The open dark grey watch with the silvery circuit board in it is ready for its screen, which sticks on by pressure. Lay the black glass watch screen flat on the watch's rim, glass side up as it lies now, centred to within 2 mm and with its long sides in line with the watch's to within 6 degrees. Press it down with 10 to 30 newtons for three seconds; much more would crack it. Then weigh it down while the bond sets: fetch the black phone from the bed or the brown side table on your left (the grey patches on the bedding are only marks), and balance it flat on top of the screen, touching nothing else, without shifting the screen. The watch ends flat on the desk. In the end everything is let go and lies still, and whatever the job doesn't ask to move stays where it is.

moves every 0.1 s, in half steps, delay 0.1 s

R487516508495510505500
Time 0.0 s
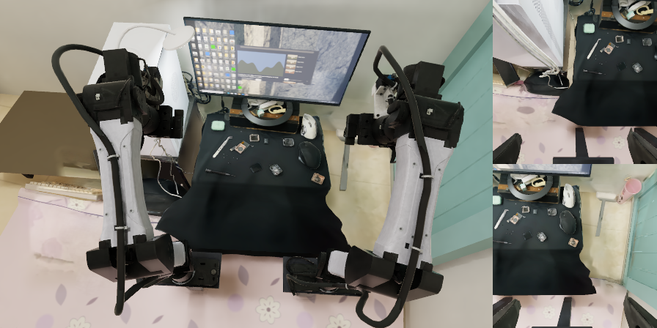C561 R569640351502587550600500497092 L448642355504588547600498496092

R476534514490520513500
R464552525488526514493
R461560532488530514493
R463560531490532513500
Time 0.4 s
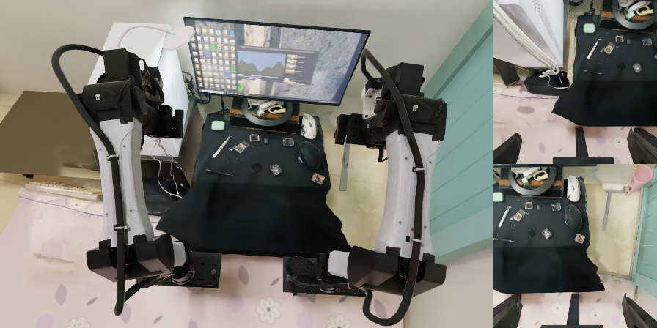C561 R562647353499590544599505491086 L448642355504588547600498496092

R463558531490534513500
R463560531490534511500
R461562532490534511500
R476542523495528507500
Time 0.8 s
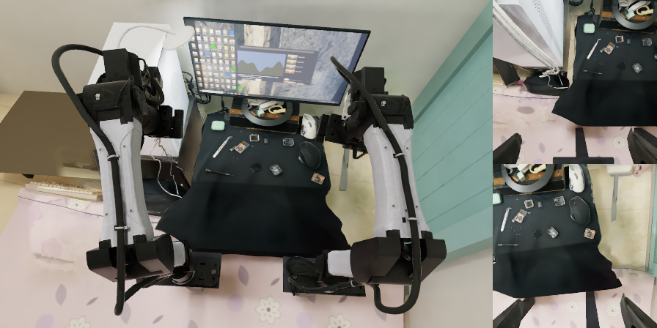C561 R555657357499592538598509481086 L448642355504588547600498496092

R476542523495528507492
R469546528495528507492
R458562534491528509500
R472546524493524505500
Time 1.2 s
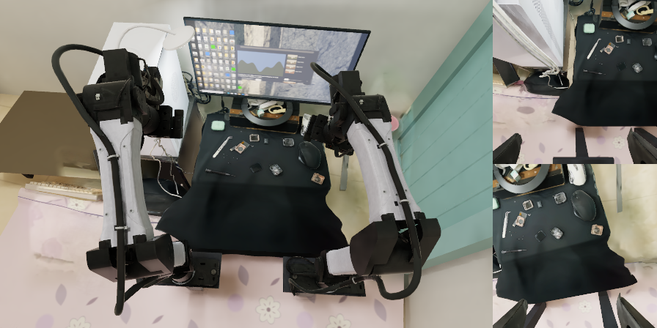C561 R548666362499594533594512469079 L448642355504588547600498496092

R472544522493526505500
R469546528495528505500
R458560534493528507500
R472548522493524505500
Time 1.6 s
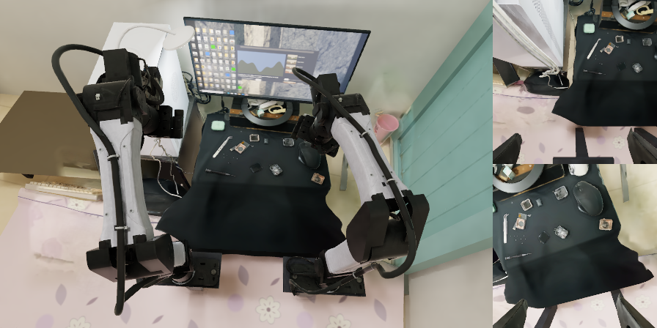C561 R543673365499596530591513461079 L448642355504588547600498496092

R472546522493524503492
R467548529495526503492
R458562536493528505500
R472546524493524503500
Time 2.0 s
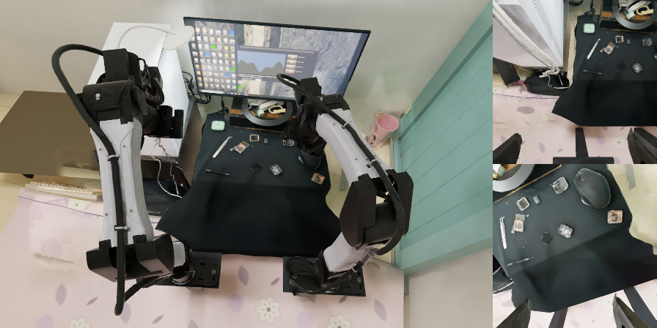C561 R537682369499597524587513452071 L448642355504588547600498496092

R472542524495524503500
R467544533497526504500
R455558540495528505500
R469538532497522504500
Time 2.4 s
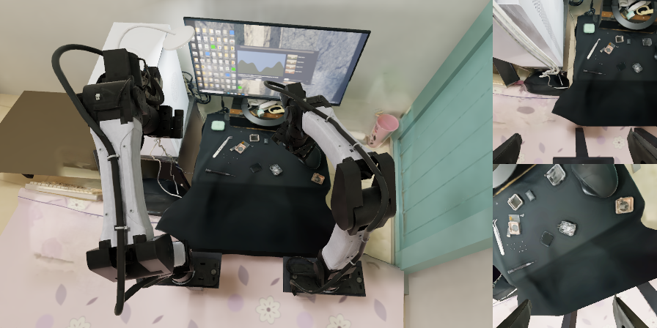C561 R531693371500598518581510443071 L448642355504588547600498496092

R466530537501524504493
R460528547503526507493
R450546551499528506500
R464536537499522504500
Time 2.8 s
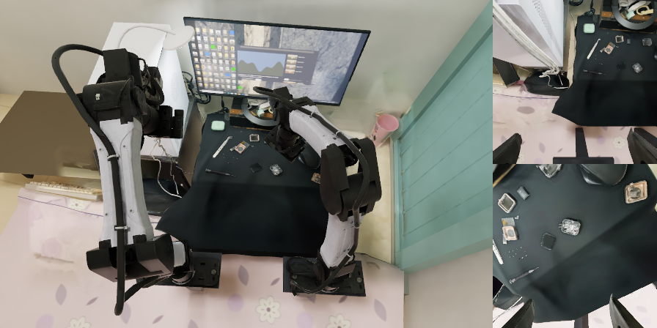C561 R525703375501599512574507433065 L448642355504588547600498496092

R462536537499522504495
R457536544501524506495
R448552549499526508500
R462540535499522506500
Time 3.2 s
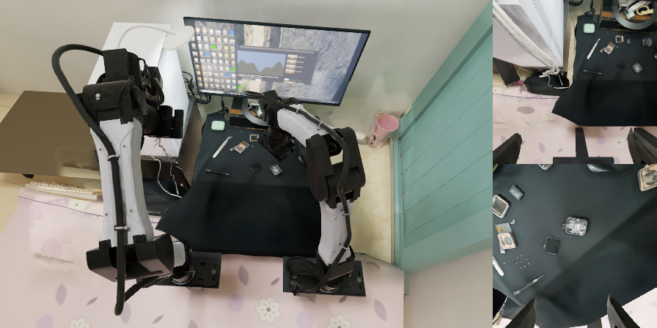C561 R520710378501600508568505427061 L448642355504588547600498496092

R463540533497522506500
R457542540499524506500
R451556543497526506500
R455568531493530505500
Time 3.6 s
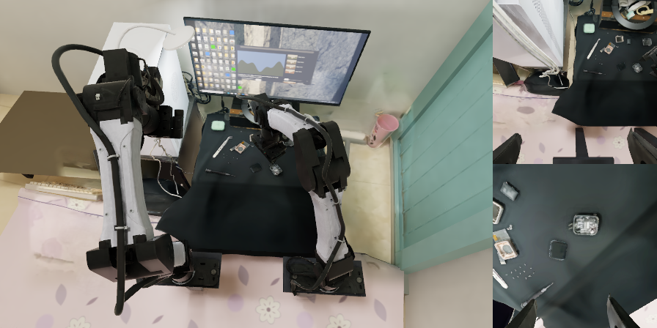C561 R515719382501600504561503420061 L448642355504588547600498496092

R461562528493530505500
R467550527495528505500
R474530524499522504500
R479524519501514504500
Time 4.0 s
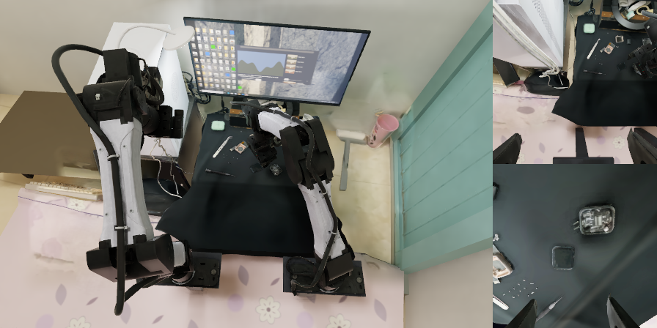C561 R511730385500600498550498414061 L448642355504588547600498496092

R483522518504510503500
R485524516502506502500
R485524518504506503500
R485520518504504503500
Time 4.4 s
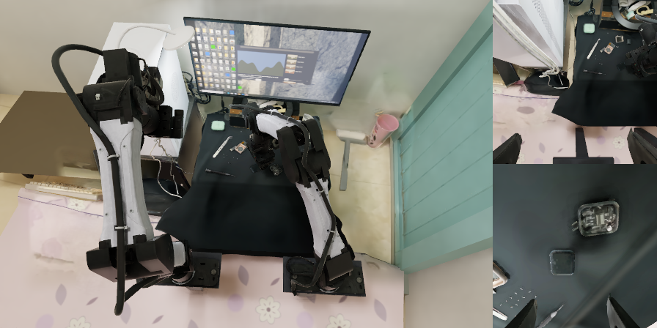C561 R510735385500600496547497412061 L448642355504588547600498496092

R485510518506504503500
R485510516506502503500
R487512516506502503500
R490518513
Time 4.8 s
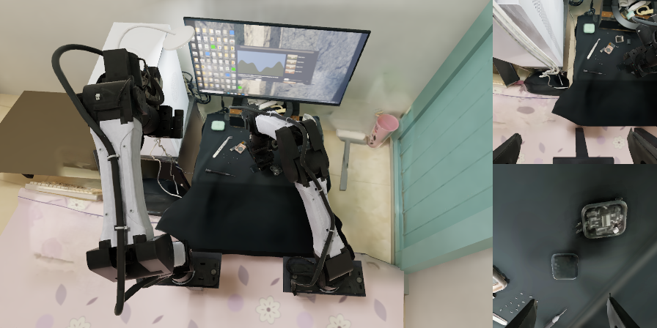C561 R509736386500600497546498411061 L448642355504588547600498496092

R491520509
R491516507
R493510507
R493508507
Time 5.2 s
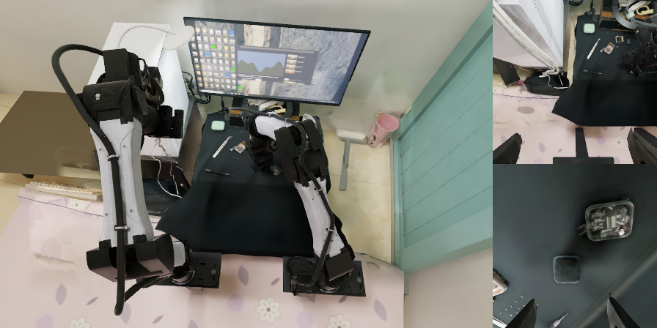C561 R509738386500600498546498411061 L448642355504588547600498496092

R491508507
R493508507
R493506505
R495502505
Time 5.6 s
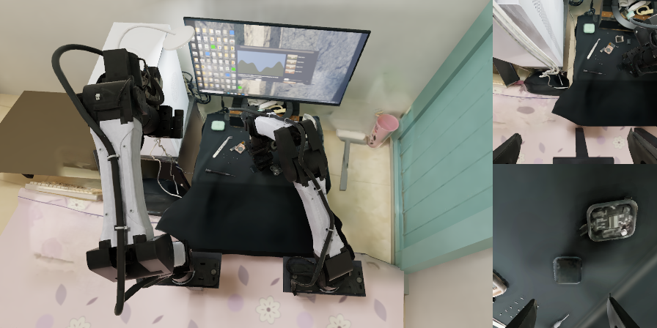C561 R509739386500600498546498411061 L448642355504588547600498496092

R495496507
R495494507
R497496506
R499498504
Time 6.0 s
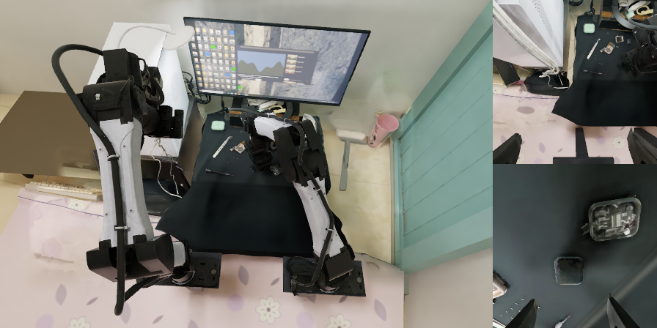C561 R508739386499600498545499411061 L448642355504588547600498496092

hold
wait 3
R500506502
R497512504
R495522505
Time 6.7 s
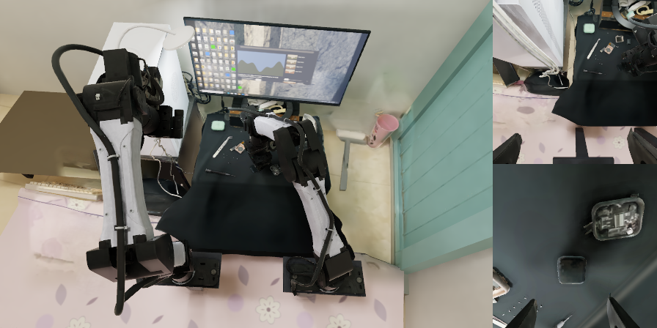C561 R508739387499600499545500411061 L448642355504588547600498496092

R493528505
R496530501
R499530496
R501526494
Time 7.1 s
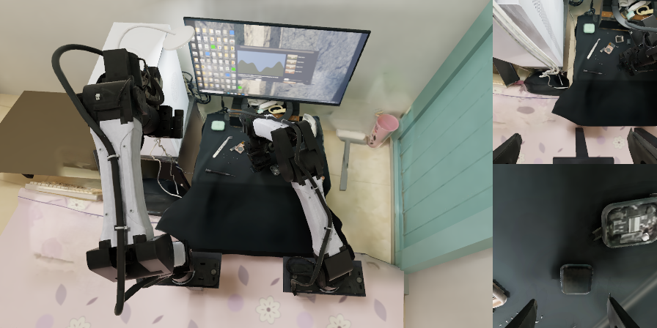C561 R507744389499600500546500411061 L448642355504588547600498496092

R502526490
R504522484
R507524483494500497500
R507524483494500497500
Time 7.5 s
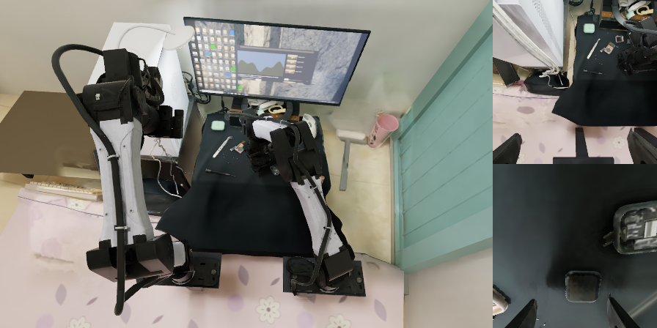C561 R507746389498600501545502411061 L448642355504588547600498496092

R507524481494500497500
R507524481494500497500
R507522481
R507522479494500497500
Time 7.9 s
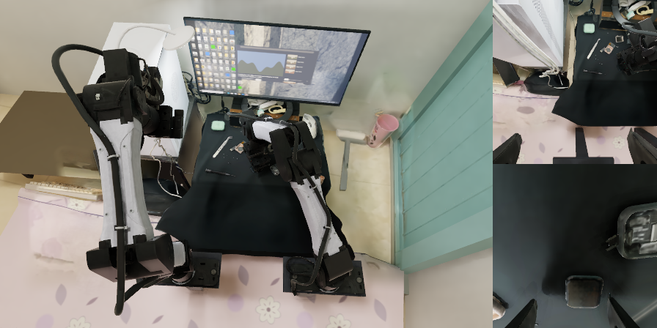C561 R506747390498600501545502411061 L448642355504588547600498496092

R510524475494500497500
R510524473492500497500
R510520473492500497500
R510516477492500497500
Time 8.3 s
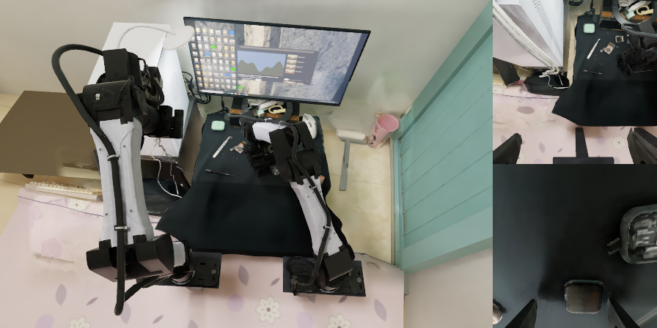C561 R507749390498600502545502411061 L448642355504588547600498496092

R508516477492500497500
R508514477492500497500
R508514477492500497500
R507512479494500497500
R504508486
R504508486
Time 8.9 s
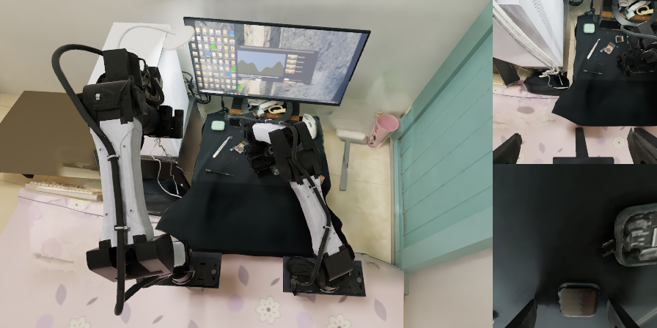C561 R507750388498600500546501411061 L448642355504588547600498496092

R504508486
R506508487
R504508488
R504508490
R503506492
R504508490
R503506492
R503508492
R503508492
R503508492
R503506492
R503506492
R503506492
R503506492498500498495
R503508492498500498495
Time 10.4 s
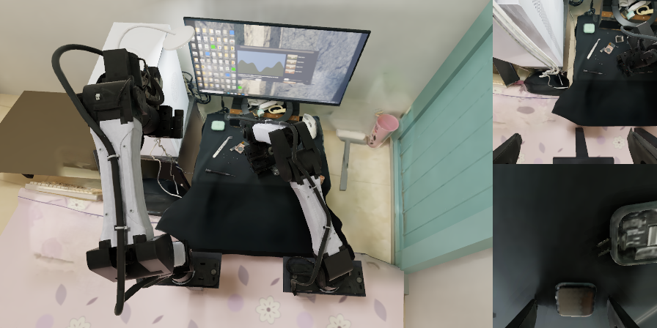C561 R507750388499600500545500411059 L448642355504588547600498496092

R503506494498500500494
R503506496498500500494
R500506498498500500494
R500506500500500500494
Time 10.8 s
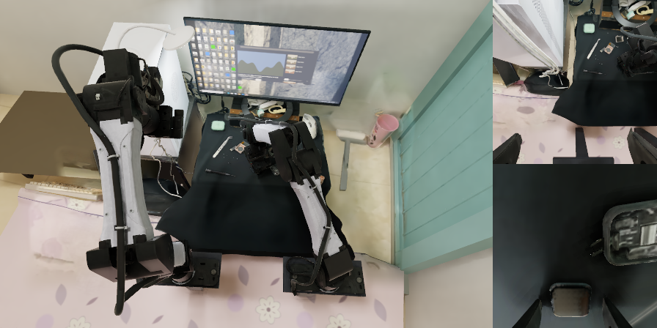C561 R508750387499600499545499411052 L448642355504588547600498496092

R500506502500500500494
R498506502500500500494
R498506502500500500494
R498506502500500500494
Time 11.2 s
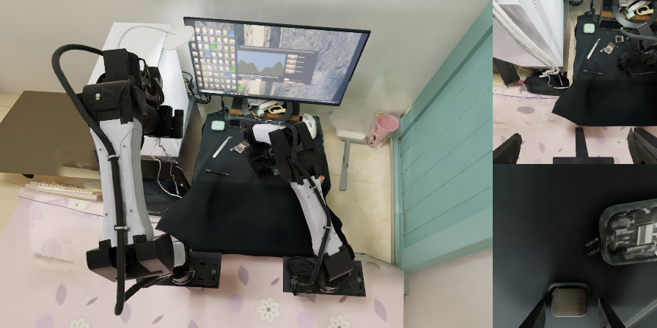C561 R508750386499600499545499411044 L448642355504588547600498496092

R500506502500500500494
R499506504500500500494
R500504502500500500494
R500504502500500500494
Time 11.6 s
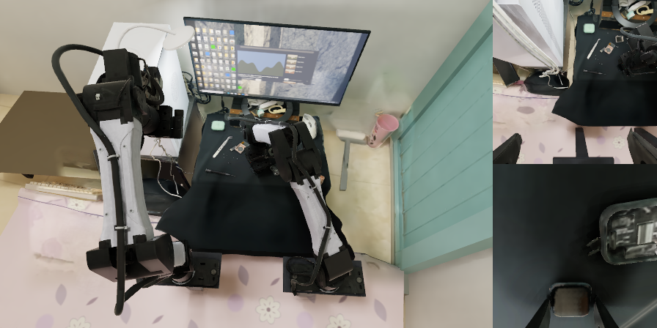C561 R508750386499600499545499411036 L448642355504588547600498496092

R500504502500500500494
R500504502500500500495
R500504502500500500495
R499498506500500500507
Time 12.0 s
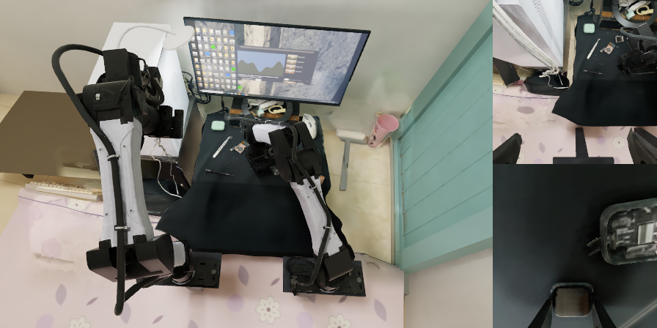C561 R508750386499600499545499411034 L448642355504588547600498496092

R497492508
R496482510
R494474513
R494468513502484500500
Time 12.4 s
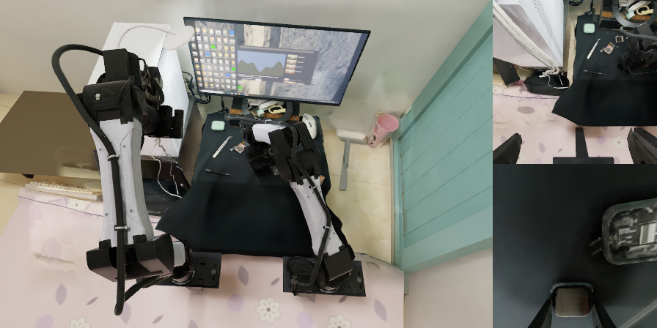C561 R508750387500600498545499411034 L448642355504588547600498496092

R496462514504466503500
R496452516506452503500
R496444516508444503500
R498430516508442503500
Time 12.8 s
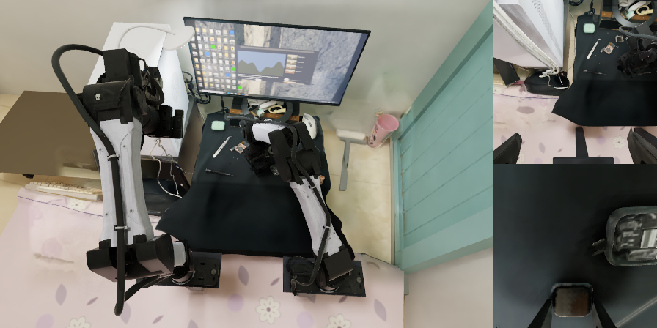C561 R508750385501600495559496420034 L448642355504588547600498496092

R500418516510440504500
R506404515511438506500
R512390516513438506500
R520388513515438508500
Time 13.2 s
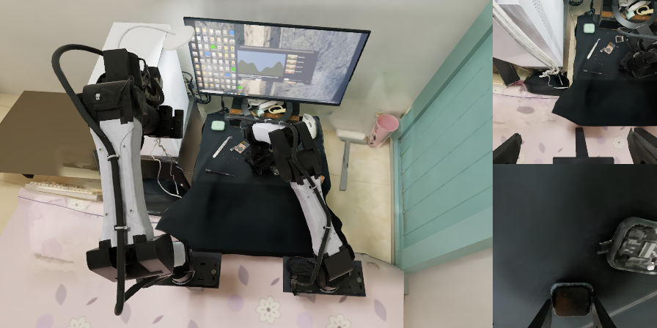C561 R509748382502600493577494437034 L448642355504588547600498496092

R530396513515438508500
R541412508513440506500
R545424509513440506500
R541430508513440506500
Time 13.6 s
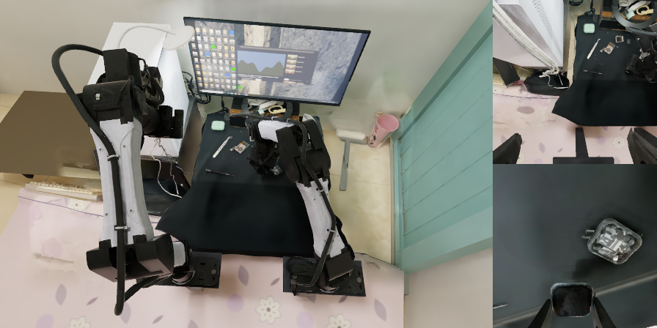C561 R514741379503600492592494462034 L448642355504588547600498496092

R537432512515438506500
R534434515517438509500
R533436519517438507500
R531440519517438507500
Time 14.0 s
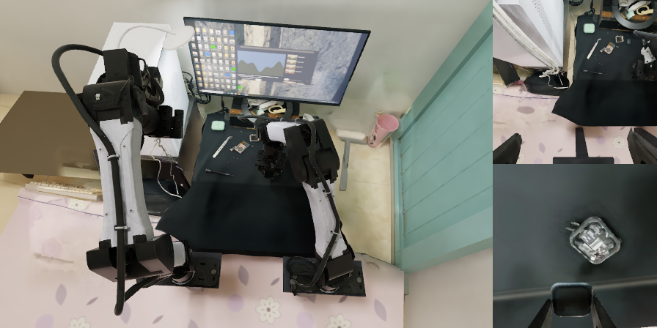C561 R522740375503600491600497493034 L448642355504588547600498496092

R527444520517440507500
R518444525517456507500
R516446529515458506500
R514448530517456507500
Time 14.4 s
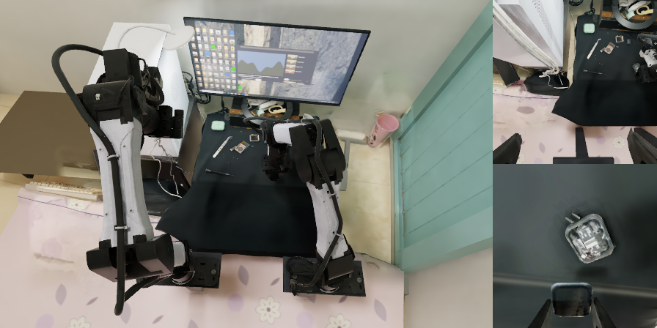C561 R525740373502600491599499515034 L448642355504588547600498496092

R514448530517462507500
R512450530516456504500
R509452536516452504500
R506454537517446507500
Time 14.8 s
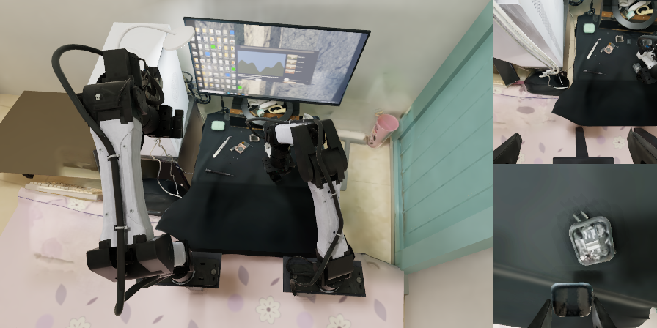C561 R527741373502600491593501537034 L448642355504588547600498496092

R504456539517442507500
R505456535516458504500
R503456531514474504500
R503456531514486504500
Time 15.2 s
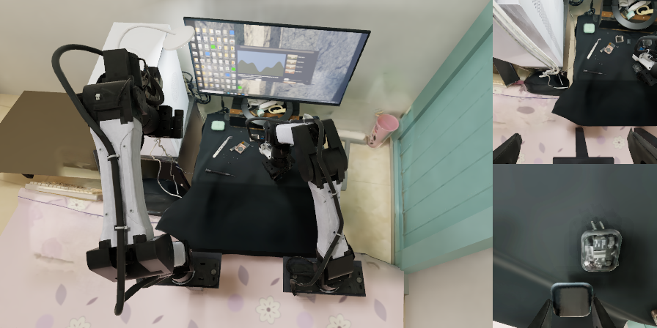C561 R527741374502600493583502556034 L448642355504588547600498496092

R503456531514492504500
R503456531514496504500
R503456531514498502500
R503456531514500502500
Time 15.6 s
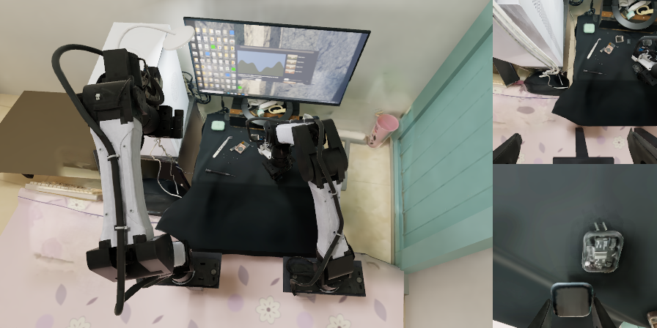C561 R527741374502600493581502559034 L448642355504588547600498496092

R500460526512500502500
R499472520510500504500
R498486512
R499496506
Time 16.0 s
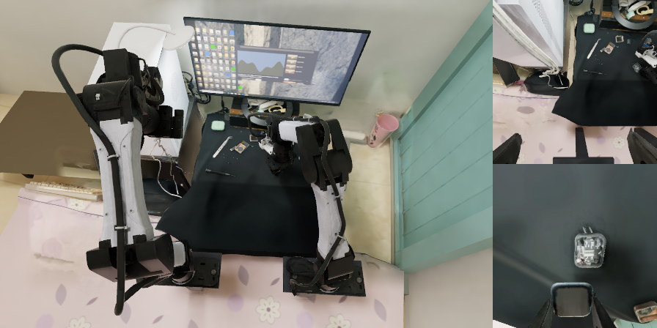C561 R528736377500600498581501559034 L448642355504588547600498496092

R497500504
R497500504
hold
hold
hold
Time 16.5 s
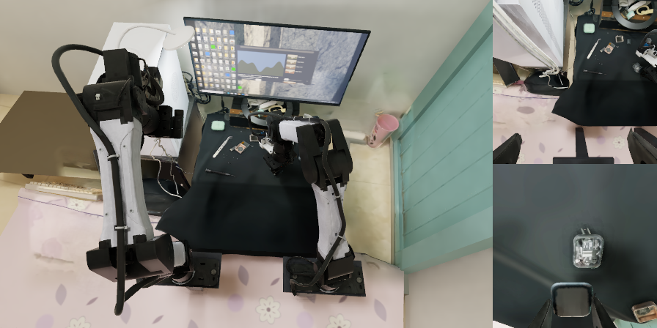C561 R527736378500600499581500559034 L448642355504588547600498496092

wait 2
R505508507500502500509
R508516513498504500500
R508526515
R507538507
R507554493490502496500
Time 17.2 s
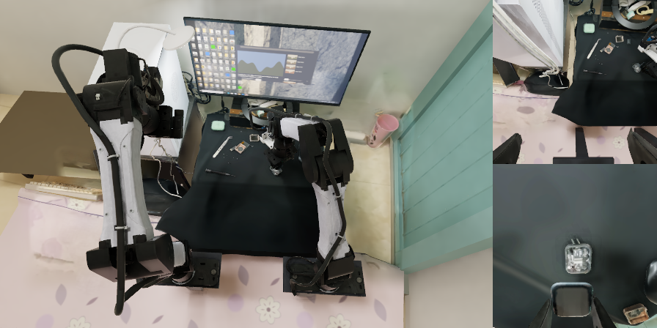C561 R527734383499600503581499558034 L448642355504588547600498496092

R508558489488500496500
R507554493490500496500
R505550495492500497500
R505548493492502497500
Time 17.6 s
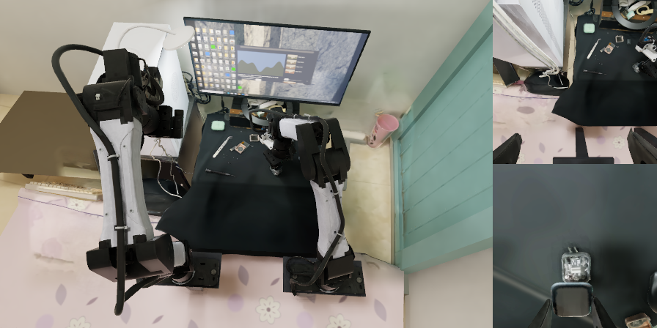C561 R527738384499600503582499558034 L448642355504588547600498496092

R505548491490502496500
R508548489490500496500
R508548489490500496500
R508546489490500496500
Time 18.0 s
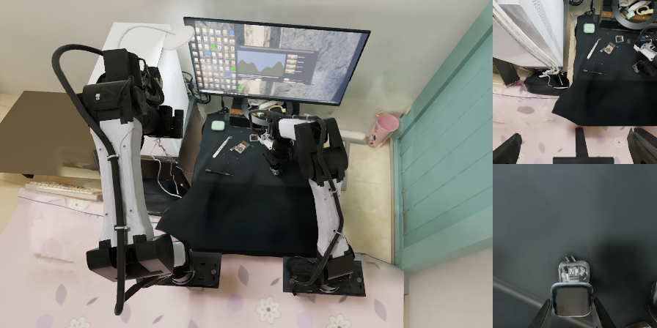C561 R527740385499600503582499558034 L448642355504588547600498496092

R508544489490500498500
R508542487490500498500
R508542487492500497500
R506540485492500497500
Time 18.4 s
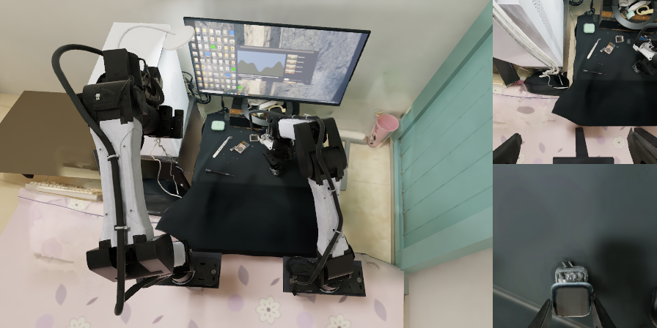C561 R527742386499600503582499558034 L448642355504588547600498496092

R507540483490500496500
R507540481488500496500
R507540481490500496500
R507538481490500496500
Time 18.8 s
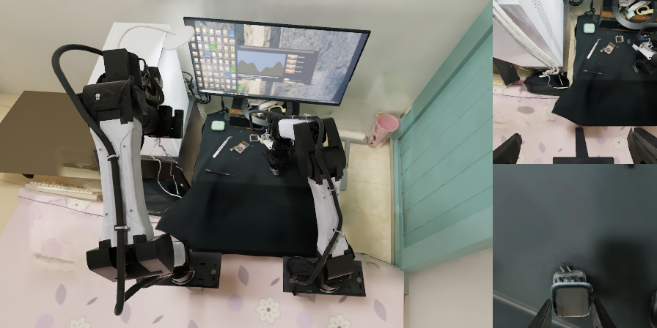C561 R527742387499600503582499558034 L448642355504588547600498496092

R507536479490500496500
R507536479488500496500
R507536479488500496500
R507532481490500498500
R504518486494500499500
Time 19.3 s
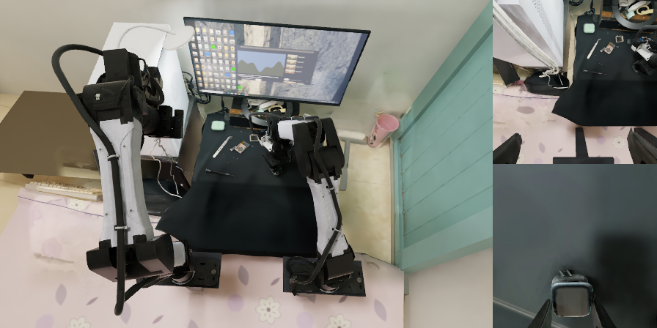C561 R528746386500600500582500558034 L448642355504588547600498496092

R503504492
R503502494
R503502494
R501502494
R501502494
R501502494
R501502494
R501502494
R501502496
R501502496
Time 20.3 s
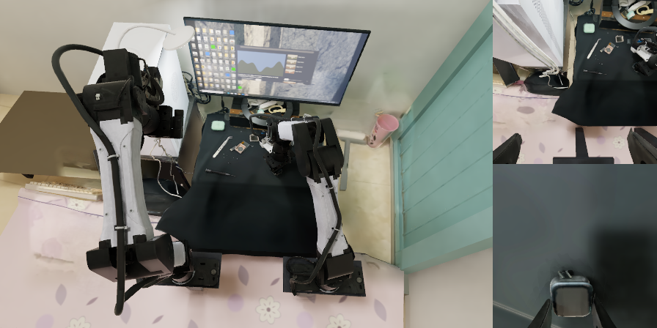C561 R528747385500600500582500557034 L448642355504588547600498496092

hold
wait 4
R500500500500500500520
R500500500500500500520
R500500500500500500511
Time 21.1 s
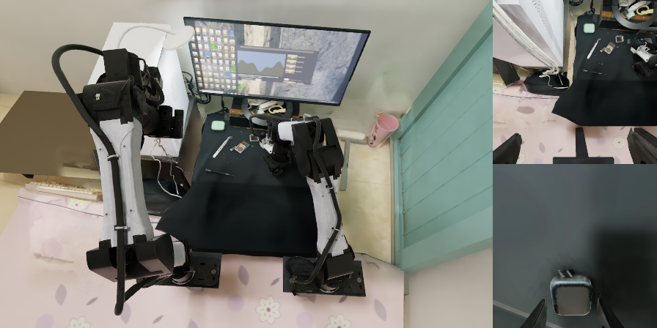C561 R528747385500600499582500557053 L448642355504588547600498496092

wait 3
R500504500
R500508502
R498510500
R498512502
R500510502
R497508504
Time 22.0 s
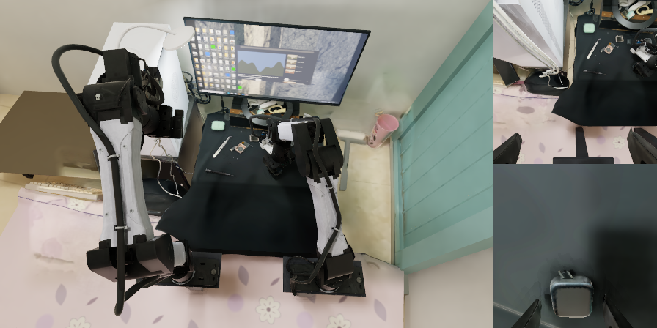C561 R528748384500600499582500557053 L448642355504588547600498496092

R497504506
R497504506
R497504506
R497504506
R497504506
R497500506
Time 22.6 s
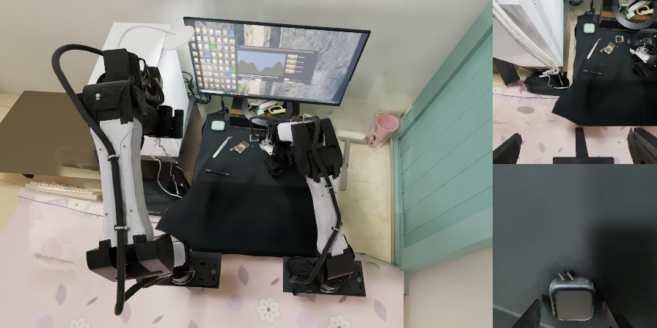C561 R528749384501600498582501557053 L448642355504588547600498496092

R497498506
R497496506
R497496506
R497496506
R499498506
R497498506502500500495
R497498506502500500495
R499498504502500500494
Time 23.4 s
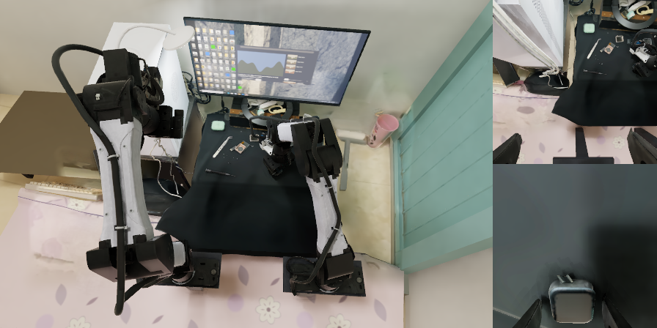C561 R528749385500600499582500557049 L448642355504588547600498496092

R500498502500500500494
R500498502500500500494
R500498500500500500494
R500500498498500500494
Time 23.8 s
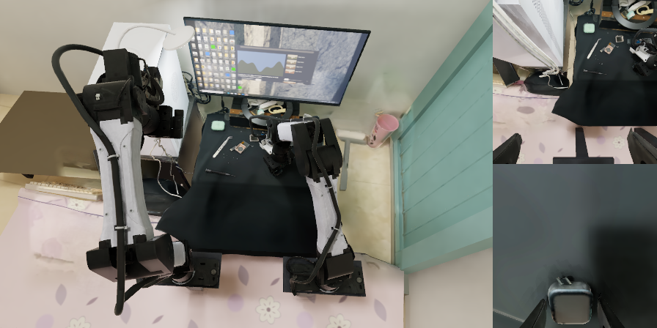C561 R528749385500600500582500557042 L448642355504588547600498496092

R501500496498500500494
R501500496498500500494
R501500496500500500494
R500502498500500500494
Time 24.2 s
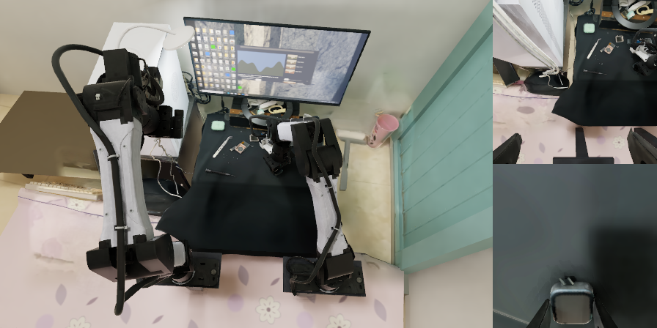C561 R528748386500600500582500557035 L448642355504588547600498496092

R503502494498500500495
R501502494498500500495
R501502496498500500540
R500502498500500500540
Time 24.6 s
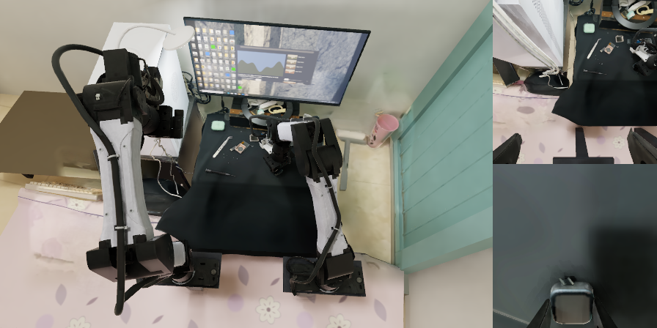C561 R528748386500600500582500557044 L448642355504588547600498496092

R500502498500500500523
hold
R501502496
R501502496
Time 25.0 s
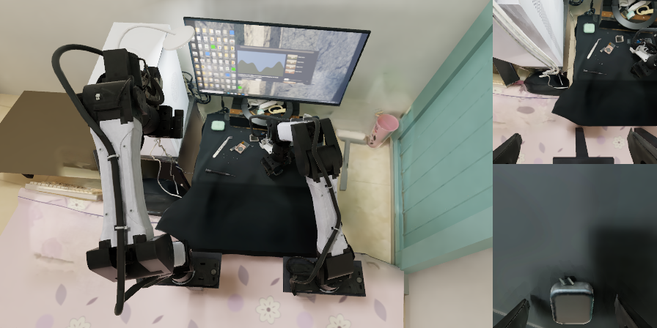C561 R528748386500600500582500557075 L448642355504588547600498496092

R501502496
R503500496498454498500
R501502496498410498500
R500500500500374498500
R500500500500356498500
R500502500501346496500
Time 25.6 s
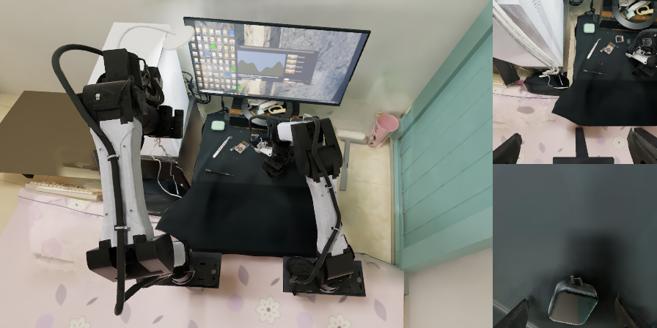C561 R528748386500600500553500585075 L448642355504588547600498496092

R500500500501342496500
R500500500501340496500
R500502500500338498500
R500500500500382498500
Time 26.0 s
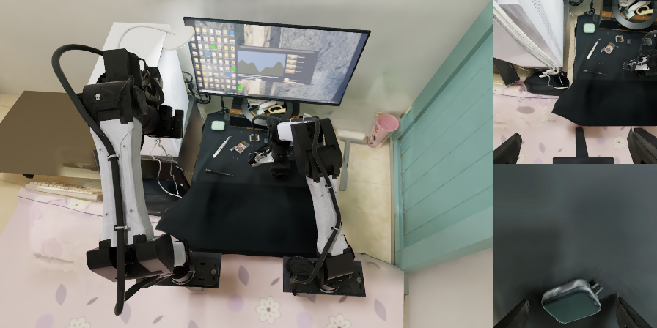C561 R529748386501600501472500596075 L448642355504588547600498496092

R498500500500426500500
R498500500500464500500
R498500498500482500500
R498500498500490500500
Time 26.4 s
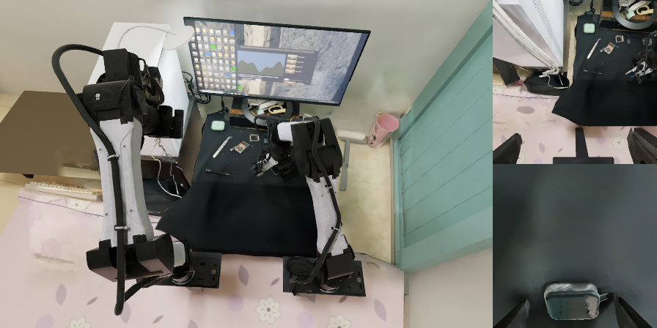C561 R529748387500600501446500584075 L448642355504588547600498496092

hold
hold
hold
hold
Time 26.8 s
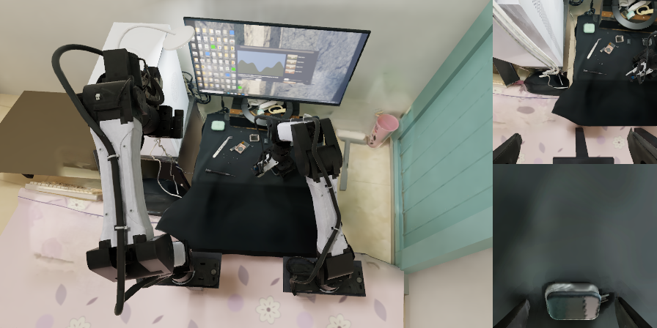C561 R529749386500600501442500582075 L448642355504588547600498496092

hold
hold
R498500502500502500495
R498498502500502500495
R498498502502502500494
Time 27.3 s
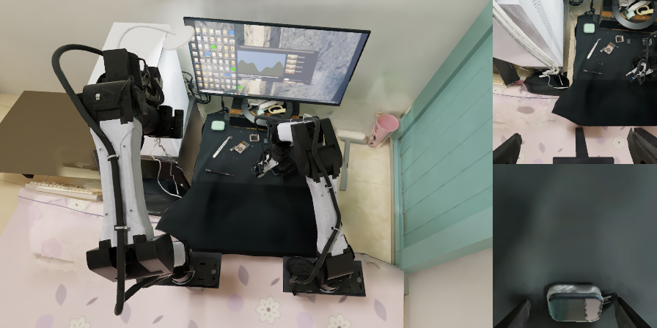C561 R529749386501600500442500582073 L448642355504588547600498496092

R500498502502502500494
R500500500500502500494
R500498502500502500494
R499498504502502500494
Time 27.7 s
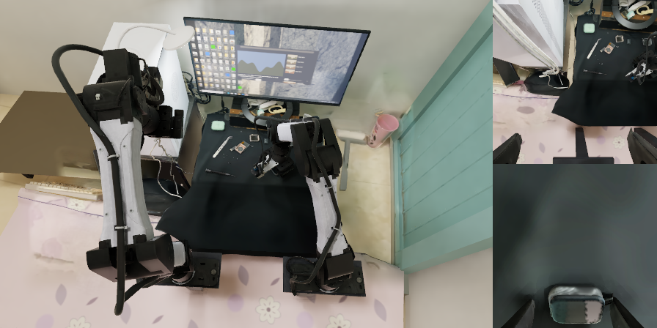C561 R529749386501600500443500582064 L448642355504588547600498496092

R499498506502500500494
R500498502500500500494
R500498502500500500494
R499498504502500500494
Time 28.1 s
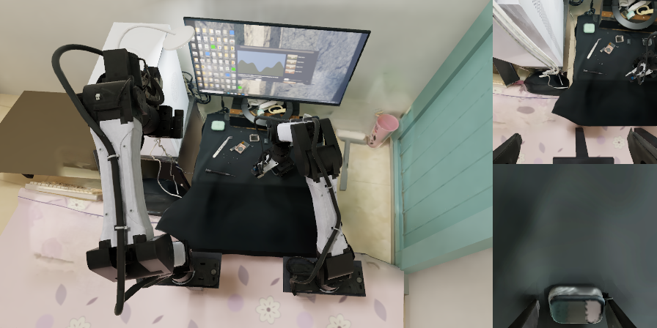C561 R529749386501600500443500582055 L448642355504588547600498496092

R499498504502500500494
R500498502500500500494
R500498502500500500494
R499498504500500500494
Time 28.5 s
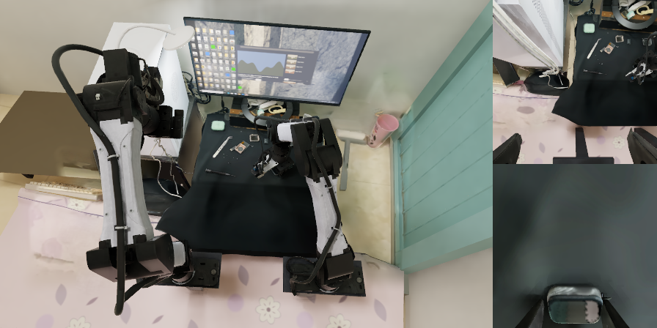C561 R529749386501600500443500582048 L448642355504588547600498496092

R499498506502500500494
R499498506502500500494
R499498504502500500495
R499498504500500500495
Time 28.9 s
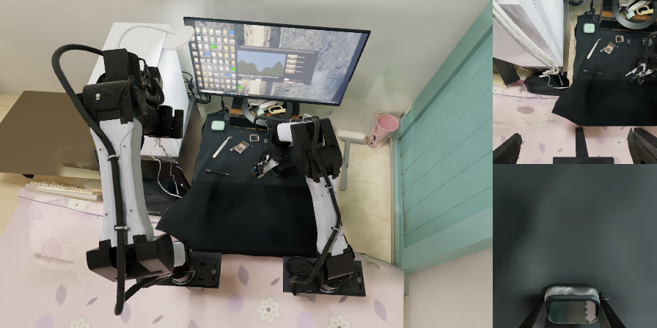C561 R529749386501600500443500582044 L448642355504588547600498496092

R500498502500500500521
R499498504502500500521
R500500500500500500513
hold
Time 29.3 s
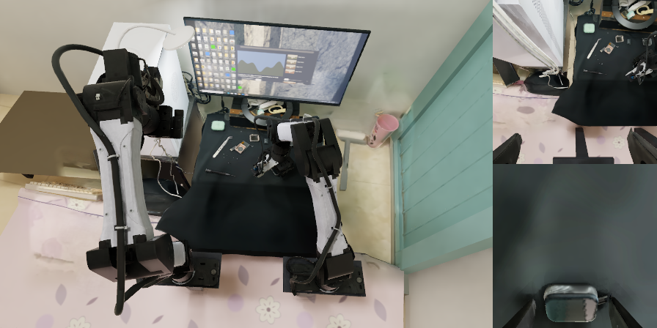C561 R528749386500600500443500582064 L448642355504588547600498496092

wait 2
R500496500
R500492500
R500486500
R500480502
R500476502
R499470506
R499472508
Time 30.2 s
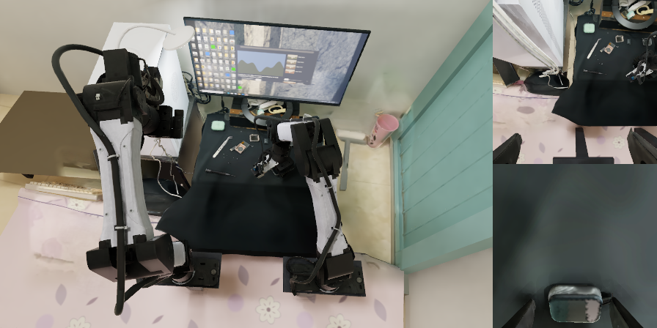C561 R529749385501600499443502582065 L448642355504588547600498496092

R498472510
R498472512506500503500
R498472512506500503500
R496472512
R496472512
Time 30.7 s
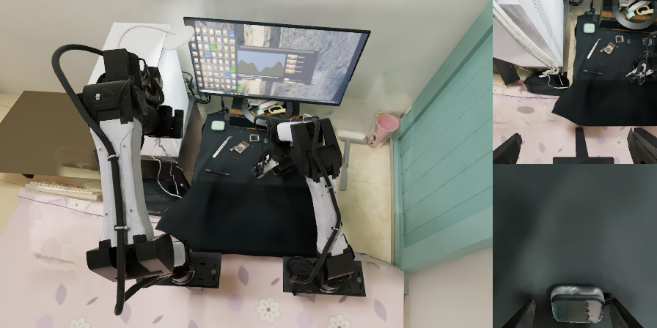C561 R529748385501600498443502582065 L448642355504588547600498496092

R498476510
R499486504
hold
R499502496
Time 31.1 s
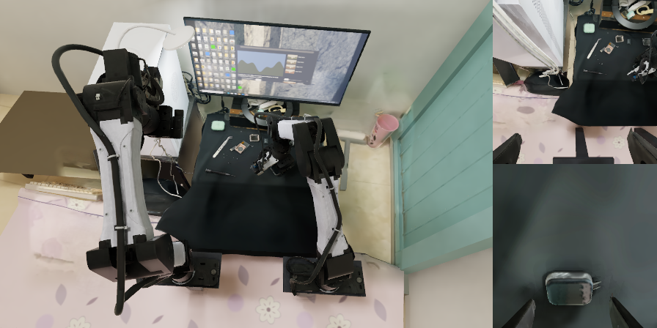C561 R528745387500600501443499582065 L448642355504588547600498496092

R499502496
R500502498
R500502498
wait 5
R500502498500500500460
R500502498500500500460
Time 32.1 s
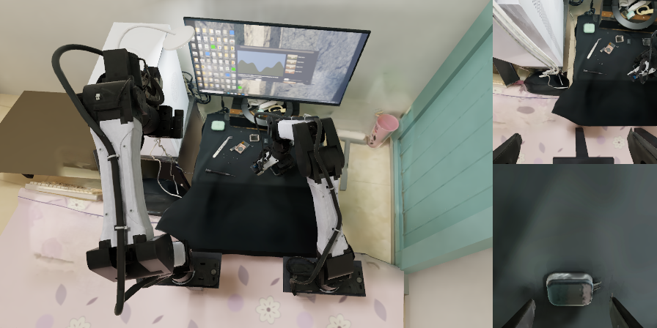C561 R528745386500600501443499582055 L448642355504588547600498496092

R500502498500500498460
R500502498500500498474
R502502498500500498488
hold
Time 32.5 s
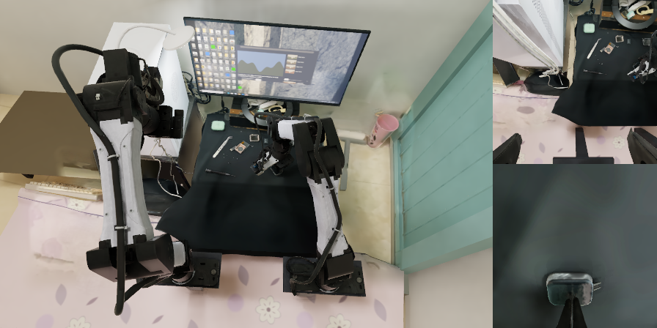C561 R528745386500600501443499582000 L448642355504588547600498496092

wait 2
R502506500
R502510502
R502512502
R502514502
R502516500
R502516500
R502518500
R502522498
R503524496
R503526494
R505530491
R506532487
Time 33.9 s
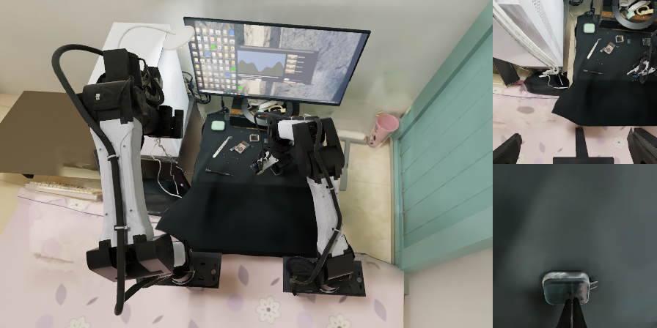C561 R528745387499600502443498582000 L448642355504588547600498496092

R506532487494500497500
R506530487494500497500
R506528489494500497500
R506528487494500497500
R506528487494500497500
R504528486494500499500
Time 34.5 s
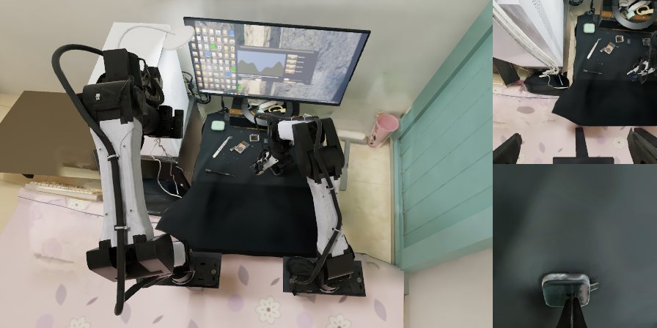C561 R528746387500600503443498582000 L448642355504588547600498496092

R504522488494500499500
R502516490
R502516490
R501516492
R503516492
R501514492
R501514492
R501514492
R501514492
R501514492
R501514492
R501514492
R502518486
R505522483
R506524477
R506526475
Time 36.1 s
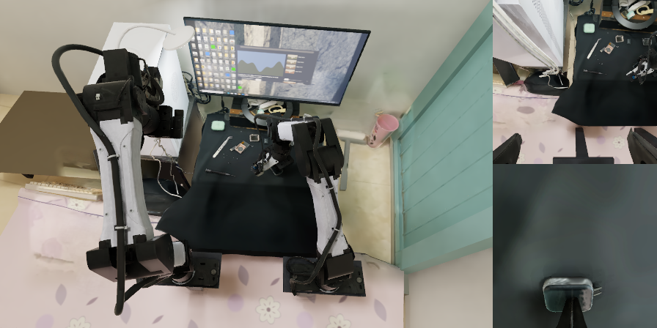C561 R528747387500600503443498582000 L448642355504588547600498496092

R506526475
R506526475494500499500
R506526475
R506526475494500499500
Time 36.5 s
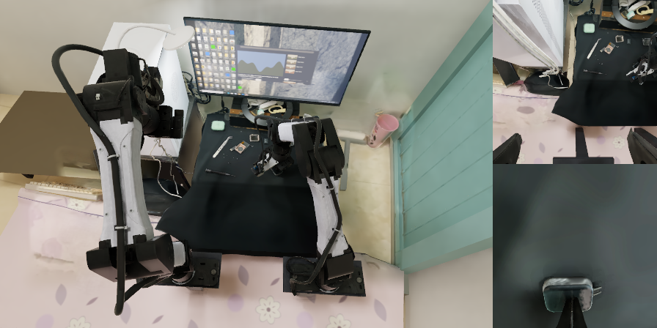C561 R528747387499600504443496582000 L448642355504588547600498496092

R506526475494500499500
R506526475492500499500
R506526475492500499500
R506526475492500499500
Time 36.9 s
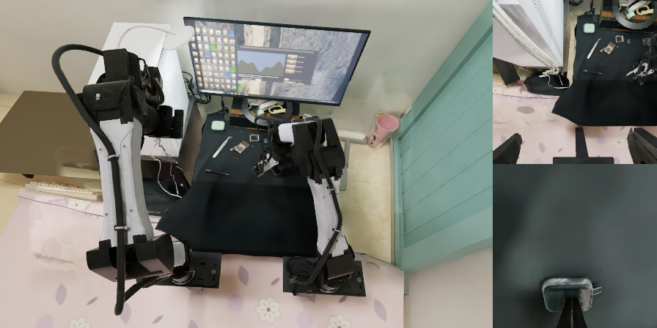C561 R528747387499600505443495582000 L448642355504588547600498496092

R506526475492500499500
R506526475492500499500
R506526475492500499500
R506526475492500499500
R506526475492500499500
R506526475494500499500
R506526475494500499500
R506526475492500499500
R506526475492500499500
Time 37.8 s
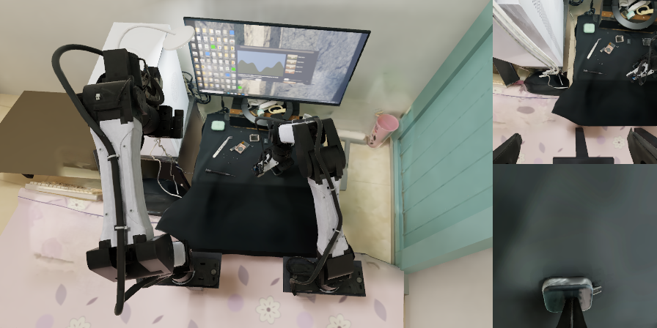C561 R528747387499600506443494582000 L448642355504588547600498496092

R506526475492500499500
R506526475492500499500
R506526475492500499500
R506526475492500499500
R506526475492500499500
R506526475492500499500
R506526475492500499500
R506526475492500499500
R506526475494500499500
R506526475492500499500
R506526475492500499500
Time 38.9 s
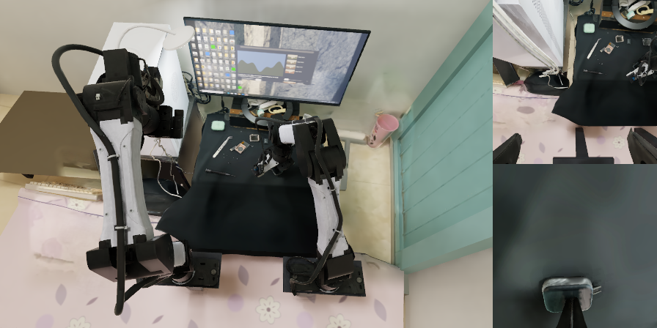C561 R528747387498600508443493582000 L448642355504588547600498496092

R506526477492500499500
R506526475492500499500
R506526475492500499500
R506526475492500499500
R506526475492500497500
R506526475490500498500
R506526475490500498500
R506526477492500499500
R506526477492500499500
R506526475490500498500
R506526475490500498500
R501500492498500500500 L489506490
R496476510506500501500 L479512481
R492452527512500502500 L472518473
R494454525512500502500 L481508479
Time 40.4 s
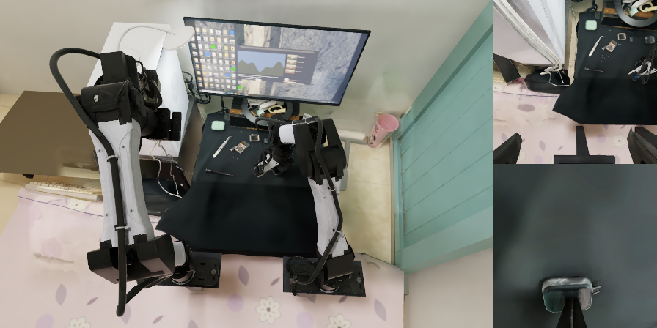C561 R528747387498600508443493582000 L445644353503589545600498498092

R493436535518500503500 L474512472504504501500
R491420545521500505500 L459522461504506501500
R488404553525500506500 L449530452504506501500
R486394554527500506500 L448532454504510501500
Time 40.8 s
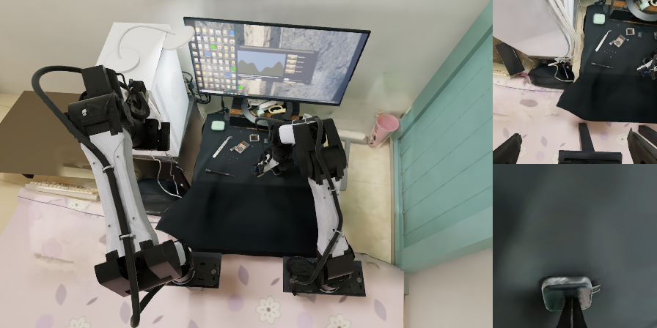C561 R528746387498600509443492582000 L439647348502589545600498500092

R485388556529500507500 L450534460504512501500
R488390553529500507500 L449538464506514501500
R489404545525500506500 L467526477506514501500
R501414533519504507500 L469528481506514501500
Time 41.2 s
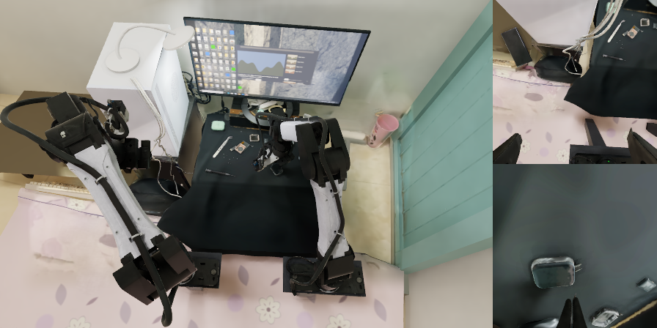C561 R527739391497599515443486581000 L428654340501590544600498501092

R513420520513508508500 L458532483508512501500
R519424511509512509500 L445544479506510501500
R516426513509512509500 L463534488504512499500
R528424502506514511500 L462540496502510498500
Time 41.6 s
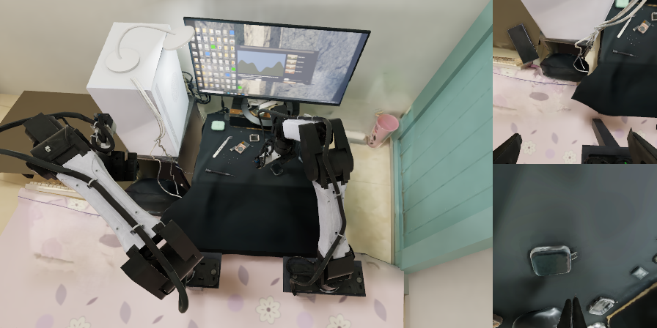C561 R529736391497599516445485582000 L420659336501589545600499500092

R537420494506516511500 L455544501503506496500
R549416485504518513500 L443556499
R535420497508514511500 L462544500501502496500
R535422495508512511500 L463546506499500496500
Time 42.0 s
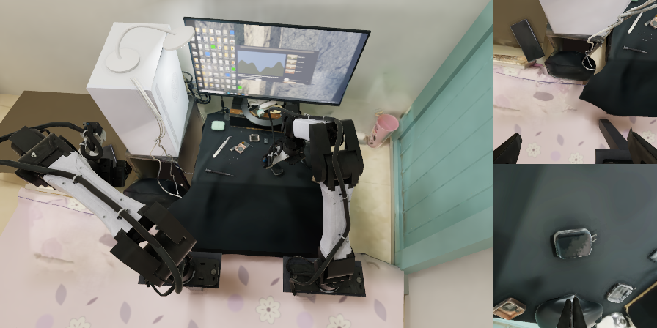C561 R538732387496599513452487587000 L410668335502590544600498500092

R541424486506512511500 L457548514499496496500
R554420478504514513500 L445562516495492493500
R540424492508512511500 L462550508495492491500
R538424492509510509500 L464550511493490493500
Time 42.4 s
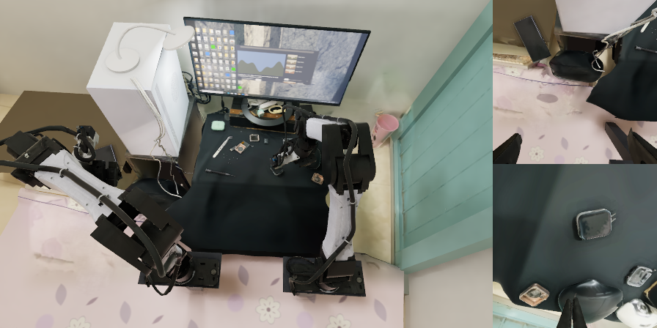C561 R547728382494599510460489591000 L402675339502590543600497501092

R541426484507510509500 L457552520493488495500
R552424476505512509500 L447564526491486493500
R542428490509508507500 L463550517493488493500
R540430490509508507500 L464542525495486495500
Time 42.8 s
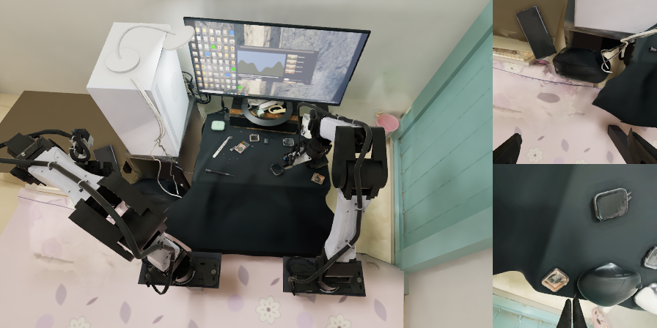C561 R554725378493600507466491594000 L396683342502591541600495506092

R543430484507508509500 L458538536496486499500
R554428476505512509500 L452550547492486497500
R540434488509508507500 L464534537494488497500
R532436491509508505500 L461530541496486501500
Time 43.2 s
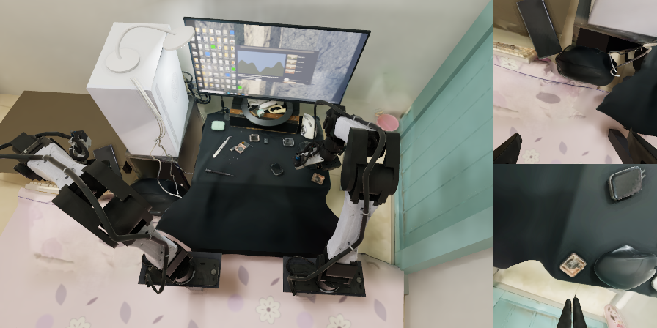C561 R563720373491600504473494596000 L389693347503593536599492512092

R530438486507508507500 L454530548497486504500
R539436484505512507500 L448540559496486501500
R533438495509508505500 L463534541494488499500
R526438502512508504500 L463534543496486499500
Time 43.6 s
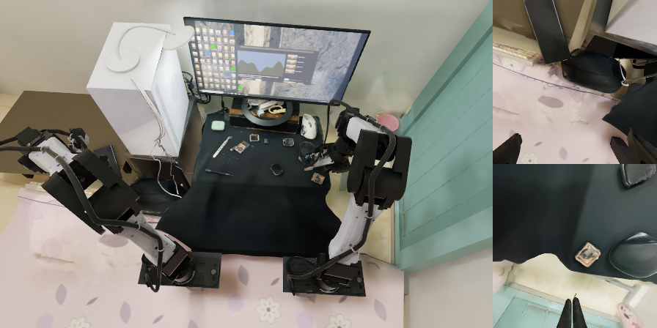C561 R568719368489599499478498598000 L384699353501594534598493517092

R524436504510510504500 L456534550498486502500
R530434505510512504500 L450544559496484501500
R526434516514510502500 L465538543496488499500
R521436521514510502500 L467538543496486501500
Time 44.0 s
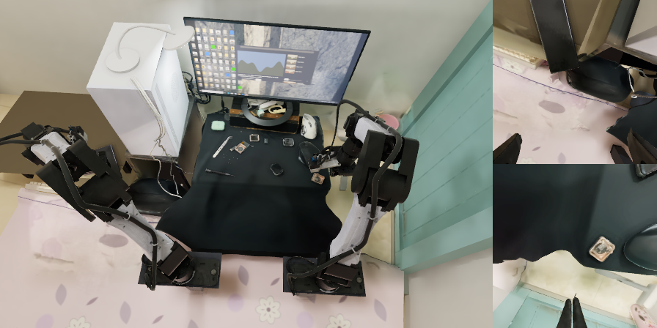C561 R573717364487599495484503599000 L378708360500595531597492524092

R515438519512512502500 L460538550495486503500
R518440517510514502500 L454548562495484503500
R515446519512514502500 L467540545496488501500
R511450522514510500500 L469542544496486501500
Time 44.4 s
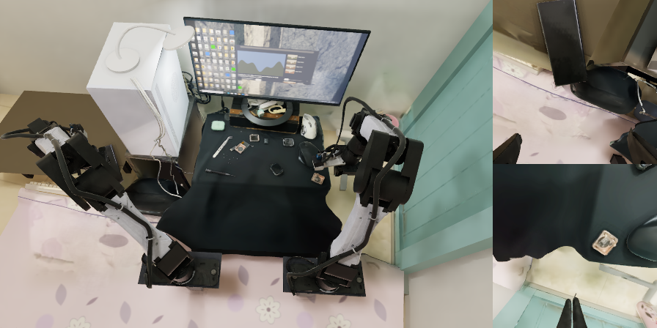C561 R575715363486599493487505599000 L373714367498596528596493529092

R505454521514508500500 L466542551496486501500
R503454521514506500500 L462552561496484501500
R503454521514506500500 L477544543496488501500
R503454523514506500500 L484546538494486499500
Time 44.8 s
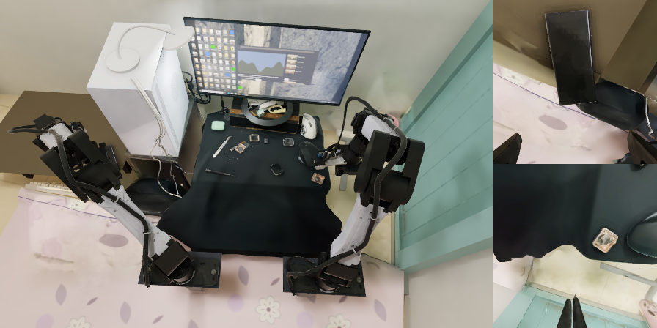C561 R575714364486599493489505599000 L368722375496596526594494534092

R503458519514504500500 L479540543494484501500
R504466515510502500500 L479542547494484501500
R501482506 L491538531494488499500
L496534524494490499500
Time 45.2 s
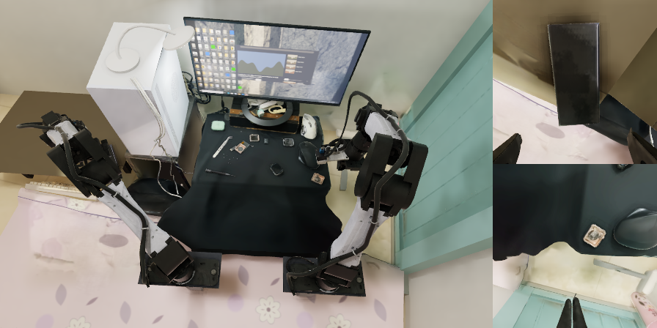C561 R576709366486599499491499600000 L365728381495597524592496540092

L494526523496490501500
L494524525498492502500
L499524522496492501500
L499522518496494501500
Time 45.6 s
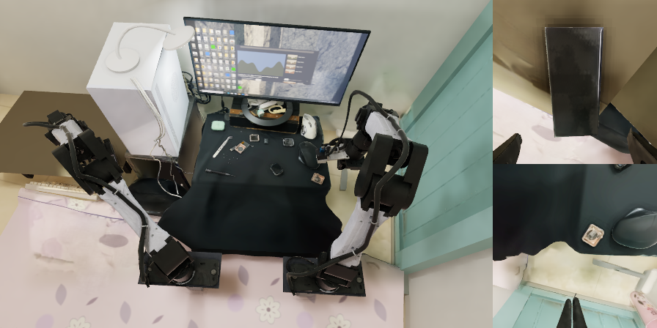C561 R575709366486599499491499600000 L365732384494597522590496543092

L498518512
L498516512
L498516512
L498518516
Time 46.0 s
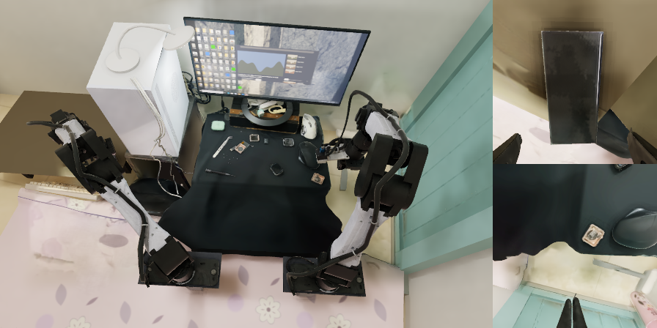C561 R575709366486599499491499600000 L364734386494598521589496544092

L502520514
L502516510
L503512507
L499508506
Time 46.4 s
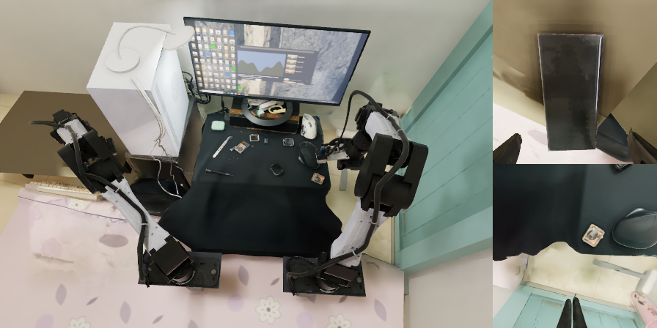C561 R575709366486599499491499600000 L365736387494598521589496544092

L499506506
L502506502
L502506500
hold
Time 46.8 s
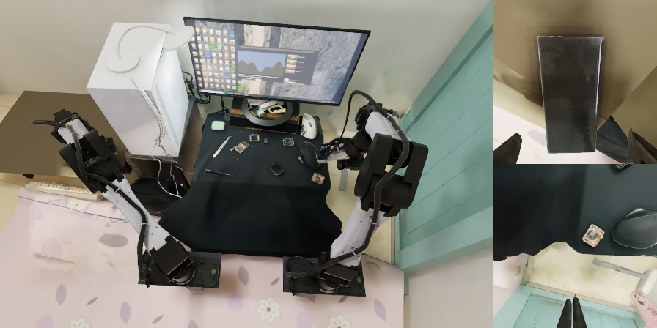C561 R575709366486599499491499600000 L365737388493598520589497545092

hold
hold
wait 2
L495510503
L493522505501498504500
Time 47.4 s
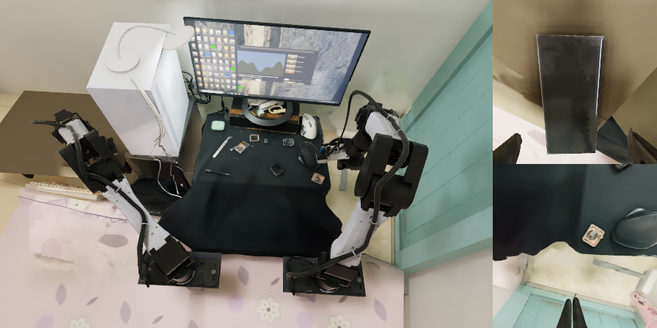C561 R575709366486599499491499600000 L364737388493598520589497545092

L491536505
L491544503499498506500
L498550498
L501546496
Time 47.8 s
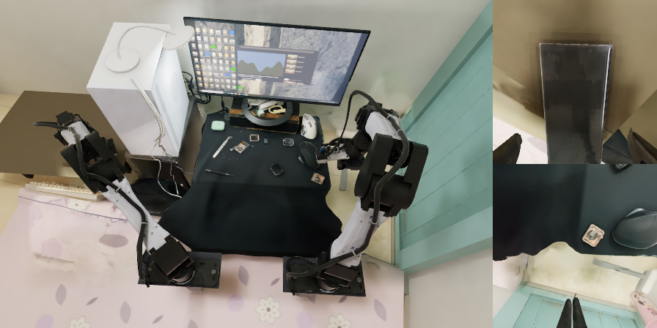C561 R575709366486599499491499600000 L363741389490597521589499546092

L503532496
L500524498
L502524498
L502526498
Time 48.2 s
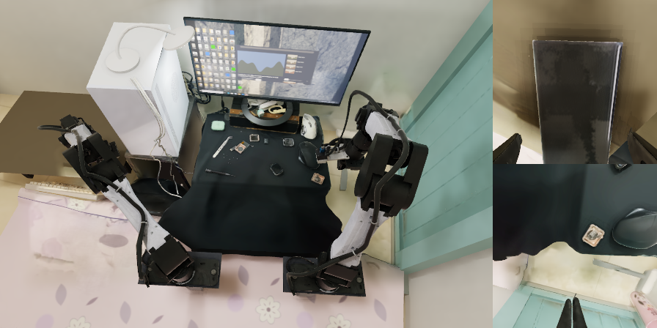C561 R575709366486599499491499600000 L363746389490597520589500546092

L502524498
L502522498
L502522498
L503520496
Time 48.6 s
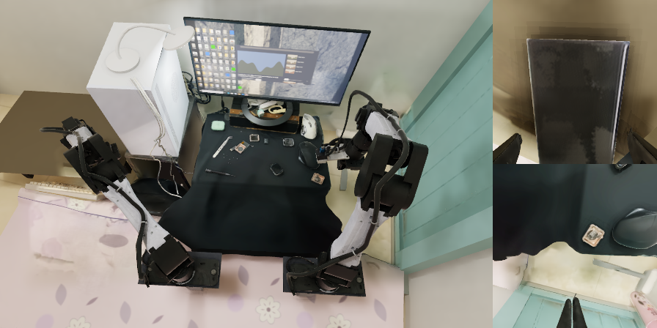C561 R575709366486599499491499600000 L362749389490597520589500546092

L503516496
L502510498
L502508498
L502508498
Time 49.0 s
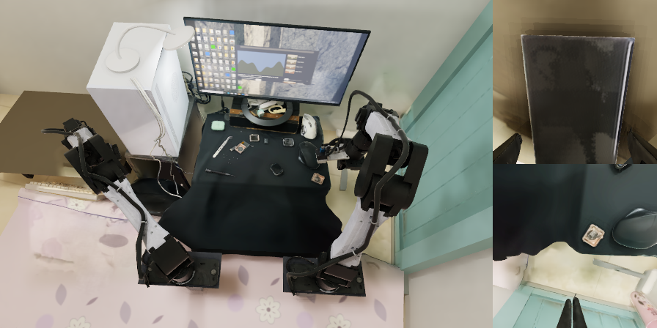C561 R575709366486599499491499600000 L362750389490597521589500546092

L505508495
L505510493
L505508495
L505504497
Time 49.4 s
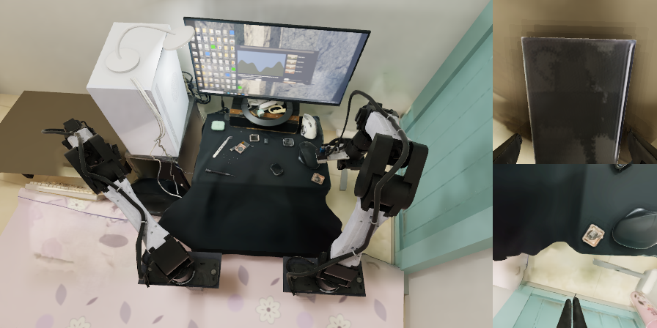C561 R575709366486599499491499600000 L362750389490597521589500546092

L503504496
L502502498
hold
hold
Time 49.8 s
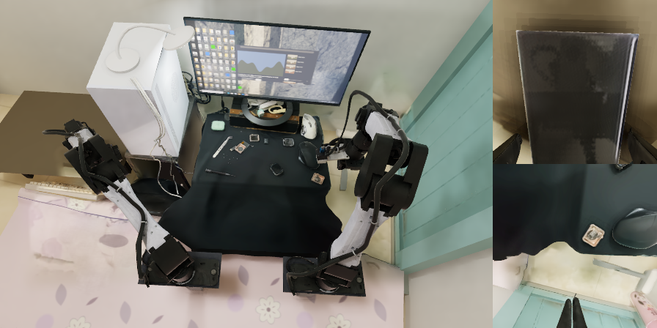C561 R575709366486599499491499600000 L363751389490597520589500546092

L500498502502500500468
L500498502502500500468
L500498500500500500485
L500498500500500500485
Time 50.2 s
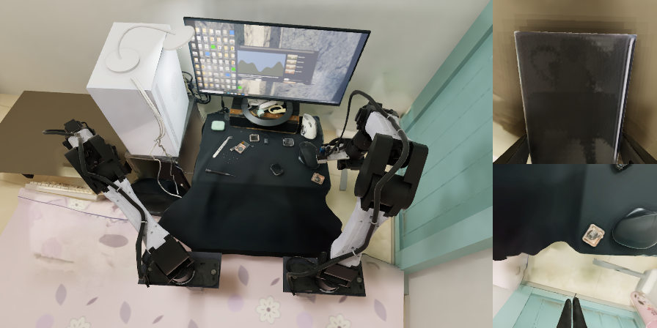C561 R576709366486599499491499600000 L363751389490597520589500546075

L500498500500500500485
L498476500
L498452500
L500414484
L498376471
L497372453507500505490
L488376450512502512490
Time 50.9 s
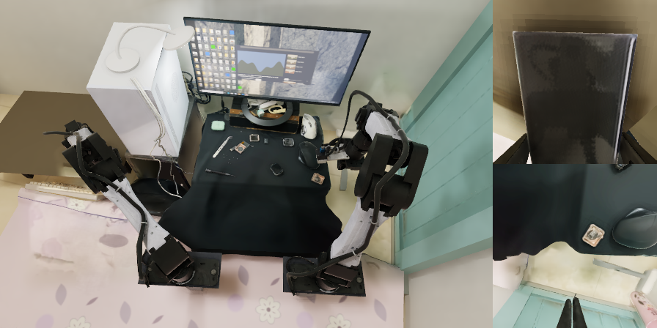C561 R576709366486599499491499600000 L368748383495599514589498546075

L481388438514500514490
L477412454510500512490
L485426453509502509490
L494432448511502510490
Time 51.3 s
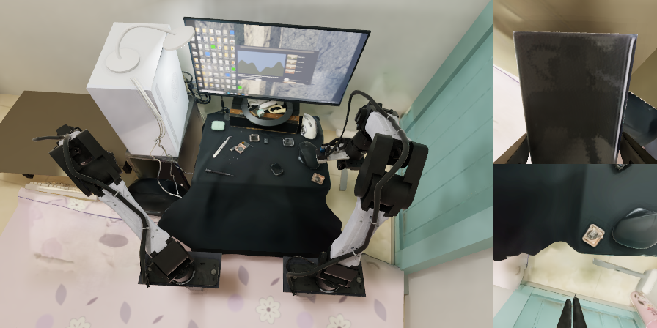C561 R576709366486599499491499600000 L370739372493599515588499547075

L502428434511502510490
L489426456513502510490
L494426463513502510490
L508432463513504510490
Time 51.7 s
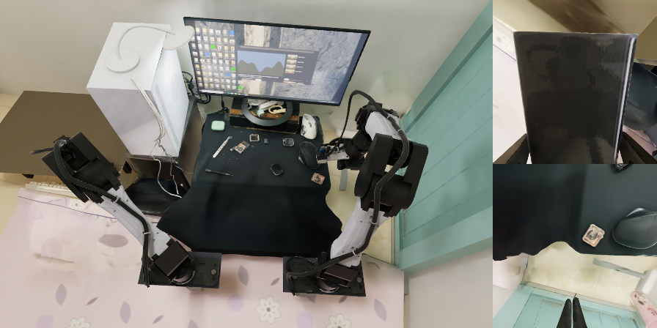C561 R576709366486599499491499600000 L373737361493599515588499547075

L526436449511504508490
L509440467513502510490
L513442470513502510490
L523446467513502510490
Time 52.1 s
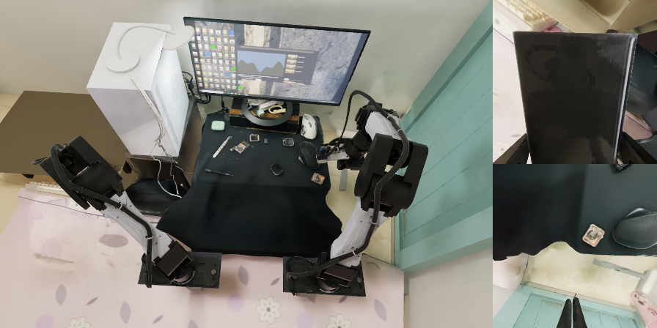C561 R576709366486599499491499600000 L380734353493599515589499546075

L539448455511502508490
L518452472513502508490
L520454477513502508490
L528458474513504508490
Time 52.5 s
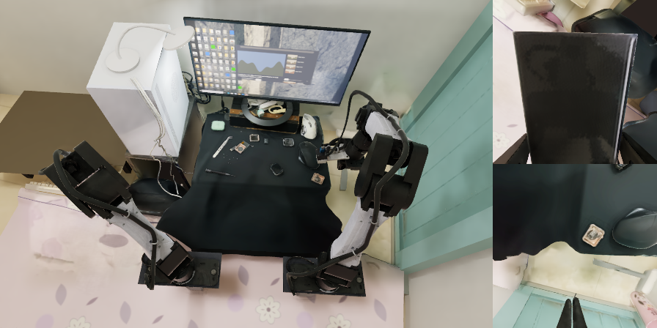C561 R576709366486599499491499600000 L388732345492599515589500546075

L548460465511504506490
L527462480511504506490
L530464486511506506490
L541466486511510508490
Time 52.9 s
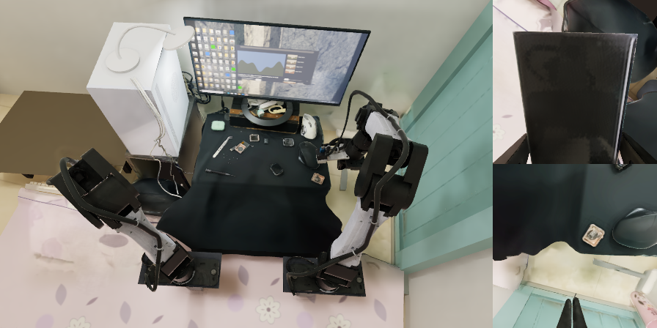C561 R576709366486599499491499600000 L397731337493599515589500545075

L558468477509512505490
L538470492509512505490
L539472498511512506490
L551474500511514506490
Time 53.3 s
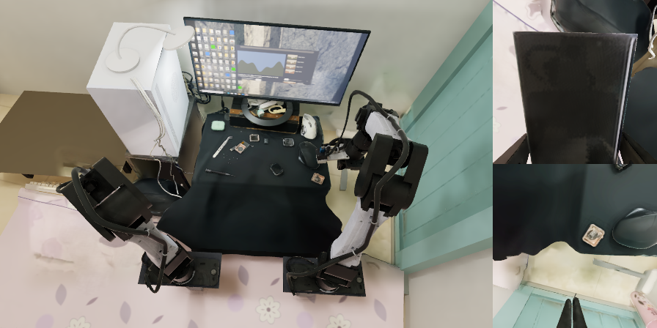C561 R576709366486599499491499600000 L406730331493599515591500542075

L568476492509514505490
L544478501509510505490
L543480507509508505490
L553482508510508504490
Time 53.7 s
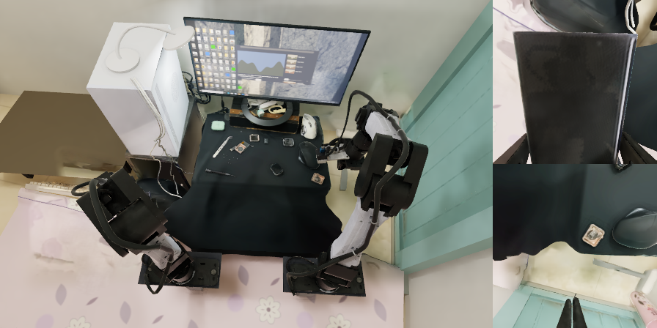C561 R576709366486599499491499600000 L417729328494598516593500536075

L570482505510508504490
L545482507508504503490
L547484513506502503490
L558488517506502503490
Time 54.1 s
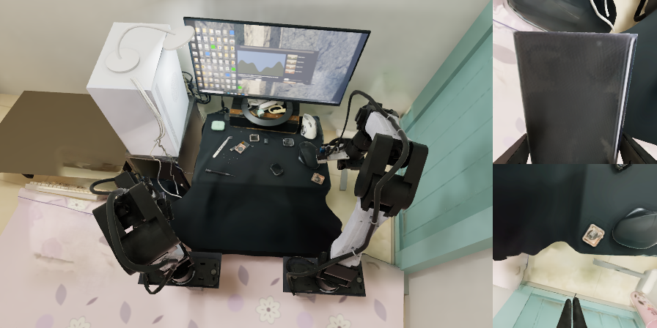C561 R576709366486599499491499600000 L429728328494598518596500529075

L574490518506504501490
L549490512
L546490519504496501490
L555492527504498503490
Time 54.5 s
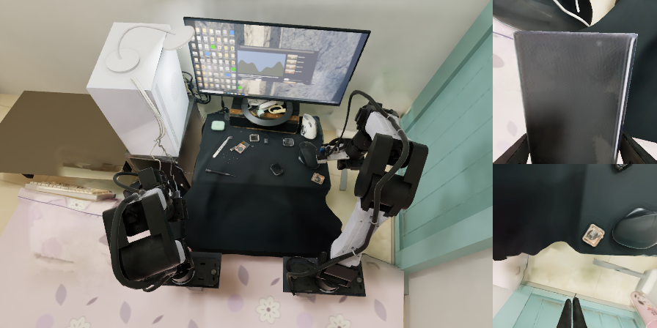C561 R576709366486599499491499600000 L440728330496598519597500523075

L570494531504500501490
L547494523504494501490
L544496531504492501490
L550494544506496503490
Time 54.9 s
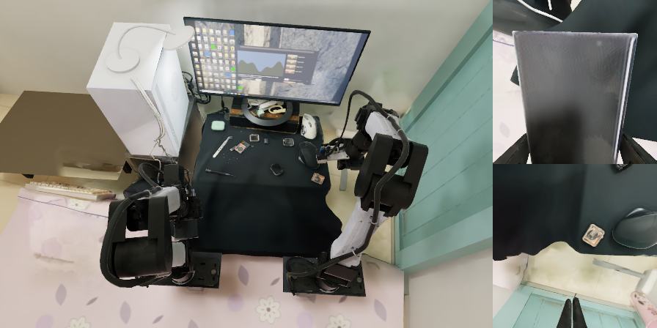C561 R576709366486599499491499600000 L451730332497598518598500518075

L564494556508500501490
L543484559512496500490
L544482568512494500490
L553486573512498500490
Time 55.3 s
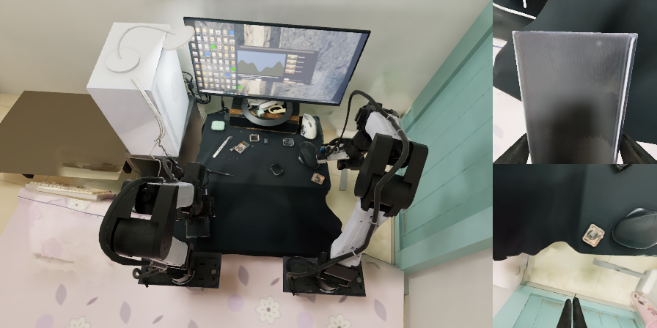C561 R576709366486599499491499600000 L461731335498599516599500514075

L568490581512502500490
L550486568512500500490
L548486568510498500490
L553488573510500500490
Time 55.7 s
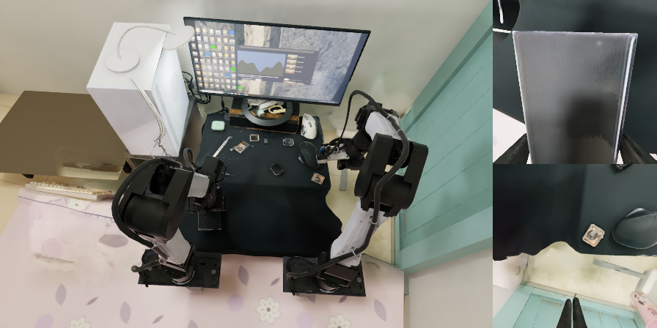C561 R576709366486599499491499600000 L469733341498599516599500510075

L568490583510504500490
L552488571510502498490
L552488571510502498490
L557490574510504498490
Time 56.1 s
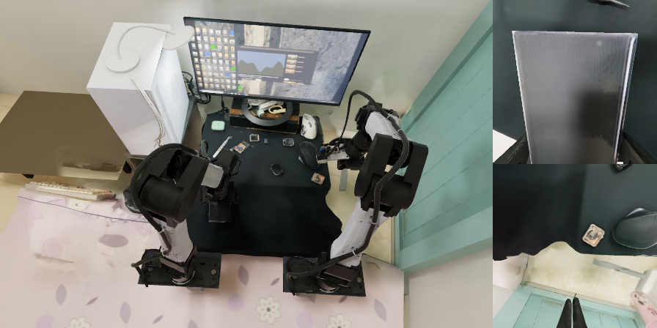C561 R576709366486599499491499600000 L478734348499599516600500507075

L572492584510508498490
L550486566510506500490
L547486562508506499490
L547488560506506499490
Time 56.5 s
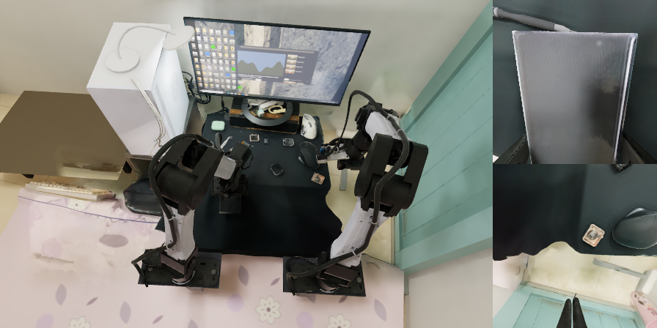C561 R576709366486599499491499600000 L486736356500598518600500503075

L551490563508506499490
L540486553508506499490
L533484548508506499490
L531484545506506499490
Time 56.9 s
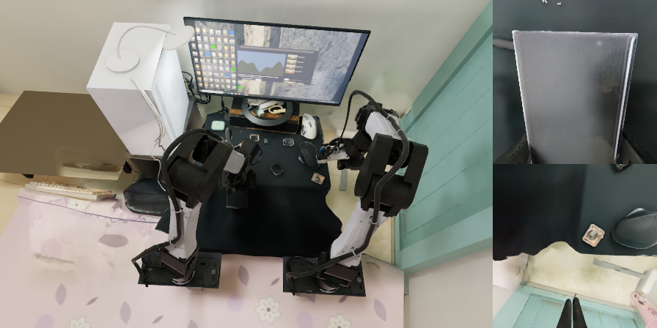C561 R576709366486599499491499600000 L493737361501598518600499499075

L532484543506506499490
L530484541506508499490
L526482540509508497490
L521482536509506497490
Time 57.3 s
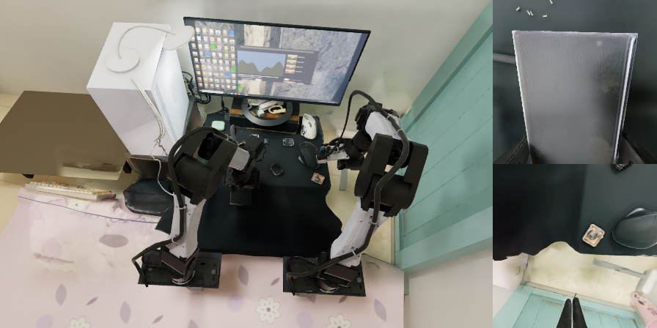C561 R576709366486599499491499600000 L496738364501598518600500497075

L519482531506508499490
L525482534506512499490
L529482537507514497490
L525482534507512497490
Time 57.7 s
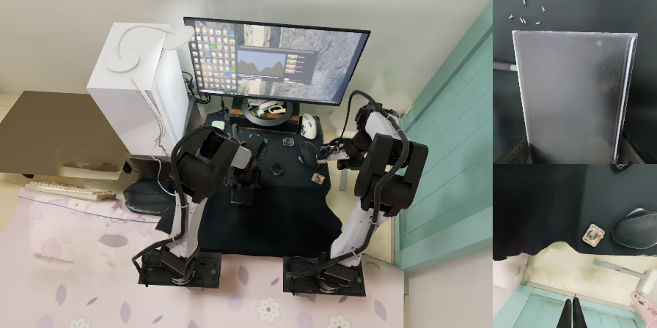C561 R576709366486599499491499600000 L497739366501598518600500493075

L518482529507508497490
L516480525507506497490
L516480525505506497490
L516480525507504497490
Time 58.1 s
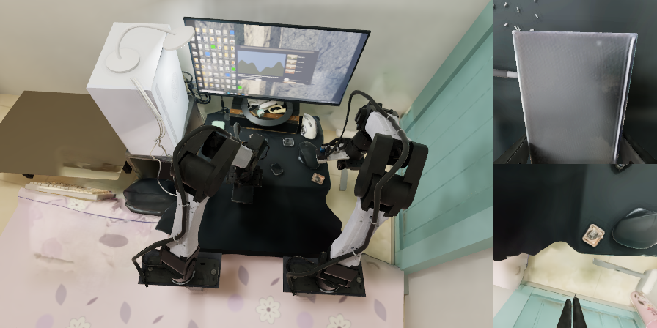C561 R576709366486599499491499600000 L498739366501598518600500492075

L516480525507504497490
L513484520505504497490
L508488513
L505492507
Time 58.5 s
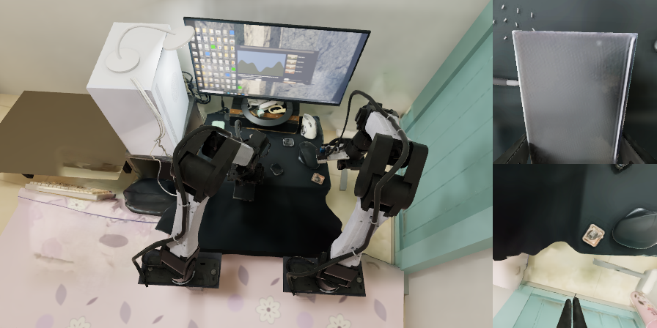C561 R576709366486599499491499600000 L499737369502598520599500490075

L502496502
hold
L500496502
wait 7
L519498511
L537498522
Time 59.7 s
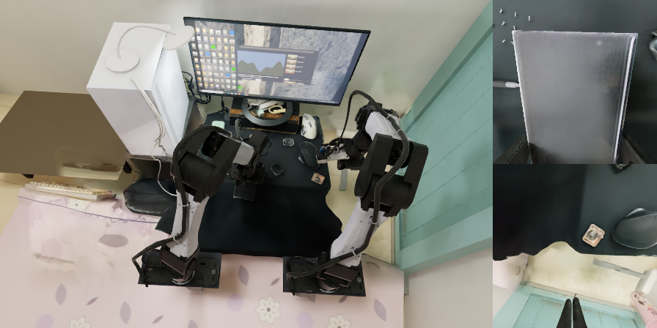C561 R576709366486599499491499600000 L500736369503598519599499489075

L559500535
L570512533
L563520526
L562522528498494502490
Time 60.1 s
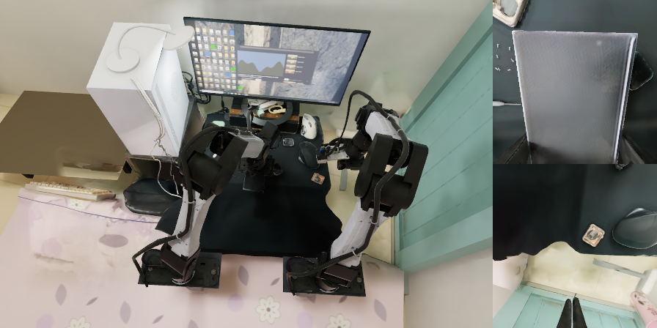C561 R576709366486599499491499600000 L511734377505598521599498487075

L564520532498494502490
L560518532500494502490
L554524529499494504490
L545528523499494504490
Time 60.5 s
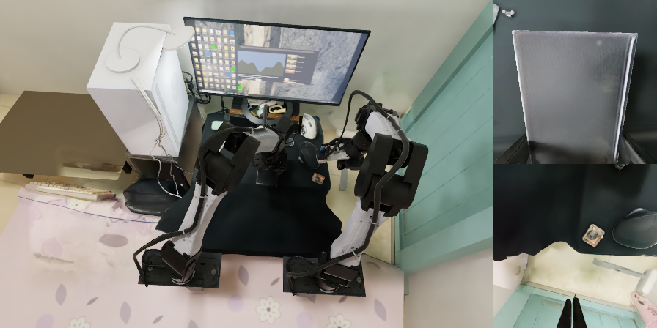C561 R576709366486599499491499600000 L521735382506598520599497487075

L537532520499494504490
L519530509499494506490
L508534503499496506490
L502540502499496506490
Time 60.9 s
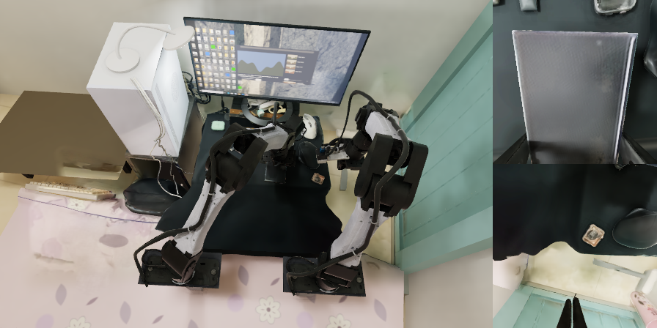C561 R576709366486599499491499600000 L528736386506598520599496488075

L502544500499496506490
L500542500499496506490
L500538500501496506490
L500534502
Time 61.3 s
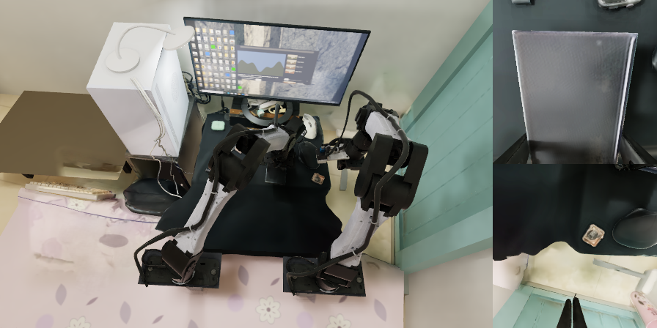C561 R576709366486599499491499600000 L528740385505598519599497488075

L500530502
L498530500
L498530500
L498530500
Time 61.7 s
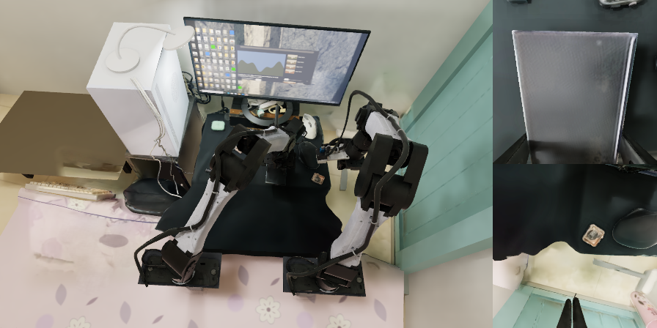C561 R576709366486599499491499600000 L529742386505598520599497488075

L496530497
L496528497
L498526500
L498524500
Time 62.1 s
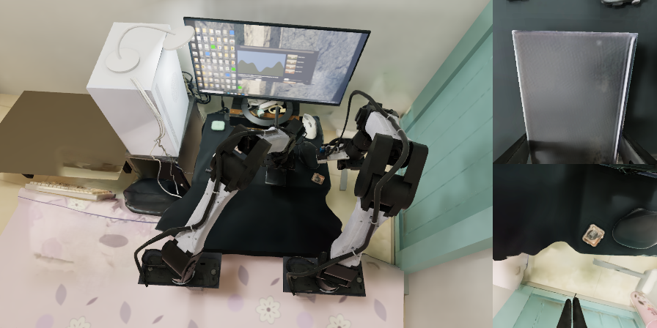C561 R576709366486599499491499600000 L528743386505598519599497488075

L496524497
L496522497
L498522500
L495520495
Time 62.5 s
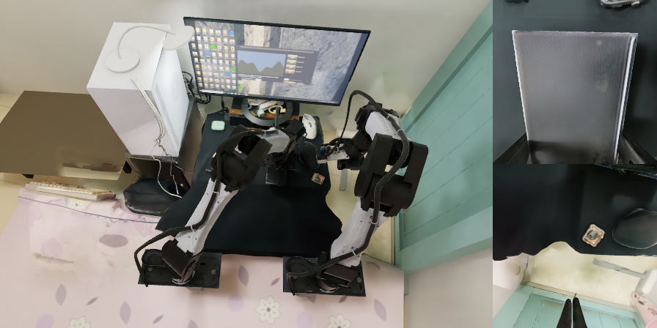C561 R576709366486599499491499600000 L529744386504598520599498489075

L496514497
hold
hold
hold
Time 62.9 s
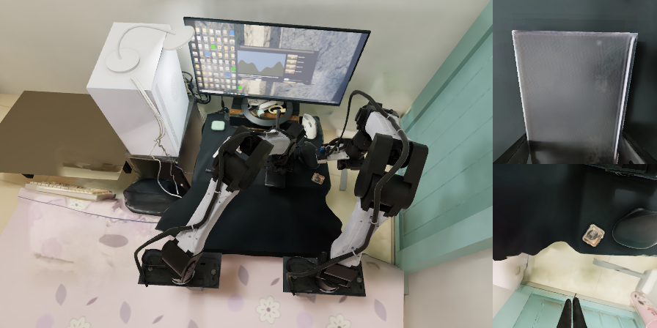C561 R576709366486599499491499600000 L528746386502598520599500490075

hold
L500498500500500498517
L500500500500502498517
L498500498498500500512
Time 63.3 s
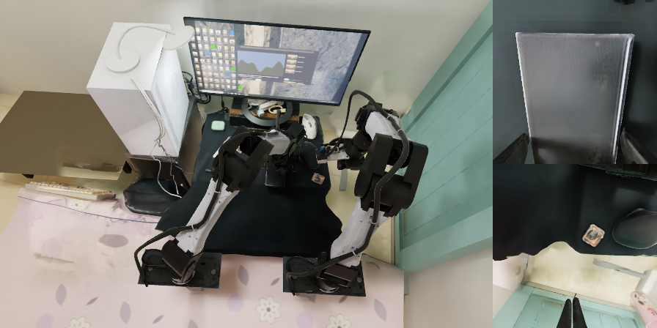C561 R576709366486599499491499600000 L528746386503598521599499490085

L497500493
L497500495
L497500495
L500494498
L502490500
L507480507
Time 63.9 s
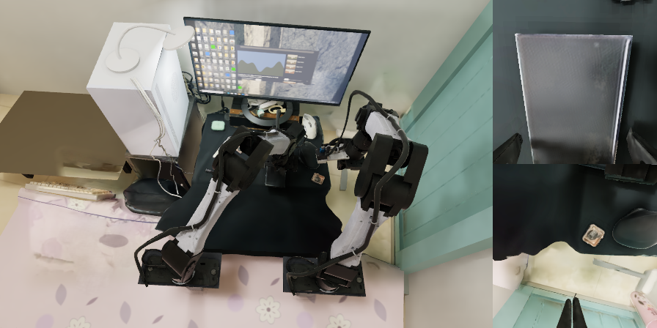C561 R576709366486599499491499600000 L528746386502598520599500490091

L510472514
L513464518
L515456519
L513448518
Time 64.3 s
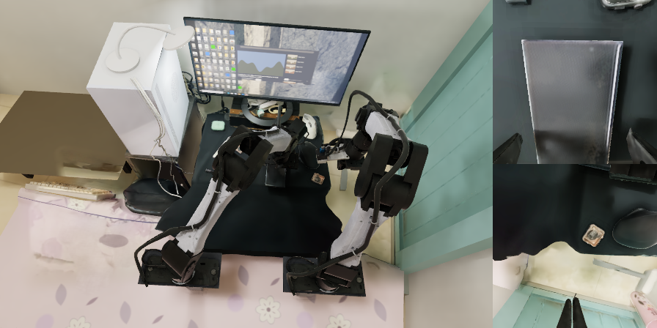C561 R576709366486599499491499600000 L529742387502598520599500490091

L512444516
L497424508
L485400504505502495500
L466398495507502493500
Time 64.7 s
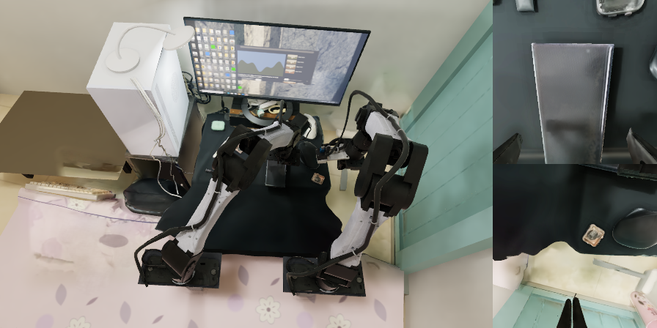C561 R576709366486599499491499600000 L529737387500598517599502490091

L446412484507502493500
L429444473
L422470470
L419478463
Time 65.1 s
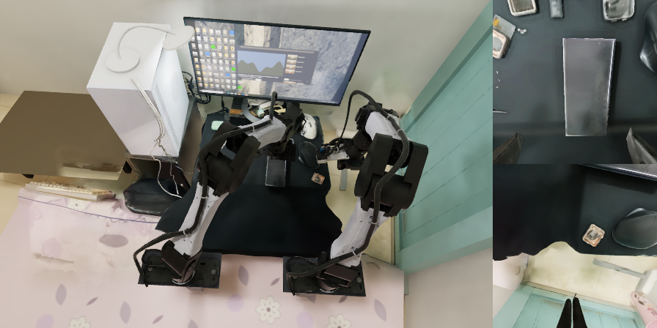C561 R576709366486599499491500600000 L522724384502598520599500490091

L431478465
L438472470
L445474475
L447478476
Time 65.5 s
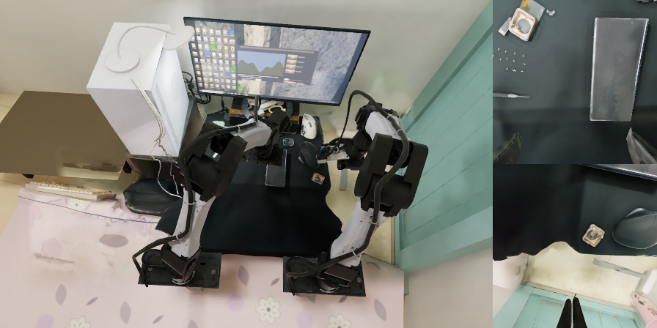C561 R576709366486599499491500600000 L511722378501598520599501490091

L464484484
L470486485
L474488486
L472488486
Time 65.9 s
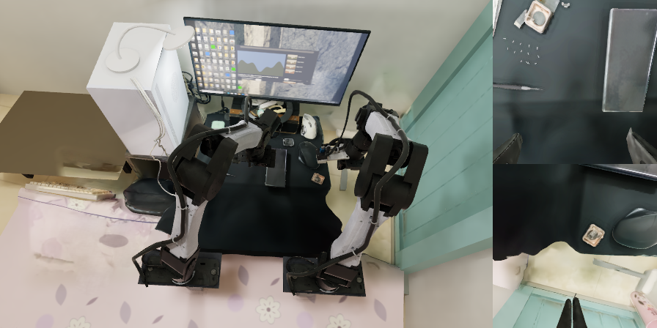C561 R576709366486599499491500600000 L505720375501598519599501489091

L473486490
L477488490
L479490489
L479490489
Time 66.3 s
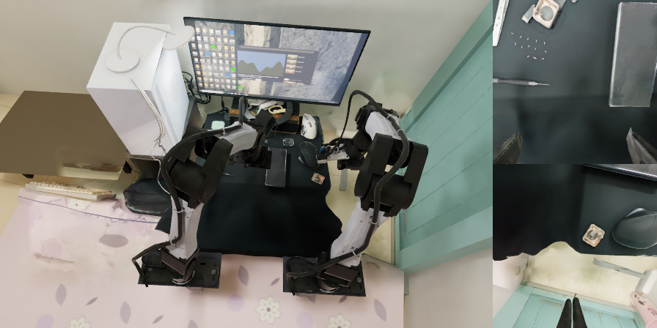C561 R576709366486599499491500600000 L502719374501598520599501489091

L478490488
L481490493
L487492494
L490494496
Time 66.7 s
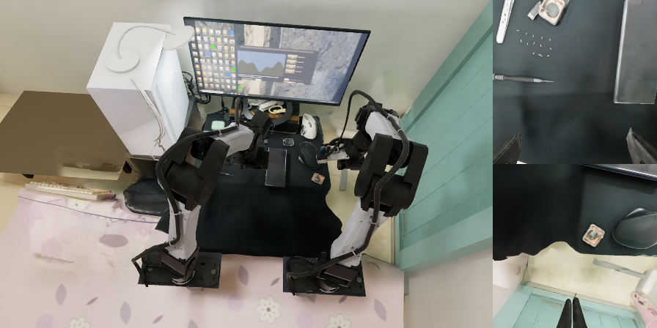C561 R576709366486599499491500600000 L500718373501598520599501489091

L493494495
L492494497
L492494497
L494494497
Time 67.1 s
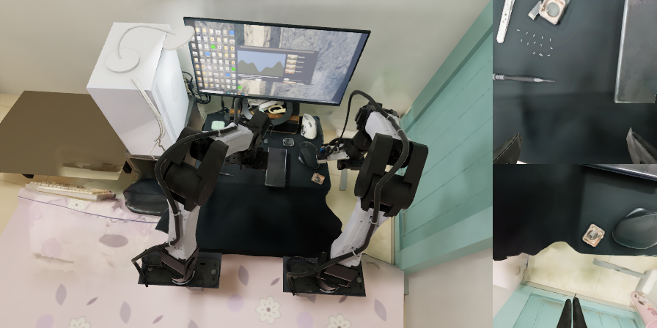C561 R576709366486599499491500600000 L499718373501598520599501489091

L498496498
hold
hold
hold
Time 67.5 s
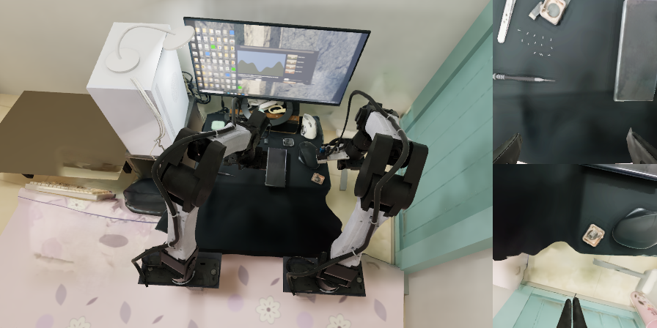C561 R576709366486599499491500600000 L499718372503598520599499489091

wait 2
R500500500500500500540
R500500500500500500540
R500500500500500500540
R500500500500500500540
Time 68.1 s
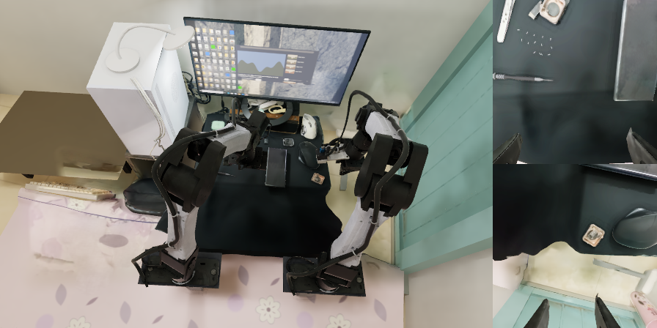C561 R576709366486599499491500600043 L499718372503598520599499489091

R500500500500500500540
R500500500500500500525
R500500500500500500509
hold
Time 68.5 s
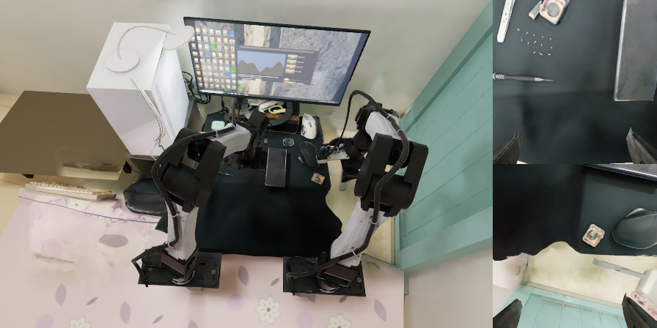C561 R576709366486599499491500600091 L499718372503598520599499489091

hold
hold
hold
hold
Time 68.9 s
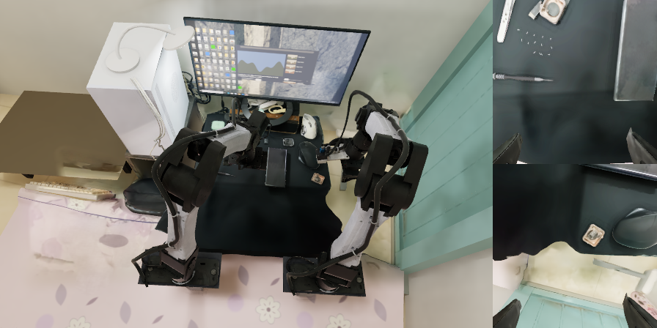C561 R576709366486599499491500600091 L499718372503598520599499489091

hold
hold
hold
hold
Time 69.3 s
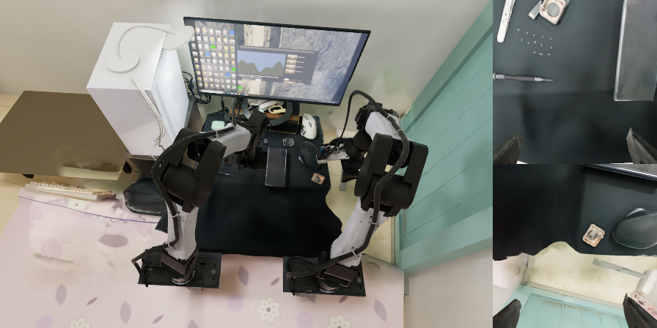C561 R576709366486599499491500600091 L499718372503598520599499489091

hold
hold
hold
hold
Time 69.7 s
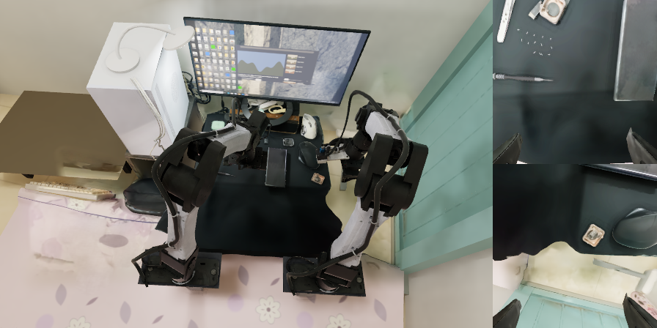C561 R576709366486599499491500600091 L499718372503598520599499489091

done
